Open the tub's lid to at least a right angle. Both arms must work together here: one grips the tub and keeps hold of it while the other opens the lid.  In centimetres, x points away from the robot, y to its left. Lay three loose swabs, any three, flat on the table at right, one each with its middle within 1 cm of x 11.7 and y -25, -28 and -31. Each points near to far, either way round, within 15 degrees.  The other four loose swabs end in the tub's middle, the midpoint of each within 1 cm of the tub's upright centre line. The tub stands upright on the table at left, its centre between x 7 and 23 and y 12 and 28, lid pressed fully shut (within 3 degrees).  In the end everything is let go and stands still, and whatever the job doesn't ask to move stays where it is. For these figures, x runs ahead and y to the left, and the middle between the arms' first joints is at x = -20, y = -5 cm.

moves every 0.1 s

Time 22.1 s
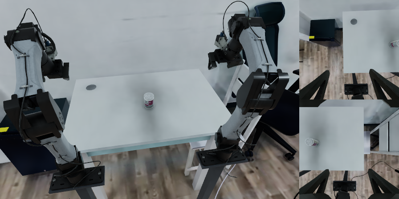C540 R580608436491589545598500520093 L404605407492587548599501516092

R497502499500499500490 L503502508501503499500
R494504499500499500490 L507505516502506498500
R487508497500498500486 L516511536505512496500
R481508496502497500490 L527517551507519494500
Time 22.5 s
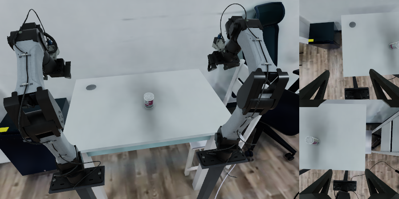C540 R578611436489590542597501523076 L405607414495585552599500511092

R477509493502497500485 L538523560508525492500
R477508492503498500490 L545525561508528490500
R478509492503499500486 L553525558509530490500
R479510493503499500490 L558525555510532489500
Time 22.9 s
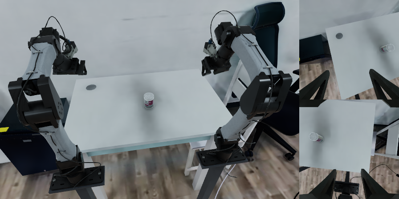C540 R569616434486590541595501530057 L416616436515579560599493485092

R479510493503500500485 L565526548510533489500
R479510493503500499490 L568527544510533489500
R479510493502500499485 L573529536510534489500
R480510494502500500489 L575530530511534488500
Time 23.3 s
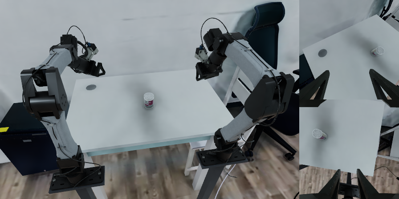C540 R560621431484590540593501536037 L435625454540569561588489454092

R480510495503500500485 L578532520511535488500
R479509494503500500490 L579533512510535488500
R479509494503500500486 L580534502510535487500
R480509494503500500490 L580534496511535487500
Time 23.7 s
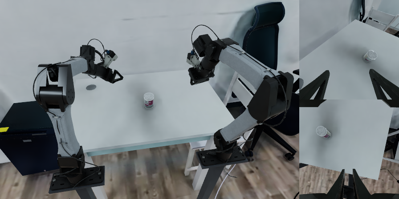C540 R552626429482590540591501541018 L459637462565555552567490426092

R480510495503500500488 L579536486510536487500
R480510495503500500492 L577538479510536487500
R480509495503500501490 L571537471510535487500
R481509495503501501495 L565535466509533487500
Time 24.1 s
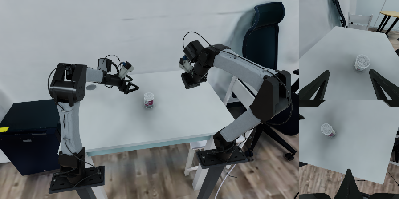C540 R544631427480590539589500545000 L483650460585541532538495407092

R486507497503501500500 L550526468507527489500
R491505499502502500500 L537518473505521491500
R496502501502503500500 L521508482503514494500
R498500502502503500500 L512502488502509495500
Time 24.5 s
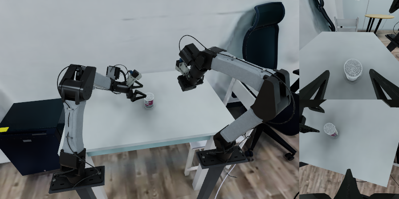C540 R541633426479589540589501546000 L493655455592534519521498402092

R500500502502503500500 L507501492501506497500
R500500503502502500500 L506502493500505497500
R500500502 L505503493500505498500
R500499502 L505503493500505498500
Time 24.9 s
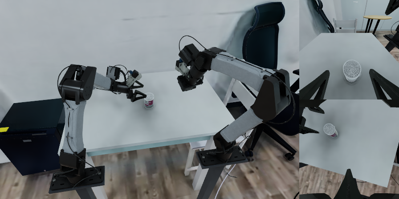C540 R540633426479589540589500546000 L494655454593532517518499402092

L505502495500504499500
L504501496
L502500498
hold
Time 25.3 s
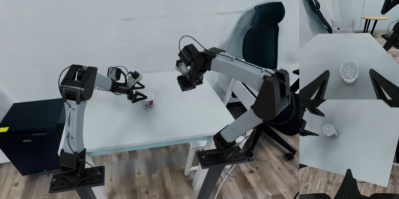C540 R540633426480589541590500544000 L495656452594532514515499401092

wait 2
L500499502
L500499502
L500499502
L500498502
L500498502
L500498502
L502502502501499497500
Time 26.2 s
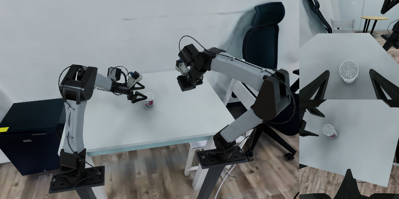C540 R540633426480589542590500544000 L495656453594531514515499401092

L504506502501499494500
L508520499499499490500
L511536492494500487500
L512547489488501489500
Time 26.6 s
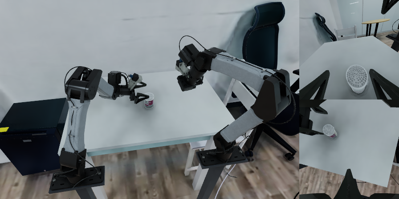C540 R541633426480589542590500544000 L498659456597517518516512402092

L511549488484501493500
L508539490486500497500
L506530492490500499500
L503519494494500499500
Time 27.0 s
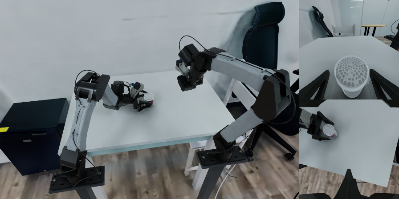C540 R541633426480589542590500544000 L501671454598514515515502401092

L501513496496499500500
L501507497497499500493
L500504498498499500493
L500503498498499500486
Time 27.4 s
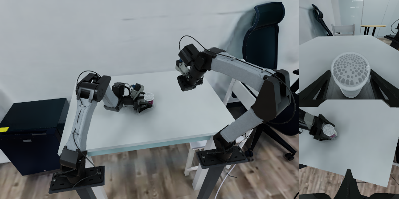C540 R541633426480589542590500544000 L502673454598514515515500401083

L500504498498499500486
L500503498498499500486
L500504498498499500486
L500504498498499500486
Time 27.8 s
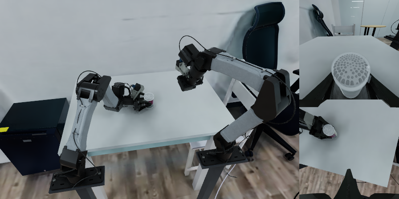C540 R541633426480589542590500544000 L502673454598514515515500401061

L500504498498499500486
L499504498498499501486
L499503499499499501486
L499502499499499501486
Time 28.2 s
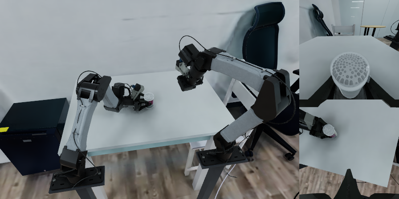C540 R541633426480589542590500544000 L502673454598514515515499401053

L499502499499499501493
L499502499499500501493
L499502499499500500493
L500502499
L499502499
L499502499
L500502499
L500502499
L500502499
L500502499
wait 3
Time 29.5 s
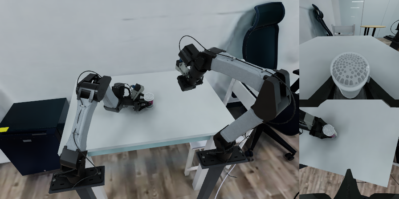C540 R541633426480589542590500544000 L502673454598514515516499401053

L500502499
hold
L500498500
L500494500
L502485500497498501490
L505477501494497502490
R497502500498498503500 L511471501488492504490
R493504500496496506500 L517468502483488506490
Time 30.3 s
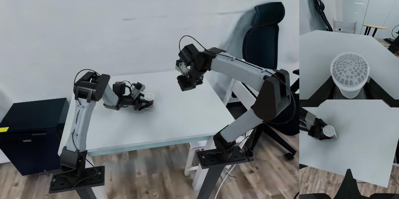C540 R540633426478588541589501545000 L503672451596522517521484403053

R485510501490491513500 L520464500480484507490
R480515501485487518500 L520461502480480508490
R472521500481482523500 L514459500481477509490
R466525497478478526500 L510457501482475510490
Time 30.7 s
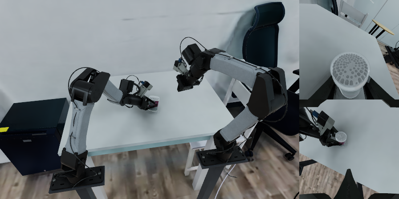C540 R534636428459587528582522553000 L508672444587544522541458419053

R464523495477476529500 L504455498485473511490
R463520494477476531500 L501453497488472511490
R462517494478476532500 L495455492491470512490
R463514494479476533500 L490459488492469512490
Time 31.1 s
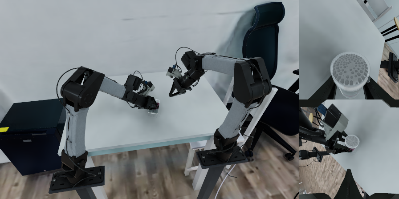C540 R525645427435575496560555558000 L506669433569568527569452446053

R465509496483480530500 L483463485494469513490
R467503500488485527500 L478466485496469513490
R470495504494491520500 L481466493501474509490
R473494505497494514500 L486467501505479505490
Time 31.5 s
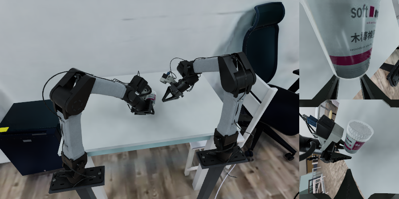C540 R517650426423559476539574556000 L500668421546584530588462471044

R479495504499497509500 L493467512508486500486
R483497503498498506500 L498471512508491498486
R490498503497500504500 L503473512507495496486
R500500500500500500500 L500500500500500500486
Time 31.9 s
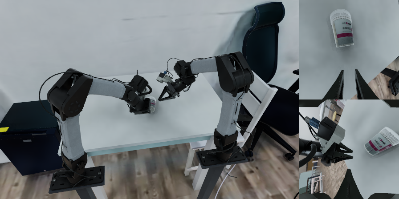C540 R513649426420555476533574559000 L497667421540585534592466480023

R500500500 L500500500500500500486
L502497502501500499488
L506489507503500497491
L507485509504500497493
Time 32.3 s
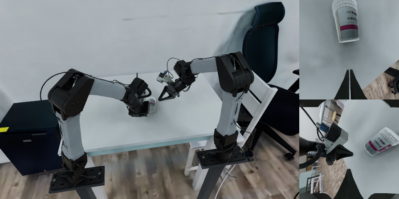C540 R513649427420555476533574559000 L495670419537587531593467481002

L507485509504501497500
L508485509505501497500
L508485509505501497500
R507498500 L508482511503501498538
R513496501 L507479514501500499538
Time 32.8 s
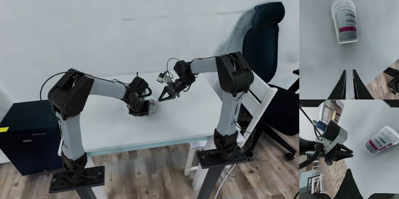C540 R513649425421556474534574557000 L496668420538587532592467481027

R529490503 L506476518496500502540
R542483508503500502500 L504478521492500505526
R548477514507499504500 L507481529490500506522
R547472518512497506500 L506483536490499505510
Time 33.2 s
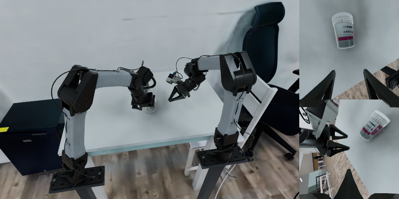C540 R527646424422556471539578549000 L498662425529593521595474485067

R536477517514496507500 L508490541489500505511
R526485515513496506500 L508496543488500505508
R514492511510496504500 L510500543488500505507
R507496510507498503500 L509501542489500504500
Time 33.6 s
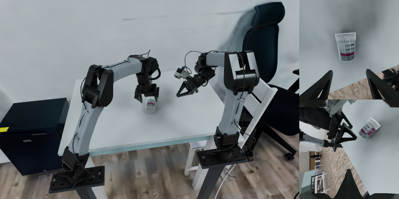C540 R535642426421555474534575556000 L500660436518598505598483490078

R504499510505499502500 L508501535492500502500
R503499509503500501500 L506502527
R503499509 L503502517501500496500
R503499509 L500499509501500497500
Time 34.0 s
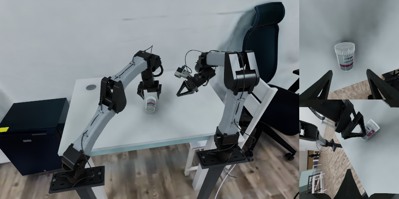C540 R535641427421555475533574559000 L502661444516599501598484491079

R503500507 L498497505
R501501504 L497500504
L497504503
L496505502
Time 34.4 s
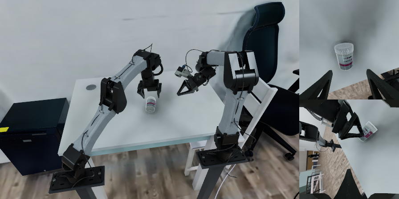C540 R536641428420555476533573559000 L502660444517599501598484491079

L497503502
L498500502
hold
hold
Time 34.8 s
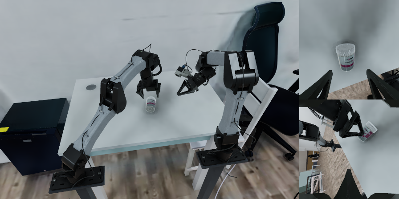C540 R536641429420555476533573559000 L501660445517598501598483491079

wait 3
L501503500
L501506500
L501513501499499501500
L501519501498499502500
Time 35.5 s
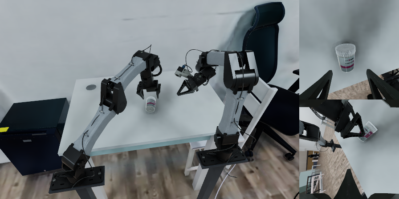C540 R536641429420555476533574559000 L501662445517598500598483491079

L501526501497499502500
L499531499496498503500
L498532497495498504500
L497522495496498504500
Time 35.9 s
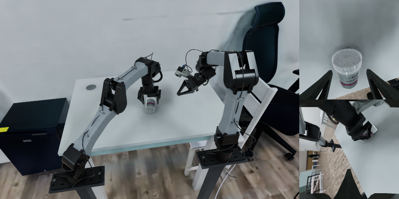C540 R536641429420555476533574559000 L502672445515599496599485492079

L500509499
L499512499
L498510497
L498503498
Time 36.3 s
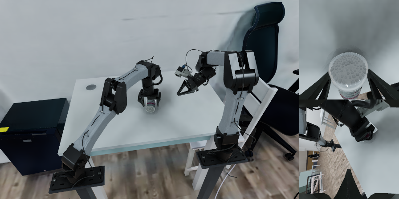C540 R536641429420555476533574559000 L502677445514599495599486492079

L500497499501498500492
L499495499501499500492
L500492499502499500485
L500490500502499500485
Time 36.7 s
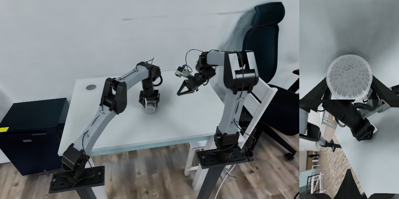C540 R536641428420555476533574559000 L501679445513599494599486492063

L500489499502498500485
L500487500502499499485
L501488501502499499485
L501490502502500499485
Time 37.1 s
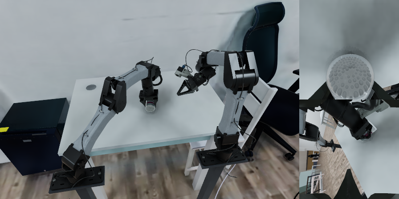C540 R536641428420555476533574559000 L501677445514599494599486493053

L501494501502500500492
L501496501501500500492
L501497501501500500492
hold
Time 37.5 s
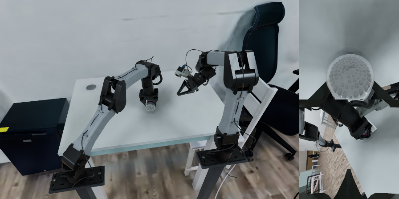C540 R536641428420555476533574559000 L501676445514599495599486494053

hold
hold
hold
hold
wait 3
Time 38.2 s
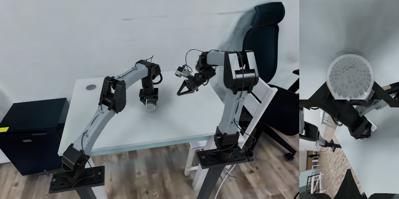C540 R536641429420555476533574559000 L501675445514599496599486493053

hold
L499502500
L499500499
L499498498
L499492496501500500490
L500486495503500499490
L503477492509500498490
L507470489514501497490
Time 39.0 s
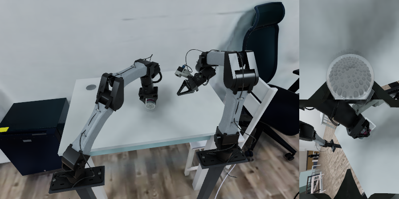C540 R536641429420555476533574559000 L502671445516599503598484493053

R496501500 L507470478519501496490
R491502499 L507474470522501495490
R480504498499501499500 L497484461520499496490
R470506496497502499500 L488493458518498496490
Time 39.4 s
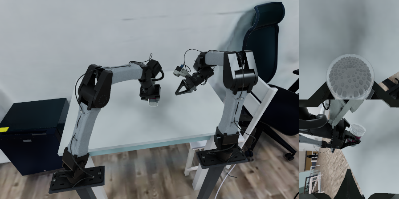C540 R532642430420556477533572561000 L505661438527592530596476486053

R463507490494503498500 L482503460515497497490
R462507487492504497500 L479508462513497498490
R465506486492505497500 L482510470509497499490
R469505486492505497500 L485510476505498500490
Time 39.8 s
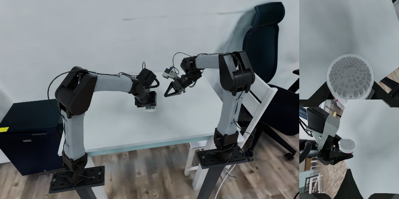C540 R519645430420556477533573560000 L501660428531584545595473484053

R477507487493505496500 L490510486502499501490
R481508489494504496500 L493510490
R489508491496503497500 L496509493
R494509492497502497500 L497508493
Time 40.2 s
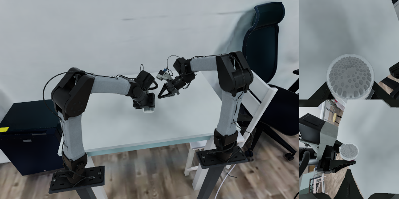C540 R512646428420555476535576556000 L500660427531583546595473485053

R499508493498502496500 L498507494
R500507493499501497500 L498508493
R501507494500501497500 L499506495
R502507494501500497500 L499504497
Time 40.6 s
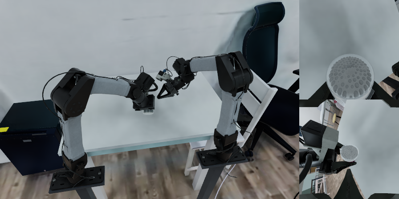C540 R511646428420555476536576553000 L499662425530584546595474485053

R502506494501500497500
R502506494501500497500
R502504496
R502500498
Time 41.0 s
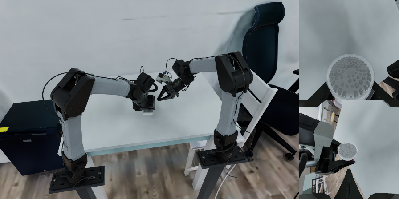C540 R511649427421557475538576553000 L499662425530584546595474485053

R501498499
R500497500
hold
hold
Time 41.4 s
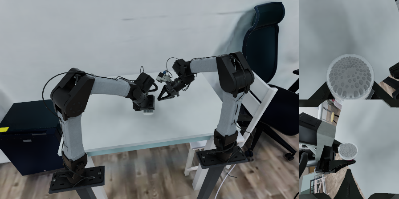C540 R512648426421557476538575554000 L499662425530584546595474485053

hold
R497501500
R494502500
R490504500
R488507499
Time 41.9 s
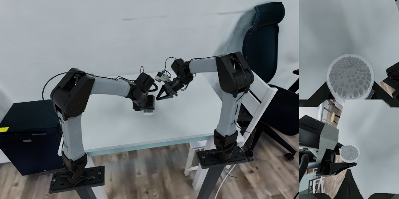C540 R509648427421556477537574556000 L499662425530584546595474485053

R489508500
R491510500496501498500
R494511501496501498500
R495511502496501498500
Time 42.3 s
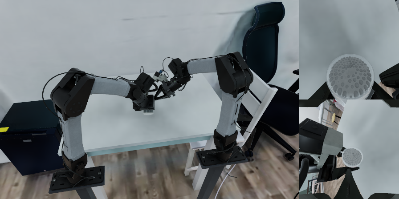C540 R506647426420556478536574557000 L499662425530584546595474485053

R497512502496501498500
R499512502497501498500
R500511502497500498500
R500512501497500498500
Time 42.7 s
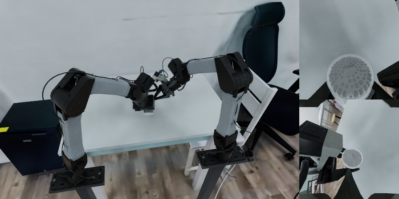C540 R506648427420556478537574556000 L499662425530584546595474485053

R500511500497500498500
R500509500497500498500
R500505500
R500504500
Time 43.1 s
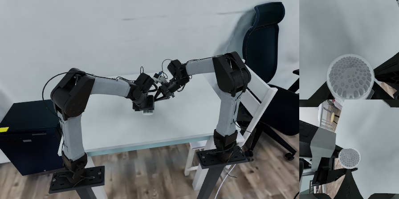C540 R506650427421557477538575554000 L498663425529584546596475485053

L502498500
L502498499
L503498499
L502498499
L502498500
L502498500
L502498500
R499498503 L502498500
R499496506 L502498500
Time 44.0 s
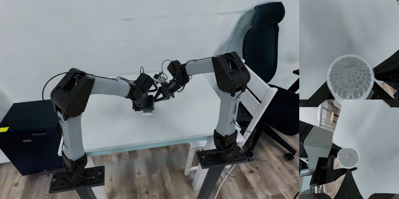C540 R506651427422557476539575553000 L498663425529584546596475485052

R499494510 L502498500
R498492514 L502498500
R497491517503500502500 L502498500
R497491520504500503500 L503498500
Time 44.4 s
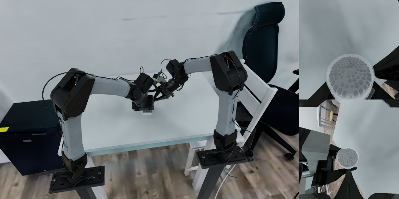C540 R505650428423558474540576551000 L498663425528584547596476486052

R497492520505500503500 L504498499
R497493520505499503500 L505498499
R497496516503499503500 L504498499
R498497514503499502500 L504498500
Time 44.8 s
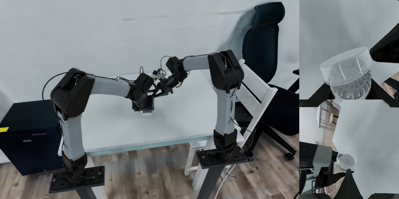C540 R504649434422558476540575552000 L498663425529584546596475486052

R498497508502499502500 L503498500
R499497504502499502500 L502498501
R499497502502499502500 L502498501
R499497502502499502500 L502498501
R499497502502499502500 L502498501
R499497502502499502500 L501498501
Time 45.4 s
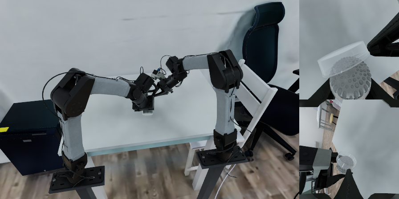C540 R504649435422558476540575552000 L498663425529584545596475485052

R499497502502499502500 L501498501
R499497501 L501498502
R498497501 L501498502
R498497501 L500498502
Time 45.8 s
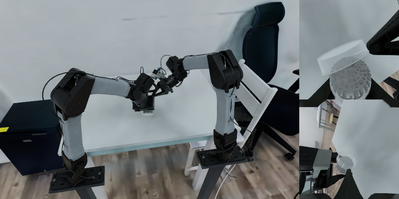C540 R504649435422558477539575554000 L498663425529584546596475485052

R498497500 L500498502
R499497500 L500498501
R499498499
R499498499
R499498499 L500499501
R499498499 L500498501
R499498499
R499498499
R499498499
R499499499
R502497500
R506496500
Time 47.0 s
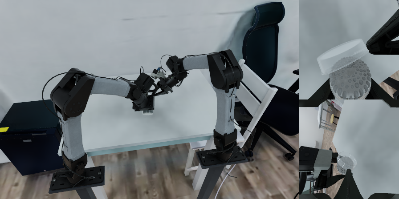C540 R504649436421557477538575554000 L498662425529584546596475485052

R511494502 L502499500497498500490
R515493503 L502499500493495499490
R516496504494500499500 L503500499484489497490
R517501505489500497500 L504504498476483496490
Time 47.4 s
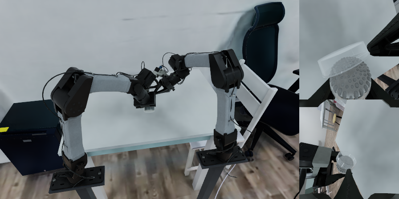C540 R507645435421554473536579550000 L501657424530586541595472489052

R519507508480500497500 L505510499469478495490
R521511509473500497500 L503516498464475495490
R518509511476500499500 L502518498462473495490
R516506512483500501500 L498520498460472495490
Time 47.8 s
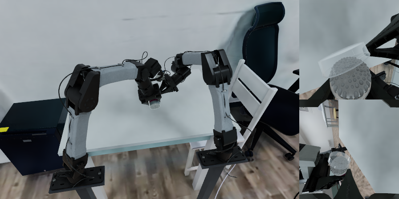C540 R512647437423546456541589522000 L507652423532593520593465514052

R511501510494500502500 L497523496458471496490
R508500507 L497524495457471497490
R507500504 L499523495458472498490
R508501503 L499522495460472498490
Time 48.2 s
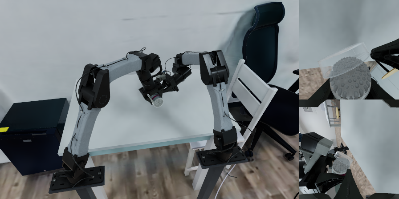C540 R512647438422542454537591520000 L510650423537593494584469544052

R508501502 L497522496465475498490
R508502502 L495522497470478498490
R507503502 L492523497475482500490
R505503501 L489525497479485502490
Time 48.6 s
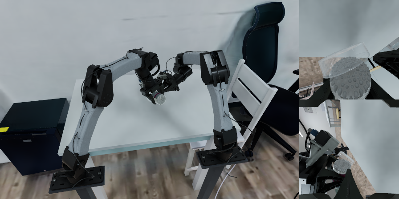C540 R514646439421542455537591519000 L513648422547587484574471561052

R504503500 L487527497482488505490
R502503499 L486529497484490506490
R502502500 L485530498487493507490
L484531498489494508490
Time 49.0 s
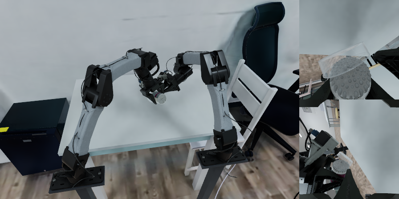C540 R514647439422543455539590519000 L513647422549585482572472564052

L483534498496500509490
L484534497504505510490
R498501499 L483534495513513511490
R496503498 L481528493521518512490
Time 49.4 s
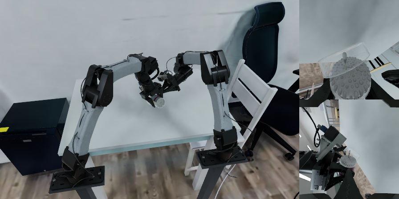C540 R514647439422544455539590520000 L512655424545588487577469556052

R492504496 L483518491525521512490
R489506493 L482513491527521512490
R490506490497500499500 L480514493521517511490
R489504486495500499500 L478517494514512512490
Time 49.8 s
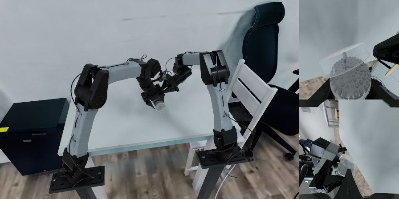C540 R513649440422545456539590522000 L512656423542591504587459529052

R492501488496500500500 L480518495507506511490
R494499490496500500500 L482516495503503509490
R495497491497500500500 L484514494500501508490
R495497492 L485511494499499506490
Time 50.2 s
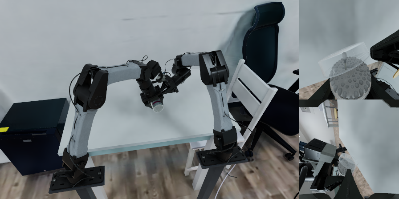C540 R512650439422545455540589521000 L510658423539592506589461522052

R495497492 L486510494499499506490
R495497492 L486510494499498506490
R496497493 L489508496499499505490
R497495496 L492506497499499503490
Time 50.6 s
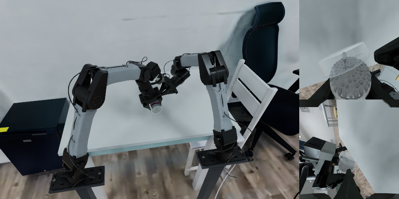C540 R511651437423544454541590518000 L508659422535593507591464523052

R499494498 L495503498
R499494499 L497502498
R500494499
R500496500
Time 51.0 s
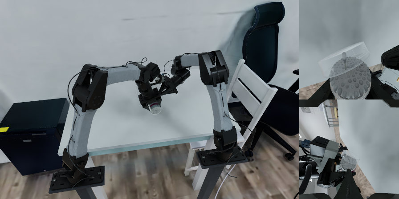C540 R511649437422543454540590518000 L507660422534594506591465523052

hold
hold
hold
R505498500 L500499501496497500490
R510496501 L500498500492494500490
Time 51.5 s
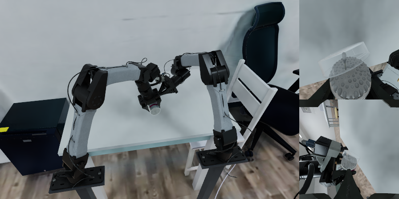C540 R511649436422543454540590518000 L506660420532595503592468524052

R513494504 L505493503485487498490
R515493508 L510490509479480496490
R512495511504500501500 L511495511473476495490
R508498512506500502500 L511500509469474494490
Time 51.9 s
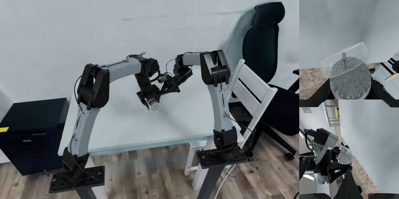C540 R514647436422542453539591516000 L505655420532594489586476545052

R505500509504500501500 L513500508471476491490
R504501508503500500500 L515499507474478489490
R504501508 L514498505480483489490
R504501508 L513500504484488490490
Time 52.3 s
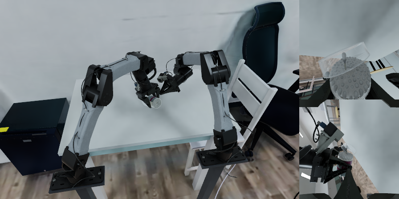C540 R514646437422542454538591518000 L507653421542588477573482566052

R504502506 L511502503488492492490
R503503504 L510505504491495494490
R502504501 L508507504495498497490
R501505501 L507509505498499498490
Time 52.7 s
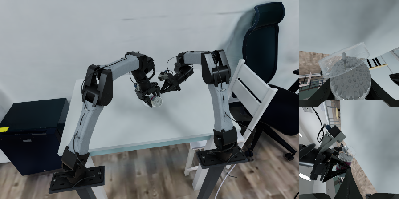C540 R515646438422543455538590520000 L508651421546585474570483569052

R501505500 L505511504505505500490
R501505500 L504514503512510502490
R498505499 L500518502521516504490
R496505498 L499515498528521506490
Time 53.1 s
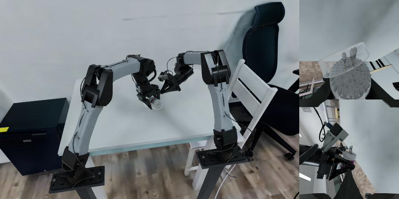C540 R515646438422543455539590520000 L508657422543589482576475560052

R493506496 L499508497531524506490
R490507493 L497506498532525507490
R490507490497500499500 L496507500525520507490
R489506487496500499500 L495508501519515507490
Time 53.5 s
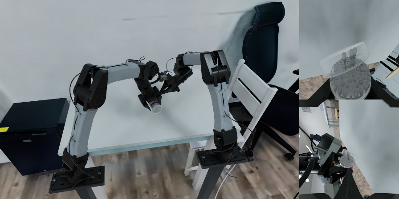C540 R514649439422544456539590522000 L508659421537593501588465532052

R491503488496500499500 L497506503512510505490
R494500490496500500500 L499504502507506503490
R496498491497500500500 L502501502504503501490
R496498491 L503500501503502500490
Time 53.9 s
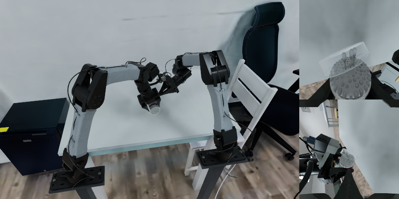C540 R513650438422544456539590521000 L506660421533594505591467526052

R496498491 L504499501502502500490
R496498491 L504499501
R496496493 L504499501
R497494496 L504499502
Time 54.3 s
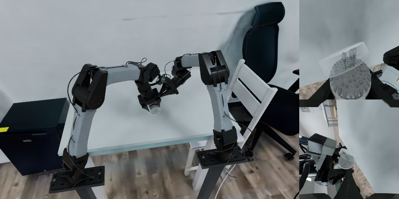C540 R512651436423544454540590518000 L506660421533594505591467524052

R498493499 L503499502
R499493500 L502499502
R499494500 L502499502
R499497500 L502499502
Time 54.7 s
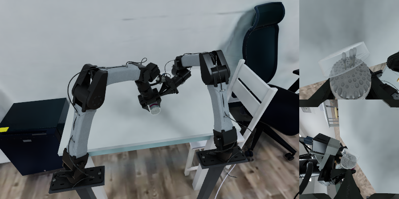C540 R512649436422543454539590519000 L506660421533594505591467524052

L502499502
L502499502
L501499502
hold
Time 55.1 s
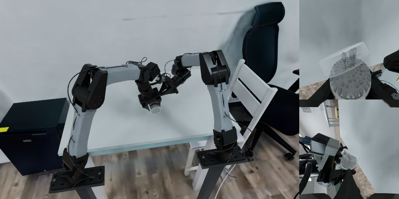C540 R512649436422543454539590519000 L507660422534594506591466523052

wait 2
L500502500
L500502500
R498502499 L500502500
R495503498 L500502500
R491505495 L500503500
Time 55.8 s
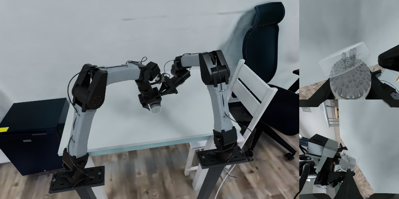C540 R511650436422544455539590520000 L507659422534594506591465523052

R487506493 L499503499
R489508497 L499503499
R491510501497501499500 L499503499
R494515506497502499500 L499503499
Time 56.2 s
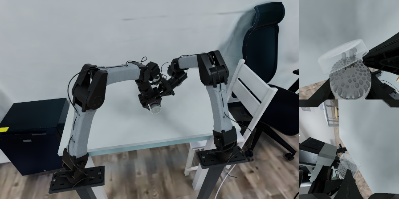C540 R507652436422544455538590522000 L507659422534594506591465523052

R493520508496501499500 L499503499
R493525508495501498500 L499503499
R491530509495500498500 L499503499
R491530509496500499500 L499502499
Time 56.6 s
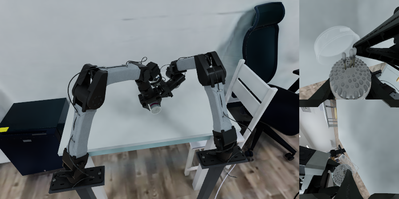C540 R505657437422544455538590521000 L507660422534594506591466523052

R491529507
R494523505498502499500
R498518503498503499500
R509505501498508499514
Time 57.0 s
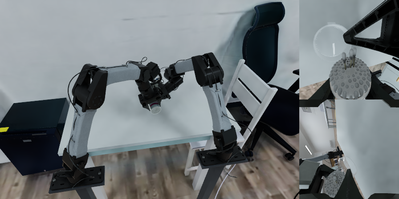C540 R503662439421544458537590523002 L507660422534594506591466523052

R517491502500513500506
R520474503501516504511
R522464507500517508508
R516472504496514509507
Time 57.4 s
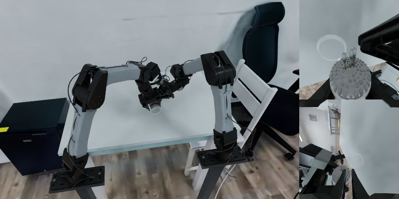C540 R507654440413540472534591526015 L507660422534594506591466523052

R510483499492511508500
R500495496491507504500
R495501495491505502500
R493503496493503500500
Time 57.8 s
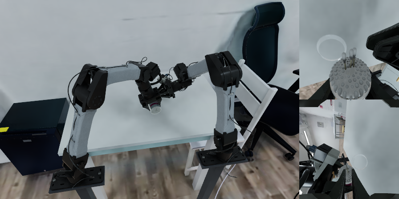C540 R507652440409534478529593521016 L507660422534594506591466523052

R493504494493502499500
R496503496495501499500
R499502498496501499500
hold
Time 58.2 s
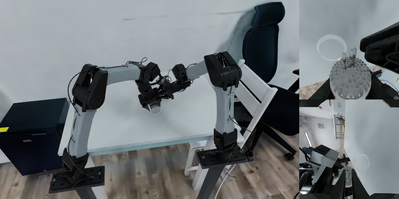C540 R505653439409533477530594517016 L507660422534594506591466523052

hold
hold
R499502499
R497503499
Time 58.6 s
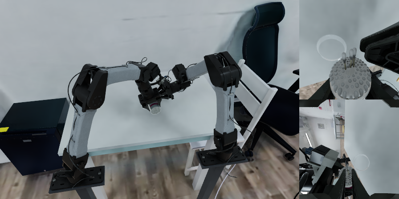C540 R505653439408533477530594517016 L507660422534594506591466523052

R494504499
R494505499
R496505499
R499506499
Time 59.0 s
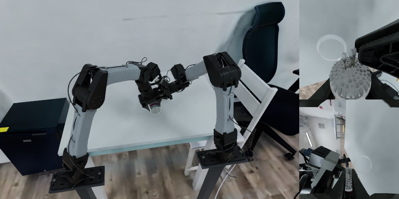C540 R504653438408532477529594517016 L507660422534594506591466523052

R500506500
R500505500
R500505500
R500505500
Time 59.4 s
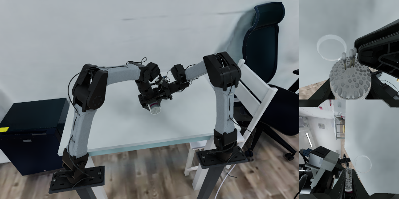C540 R504653438408532477529594516016 L507660422534594506591466523052

R500505500
R500504501
R500504501
R500504501
R500504501
R500503501
R500503501
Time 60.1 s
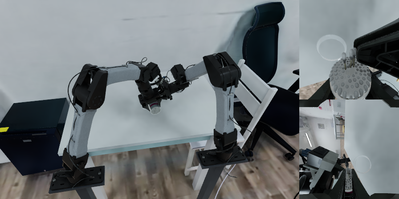C540 R504653438408533477530594517016 L507660422534594506591466523052

R500503501
R500502500
R500502500
R500502500
R500502500
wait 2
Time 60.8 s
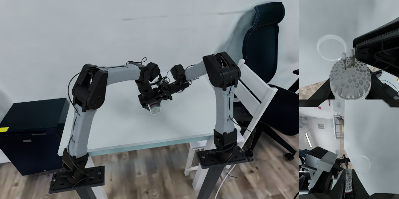C540 R504654438409533477530594516016 L507660422534594506591466523052

hold
hold
R500500500500500500485
R500500500500500500485
hold
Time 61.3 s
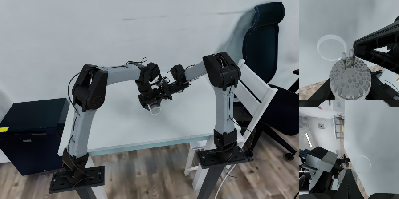C540 R503654438409533477530594516002 L507660422534594505591466523052

hold
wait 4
R500499505
R500498510
R500497515
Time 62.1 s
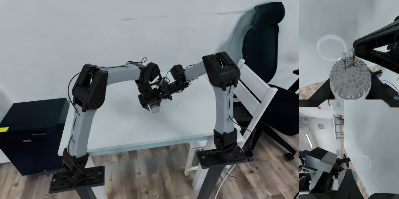C540 R503654439409533476531594514002 L507660422533594506591466523052

R499495518
R500495515504500501500
R501495512505500501500
R502495509504501501500
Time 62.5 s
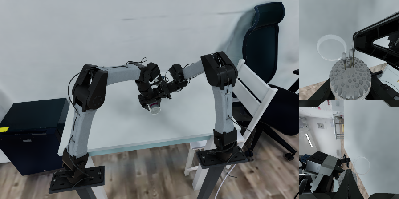C540 R502654440409533475531594513002 L507660422533594506591467524052

R502495509504501501500
R502496509504501501500
R502496509504501501500
R502496509504501501500
R502496507503501501500
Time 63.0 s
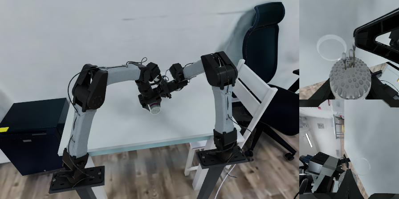C540 R502653441409533476530594515002 L507660422534594506591466523052

R502497505
R501498503
R501498503
R501499502
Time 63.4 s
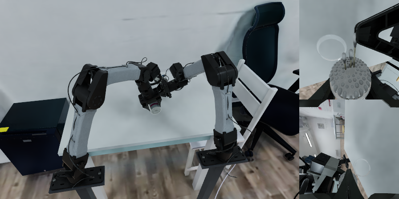C540 R503653442409533476530594516002 L507660422534594506591465523052

hold
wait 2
R499499504500500500507
R498499508
R497498517
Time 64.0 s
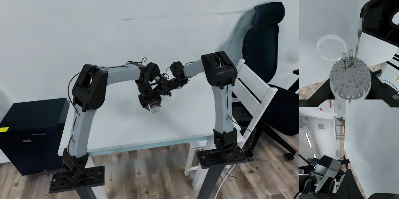C540 R503652445408533478530594518002 L507660421534594505591466523052

R495498520
R502497521499499497500
R509495519500499495500 L501499502
R522500512504499487500 L502499502
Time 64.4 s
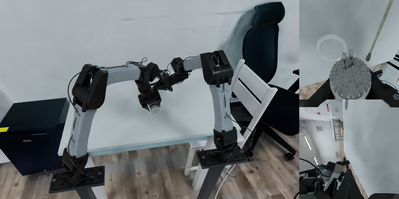C540 R506650454410538479536593513002 L507660421533594505591467523052

R531506506507499479500 L502499502
R538518499509499471500 L502499502
R541525496511499465500 L502499502
R544526493511499461500 L502499501
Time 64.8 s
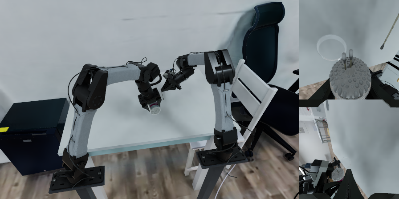C540 R519658455425563482561577515002 L507660421533594505591467524052

R547521492511500459500 L502499501
R550517491511501458500 L502499501
R553519489509502457500 L502499501
R554523485507503456500
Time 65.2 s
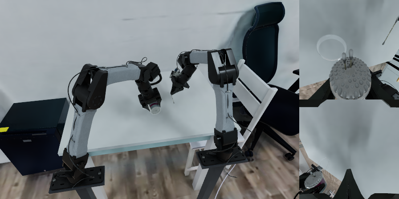C540 R534665456456589492587545522002 L507660422533594506591466524052

R554525484505504456500
R549524483504504462500
R541521484504503467500
R530518487504502478500
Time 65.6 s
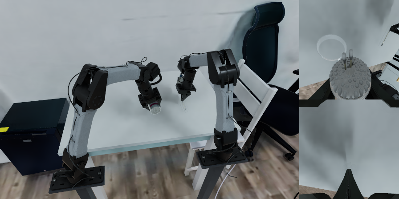C540 R549675454490599496597511520002 L507660422534594506591466524052

R520514489503501486500
R512510488501500492500
R507507489501500496500
R503504490
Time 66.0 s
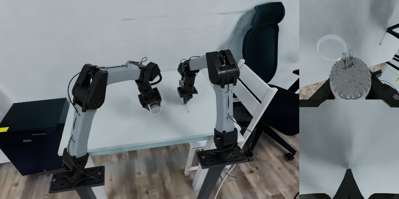C540 R553679454497600499598503520002 L507660422534594506591466524052

R502502489
R502500489
R502500489
R501499489
R501499489
R501499489
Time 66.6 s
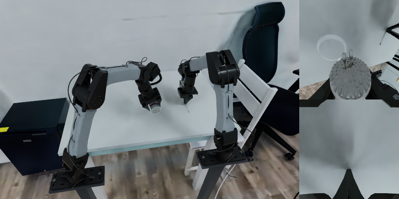C540 R553680454497600499598503519002 L507660422534594506591466524052

R501499489
R499498491
R498497495
R498496498
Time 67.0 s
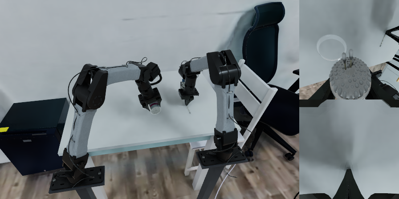C540 R555680452499600499598501519002 L507660422534594506591466524052

R497497499
R497499499
R497500498
R498500499
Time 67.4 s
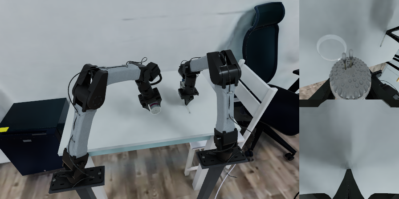C540 R554679452499600499598501520002 L507660422534594506591466524052

hold
hold
hold
R499500499499501500515
R499500499499501500515
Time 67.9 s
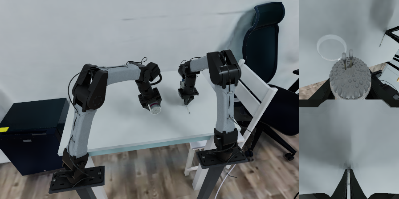C540 R554679452499600499598501519012 L507660422534594506591466524052

R499500500500500500509
hold
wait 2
R500495501
R500490501
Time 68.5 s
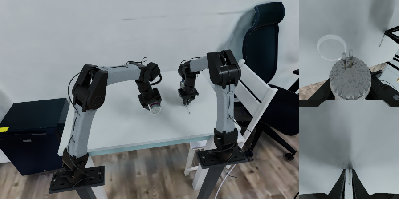C540 R554679451499600498598501519016 L507660422534594506591466524052

R493480501500499505500
R485471503501499510500
R469466504501498521500
R457467501500497530500
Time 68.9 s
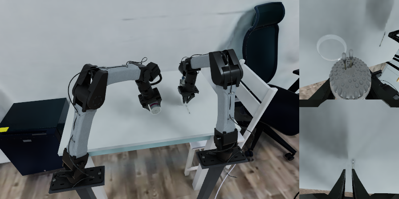C540 R551673449491599496598510519016 L507660422534594506591466524052

R447471496497496538500
R442472492495495542500
R439471490494494545500
R438470490495494547500
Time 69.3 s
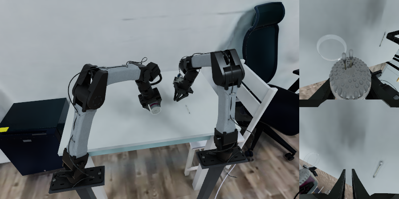C540 R535666447456589490587545520016 L507660422534594506591466524052

R439469488495494547500
R441470483493494547500
R442469481492493546500
R443468479490493545500
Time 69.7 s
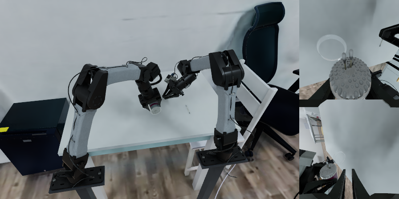C540 R518659445423562486558578524016 L507660422534594506591466524052

R451474479489495537500
R461481479487495529500
R473490480486497518500
R481496484488498511500
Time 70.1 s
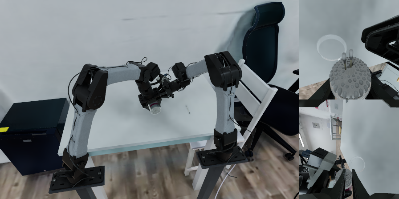C540 R505654441410539481534591524016 L507660422534594506591466524052

R488501487490499506500
R492502490492499503500
R496501493494499503500
R498501495496499503500
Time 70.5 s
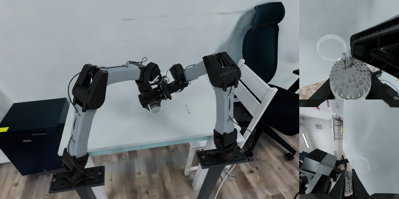C540 R502654439409536479533593519016 L507660422534594506591466524052

R499501496497498503500
R500501496497498502500
R499500496497498503500
R499500497498498503500
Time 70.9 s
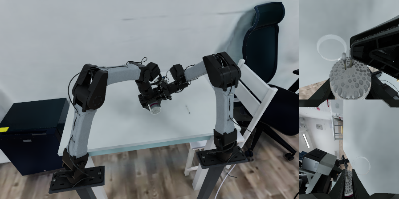C540 R502654439409535479532593517016 L507660422534594506591466524052

R499500498498498502500
R500502498
R500503499
R500504500
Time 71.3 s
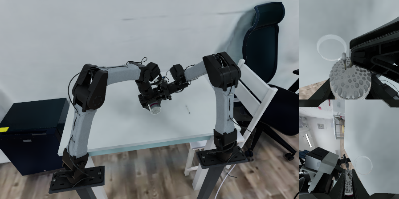C540 R502653438409534477530594516016 L507660422534594506591466524052

R500504501
R500503501
hold
R500499502
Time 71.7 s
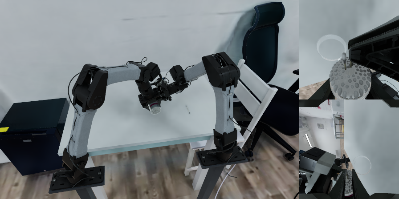C540 R502655438409534476531594515016 L507660422534594506591466524052

R500499502
R500499502501501500495
R499498502501501501495
R500499502501501500495
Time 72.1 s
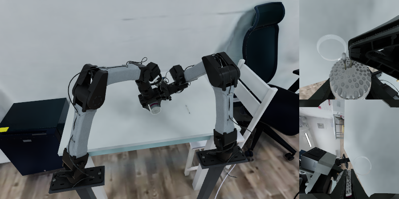C540 R502654438409533477530594517011 L507660422534594506591466524052

R500500500500501500495
R500500500499501500495
R500500500499501500495
hold
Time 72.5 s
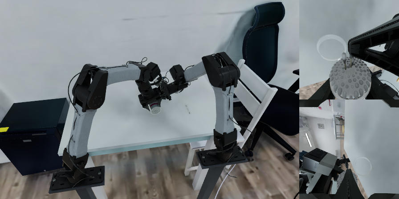C540 R502654438408533477530594517002 L507660422534594506591466524052

hold
R501501498
R501501498
R501500502500500499507
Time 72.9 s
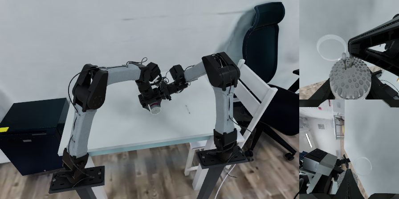C540 R502654438408533477530594516002 L507660422533594506591466524052

R500499506
R497497517
R495495528
R494493537504499501500
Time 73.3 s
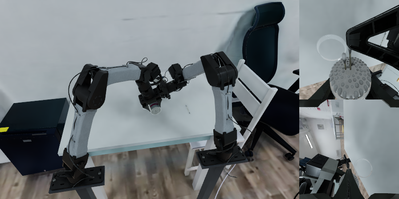C540 R501654441409534476532594512002 L507660422533594505591466524052

R497492539504499501500
R508491538506500499500
R517489535507500496500
R528496526511501487500
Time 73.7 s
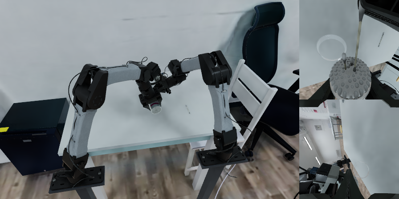C540 R503652449412539474538592508002 L508660422534594507591465523052

R537503522515501479500 L497502498
R543514516516502471500 L497502498
R547520513518501464500 L496502498
R553526513520501457500 L495502500
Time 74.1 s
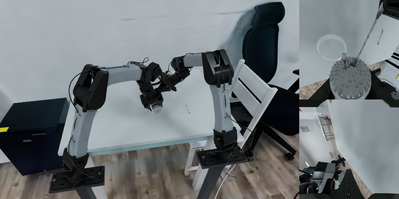C540 R511654449422557476556582511003 L509659421536593505591464522052

R560532514521502452500 L492502502
R564536513519502449507 L492502504
R562528506515502452500 L496501503
R559522503513502454500
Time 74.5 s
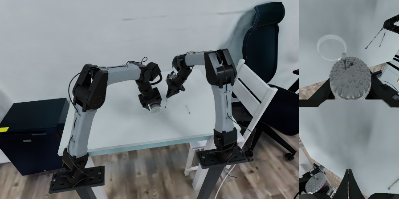C540 R527666451456589488587545519003 L507660422533594506591466523052

R555520500512503455500 L502501497
R549519499510503462500 L502500497
R545517500509503468500 L502500497
R537514503507503478500 L502499498
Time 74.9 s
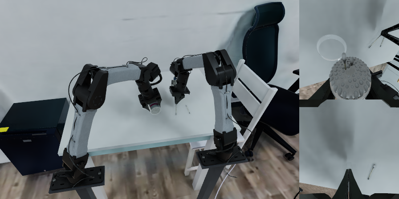C540 R540675449489599493597512520003 L507660422533594506591467524052

R528511506507502486500 L502499498
R520508505506501491500 L502498499
R517506504504500494500 L502498500
R513501505503500495500 L501498500
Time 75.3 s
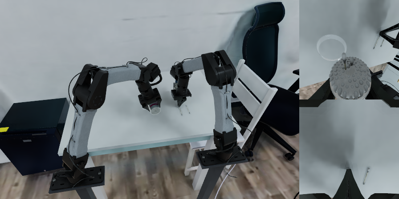C540 R543680449496600496598505520002 L507660422533594506591467524052

R511499505503500496500
R511498505503500497500
R510498505503500497500
R510497505503500497500
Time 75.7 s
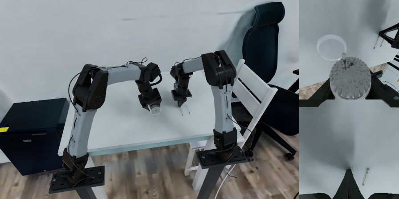C540 R544680449496600496598504519002 L507660422533594506591467524052

R509496505503500497500
R509496505502500497500
R509496505502500497500
R508496505502500497500
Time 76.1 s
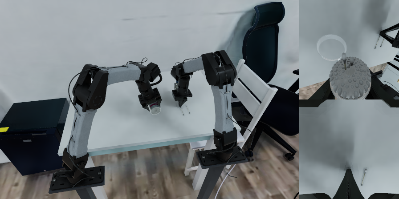C540 R545681449498600497598502519002 L507660422533594506591467524052

R504496504
R502496502
R500496502
R499496502
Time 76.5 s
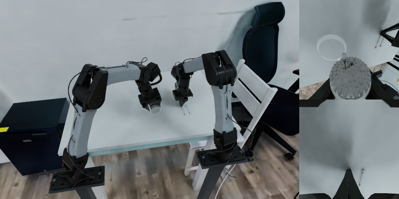C540 R546681450500600498598500519002 L507660422533594506591466523052

R499496502
R498496502
R498496502
R498497502
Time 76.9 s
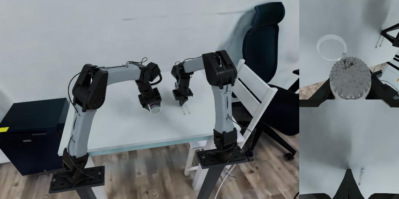C540 R546680450500600499598501520002 L507660422533594506591466523052

R499499502
R499499502
hold
hold
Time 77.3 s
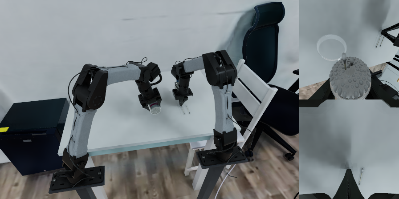C540 R546679450499600499598501520002 L507660422533594506591466523052

hold
hold
R500501500500500501515
R499501500500500501515
R499501499500500501508
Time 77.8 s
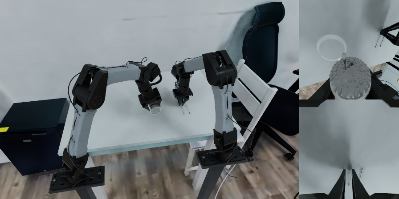C540 R546679451499600499598501519016 L507660422533594506591466523052

R499501498
R499501498
R499501498
R500495498
R500491498
R494481498499499505500
R487474499499499510500
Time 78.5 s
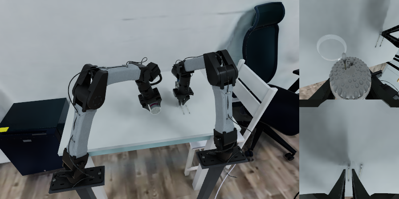C540 R546676449498600497598502520016 L507660422533594506591466523052

R473471499499498520500
R463472497498497529500
R454475492495496536500
R449476489493495540500
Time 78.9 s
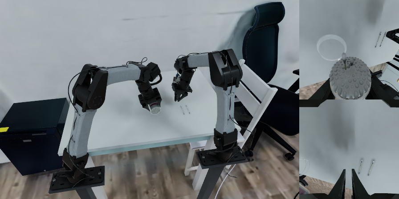C540 R537668448473596494594528521016 L507660422533594506591466523052

R446476487493494542500
R445476484492494544500
R446476480490494544500
R447477478489494544500
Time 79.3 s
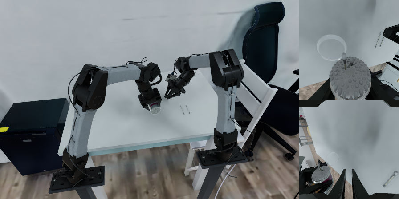C540 R522661446436576489573564524016 L507660422533594506591466523052

R449476478489494543500
R451476475487493542500
R457481474486494534500
R461487472484494527500
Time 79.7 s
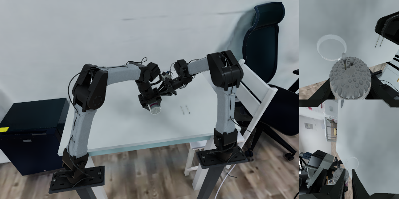C540 R508653445412545486540587528016 L507660422533594506591466523052

R471497473484495516500
R479504475484497508500
R486508480486498503500
R489510484488498500500
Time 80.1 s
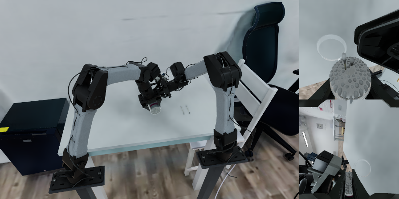C540 R502652441408535481531592522016 L507660422533594506591466523052

R493509487491498500500
R495509490493498500500
R496509490494498500500
R496509490494498500500
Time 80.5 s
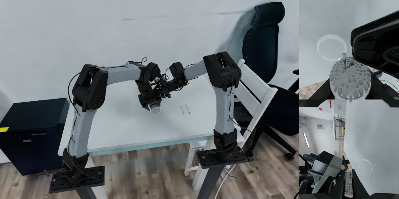C540 R501652440408535480531593521016 L507660422533594506591466523052

R496510490494498500500
R496510490494498500500
R497509491495498500500
R499508495496499500500
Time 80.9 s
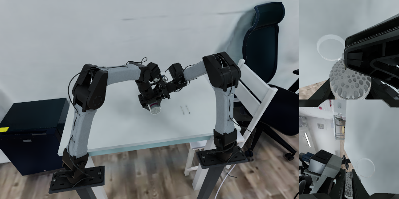C540 R500652438408534478530594518016 L507660422533594506591466523052

R500508498
R500507499
R500504500
hold
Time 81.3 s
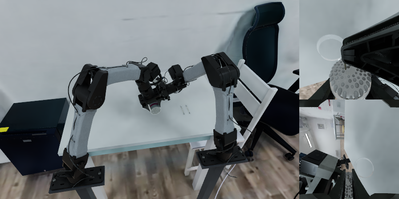C540 R500654438409533477530594516016 L507660422533594506591466523052

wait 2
R499500499
R499500498
R500501498
R500500498
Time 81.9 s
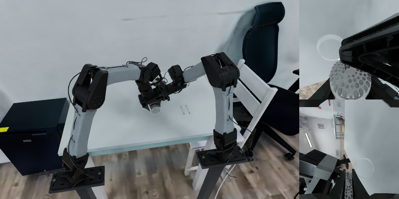C540 R500654438409533477530594516016 L507660422533594506591466523052

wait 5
R500498501
R500498501
R500498501
R500498501
R500498501
R500498501
R500498501501500500495
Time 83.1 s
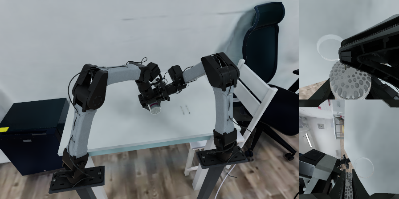C540 R500655437409533477530594516015 L507660422533594506591466523052

R500498501501500500495
R500498501501500500495
R500498501501500500495
R500498501501500500495
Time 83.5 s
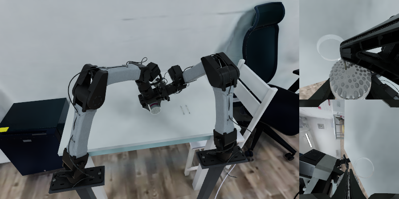C540 R500654437409533477530594516004 L507660422533594506591466523052

R500498501501500500495
hold
R500499501
hold
R500499501501500500507
R500498505
R499498510
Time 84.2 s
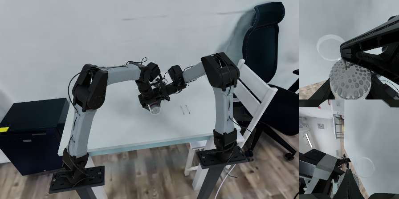C540 R500654437409534476531594515002 L507660422533594506591466523052

R498497520
R497497529
R498501535
R500501538
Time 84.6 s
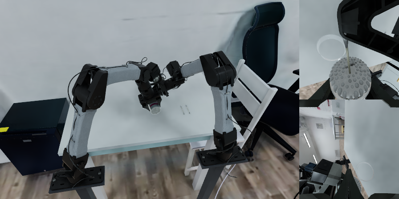C540 R499652444410536477532593516002 L507660422533594506591466523052

R508499537500500499500
R516497533501500497500
R525502526505501490500
R532507521509502483500 L499502499
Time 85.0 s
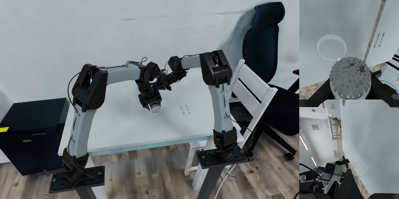C540 R504650451413544476542590513002 L507660422534594507591466523052

R535521513511502473500 L499502499
R536530507511502466500 L499502500
R538530506512503462500
R539525506514503460500
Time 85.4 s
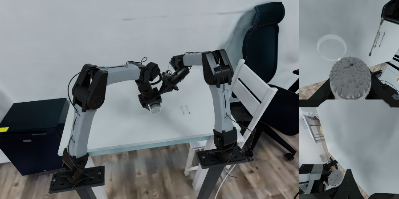C540 R515659451433572481569570517002 L507660422534594506591466523052

R540522505514504459500
R540524501511504458500
R542528499509506457500
R545531498508507457500
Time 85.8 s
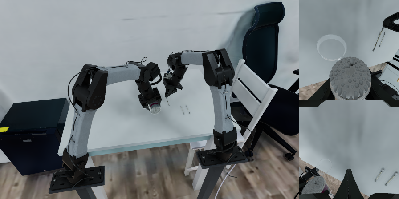C540 R524665451466594492591535524002 L507660422534594506591466523052

R543531497507507462500
R541530498506507468500
R534528498504506478500
R528526499502505486500
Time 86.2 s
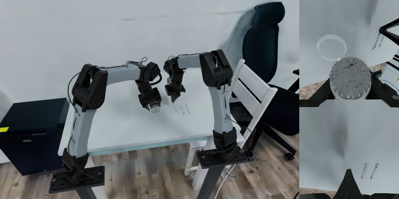C540 R534673450494600498597507522002 L507660422534594506591466523052

R519523500501504492500
R515519500500503495500
R511516499500503497500
R510515499499503497500
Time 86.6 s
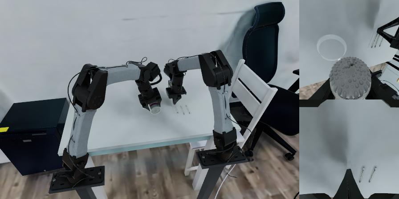C540 R536677450497600500597503522002 L507660422533594506591466523052

R509512499499503498500
R509510500499503498500
R508510500499503498500
R508510500499503498500
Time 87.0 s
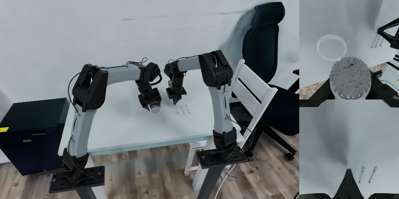C540 R537677450498600500597502522002 L507660422533594506591466523052

R508510500499503498500
R507509499498503498500
R505507499
R502506499
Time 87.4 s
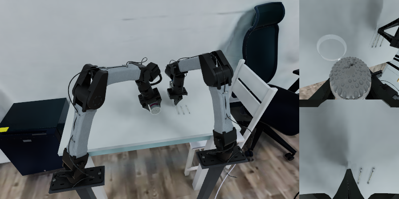C540 R538678450498600500598502520002 L507660422533594506591466523052

R501506498
R501505498
R500504499
hold
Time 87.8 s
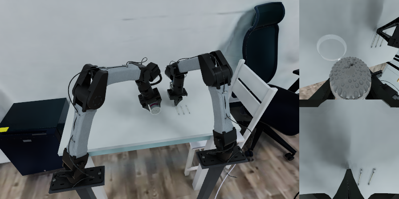C540 R539679450499600499598501519002 L507660422533594506591466523052

hold
hold
hold
R500499500500499500515
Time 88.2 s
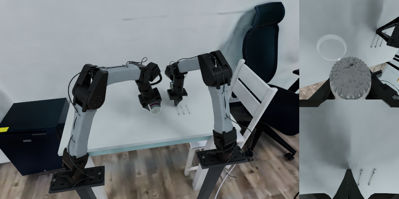C540 R539679450499600498598501519005 L507660422533594506591466523052

R500499500500499500515
R500499500501500500509
hold
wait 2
R499494500 L499500500503502498490
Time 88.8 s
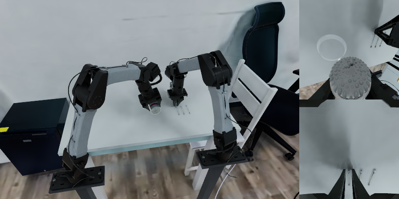C540 R539680450500600498598501519016 L507660422534594506591466523052

R499489501 L498500500506504496490
R496480499503498504500 L495501499513510491490
R492471498505496507500 L489498494517514488490
R485466493511491515495 L486490494522518485490
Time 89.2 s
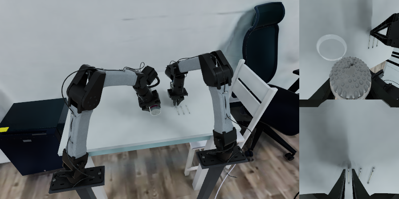C540 R539678449498600501598502520016 L507663424544588517589454508052

R478465488515487521495 L486487494525520483490
R472468482516484526495 L486491491525522483490
R470472479515481528500 L486496488524523484490
R468475475515480528500 L487498487524524484490
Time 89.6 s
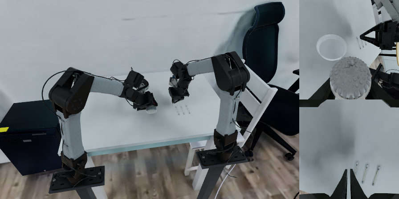C540 R533671446474595519592519533009 L504662427564570532577440476052

R466476473515478529500 L488497486525525484490
R466475472516478529495 L489496485526525483490
R465475471516477529495 L490495483526526483490
R464476473514479526500 L491496482524526484490
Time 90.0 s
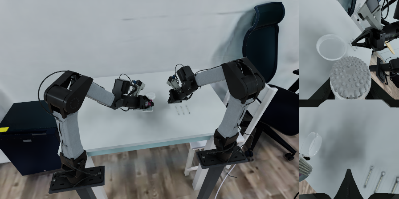C540 R525666441445578530578534553000 L501660430582544536557442442052

R463478475512480523500 L492501480522525485490
R459483484508483517500 L494508479515521489490
R458487491505487512500 L495511477509518493490
R459488498502491508500 L497507480504513496490
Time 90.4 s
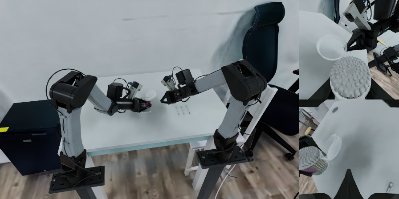C540 R515663438430565529564539566000 L500660429592528528539450423052

R462490503499494505500 L497504483502508497490
R466476507500496505500 L497504486500505498490
R471465508502498505500 L497505487499503499490
R476462504502498503500 L496506488498503500490
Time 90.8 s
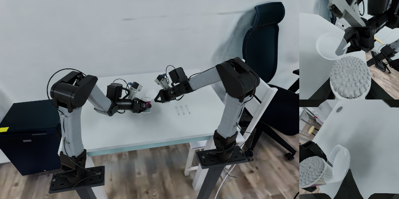C540 R507660439428565526561541567000 L500660428593526525535451420052

R478461502502499503500 L496506489498502500490
R478458502503499504500 L497503492
R478455502504499504500 L499501495
R478456498504499504500 L499498498
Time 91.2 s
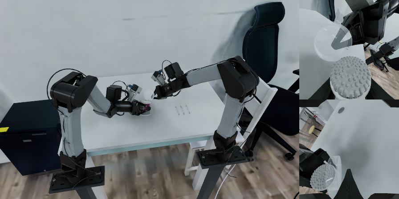C540 R503655439429566524562542567000 L499661425594527522534449421052

R478455494505499505500 L500498500
R479460487504499505500 L500497500
R479464482504499505500 L500497501
R480470481504499505500 L500497501
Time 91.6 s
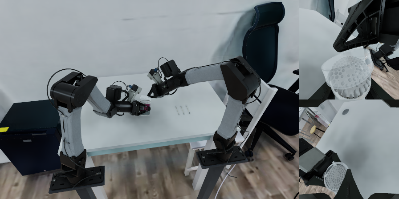C540 R498650434429566524561541568000 L499662425594527522533449421052

R483475482504500505500 L500497501
R489479488503501504500 L500497501
R493483491502501504500 L500497501
R496487494502500503500 L500498501
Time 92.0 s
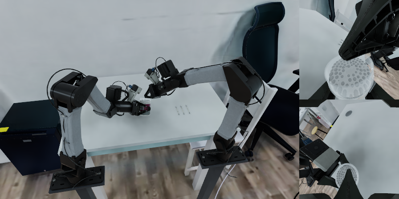C540 R495647431428565525561541568000 L499662425594527522533449421052

R497487494502499503500 L500497501
R497487494502499503500 L500498501
R497487494502499503500
R497487494502499503500
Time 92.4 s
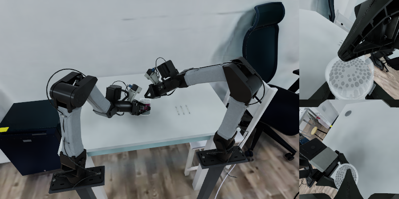C540 R495647431428565526561541567000 L499661425594527522533449420052

R497487494502498503500
R497488495502499503500
R498493497
R498498498
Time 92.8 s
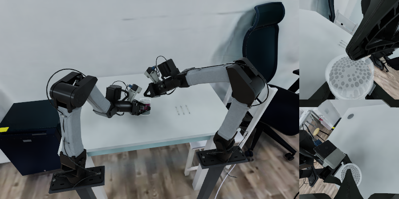C540 R494644430426562526559542569000 L499661425594526522533449420052

hold
hold
R499502497
R498503495
R498504492
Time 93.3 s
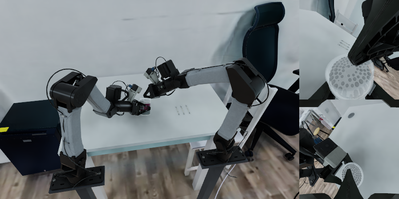C540 R493645429426562525559542569000 L499661425594527523534449420052

R498503492
R499503494
R500503497
R501503499
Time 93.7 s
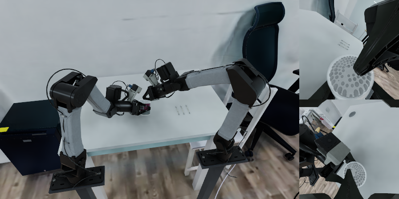C540 R493646426426562525559542569000 L499661425594527523534450421052

R501503499
R501503499
R501503499
R501503499
R501503499
R501503499
R501503499
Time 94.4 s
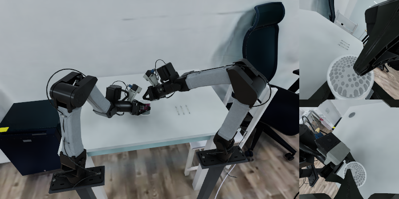C540 R493646426426561527559542569000 L499661425594527523534450421052

R501503499
R501503499
R501503499
R501503499
R501503499
R501503499
R501503499
R503499500
R504494501
R512486504499501498500
R518477508499502497500
R529474514498506493500 L493498505502499500490
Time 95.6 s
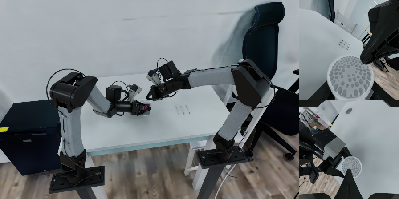C540 R498645425431568525564541565000 L499661425594527523534449421052

R538473520499510490500 L486498509504499500490
R549474526500516486500 L469496518508497500490
R555471532503520483500 L457494522512497500490
R560471536504522481500 L447494523516497501490
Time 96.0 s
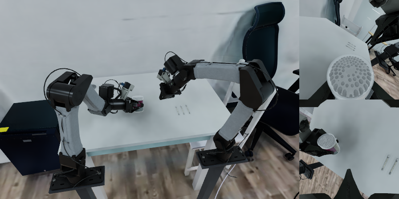C540 R516646427453585524581531549000 L487661433591525532541455420052

R563474538504523479500 L443495521518498502490
R562477537504523479500 L442498515519499502490
R560481536504522479500 L441501512520499503490
R547487532504518483500 L441506507520499503490
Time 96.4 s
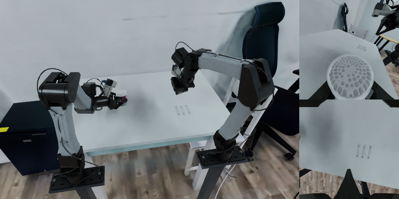C540 R536643433481594528595510530000 L464658441587520546550473418052

R535489528504515487500 L440514503519499504490
R520488523504510492500 L443523496516499504490
R510487520505507496500 L445526492515499504490
R504487518505504499500 L459529489512501503490
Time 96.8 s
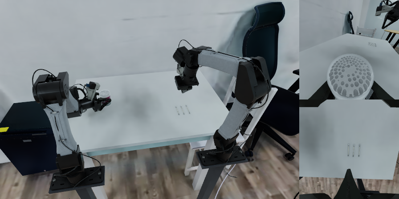C540 R543643435493596529597500523000 L442661444581515557558493419052

R503488515505504500500 L472533487508502502490
R502488515504503501500 L490533487504504501490
R502489514504503501500 L500532489501504500490
R501491511503502501500 L505527490499504499490
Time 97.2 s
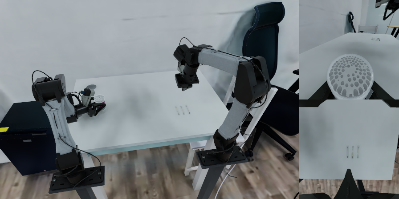C540 R543641438493595531598500521000 L436668443580513559559502419052

R500495507 L505525490497504498490
R500498504 L505519491496504498490
L504516492497503498490
L504512493497503498490
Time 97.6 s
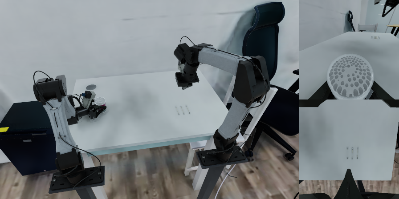C540 R543640439493594532598500520000 L436671443580513558558502419052

L504512493497503498490
L504511493497503497490
L504511493496503497490
L503509494497502498490
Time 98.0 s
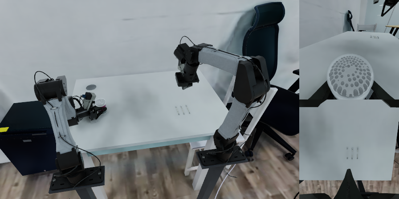C540 R543640439493594532598500520000 L436673442581513557557500418052

L502504496
L501503497
L501502498
L500502499
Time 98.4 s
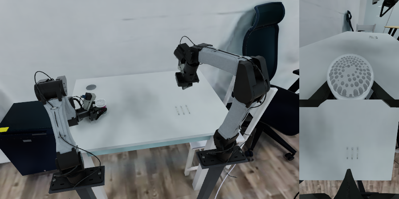C540 R543640439493594532598500520000 L437673441582513556556499417052

L500502499
L500502499
L500502499
L500502499
L500502499
L500502499
L500502499
L500502499
hold
L500502500499499500540
L500502500499499500540
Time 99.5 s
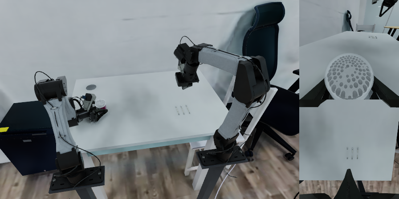C540 R543640439493594532598500520000 L437674440582513555556498417079

L499500502500500500524
L498496504
L498496504
L498496504
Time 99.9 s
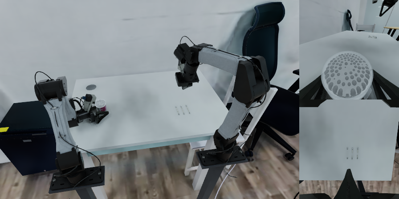C540 R543640439493594532598500520000 L437675440582513555556497417091

L497490504
L496485503
L492471500503500501500
L489458498505500502500
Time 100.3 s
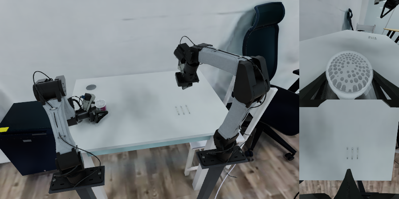C540 R543640439493594532598500520000 L436673439582515555557491418091

L488447497507501503500
L489443495508502504500
L490444496506503511500
L489444497505504517500
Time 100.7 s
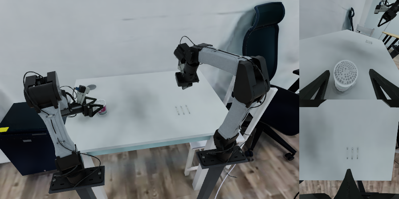C540 R543640439493594532598500520000 L433660435582522553557477421091

L487445501507505529500
L485450505507506537500
L486464506507506536500
L487475507507505531500
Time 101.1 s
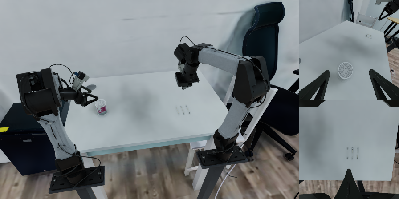C540 R543640439493594532598500520000 L429646434575546547558487420091

L493488505505504520500
L498492503505503512500
L501492503505503507500
L503490502505503504500
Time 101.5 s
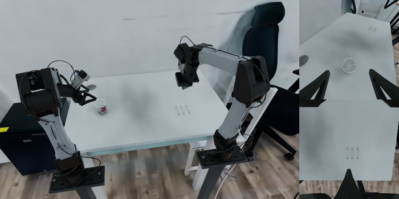C540 R543640439493594532598500520000 L426646434570555546559494419091

L504488503505503503500
L505487503505502502500
L504489502504502501500
L503492501503501501500
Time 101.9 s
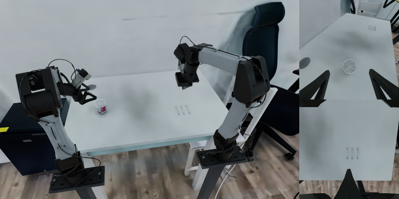C540 R543640439493594532598500520000 L427644435570555547557497418091

L501495501
L501498500
hold
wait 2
R500500500500500500540
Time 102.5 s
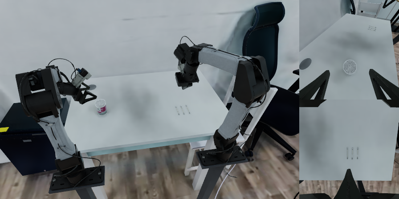C540 R543640439493594532598500520010 L427643435569555547557498418091

R500500500500500500540
R500500500500500500540
R500500500500500500540
R500500500500500500540
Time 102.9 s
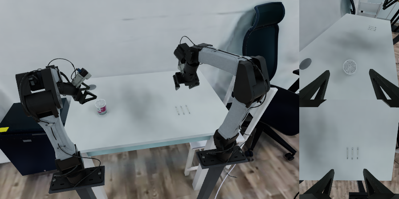C540 R543640439493594532598500520077 L427643435569554547557498418091

R500500500500500500523
R500500500500500500508
hold
hold
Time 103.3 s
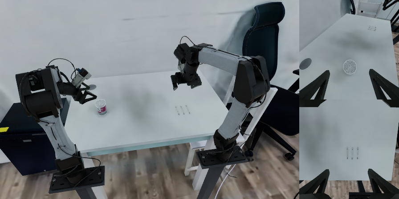C540 R543640439493594532598500520092 L427643435569554547557498418091

hold
hold
hold
hold
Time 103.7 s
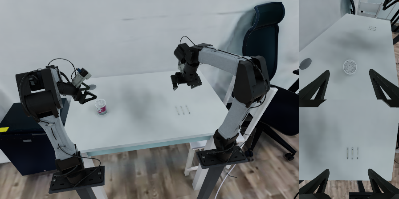C540 R543640439493594532598500520092 L427643435569554547557498418091

hold
hold
hold
hold
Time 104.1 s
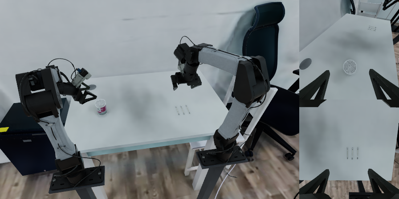C540 R543640439493594532598500520092 L427643435569554547557498418091

hold
hold
hold
hold
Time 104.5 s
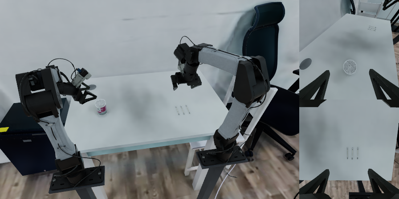C540 R543640439493594532598500520092 L427643435569554547557499418091

done
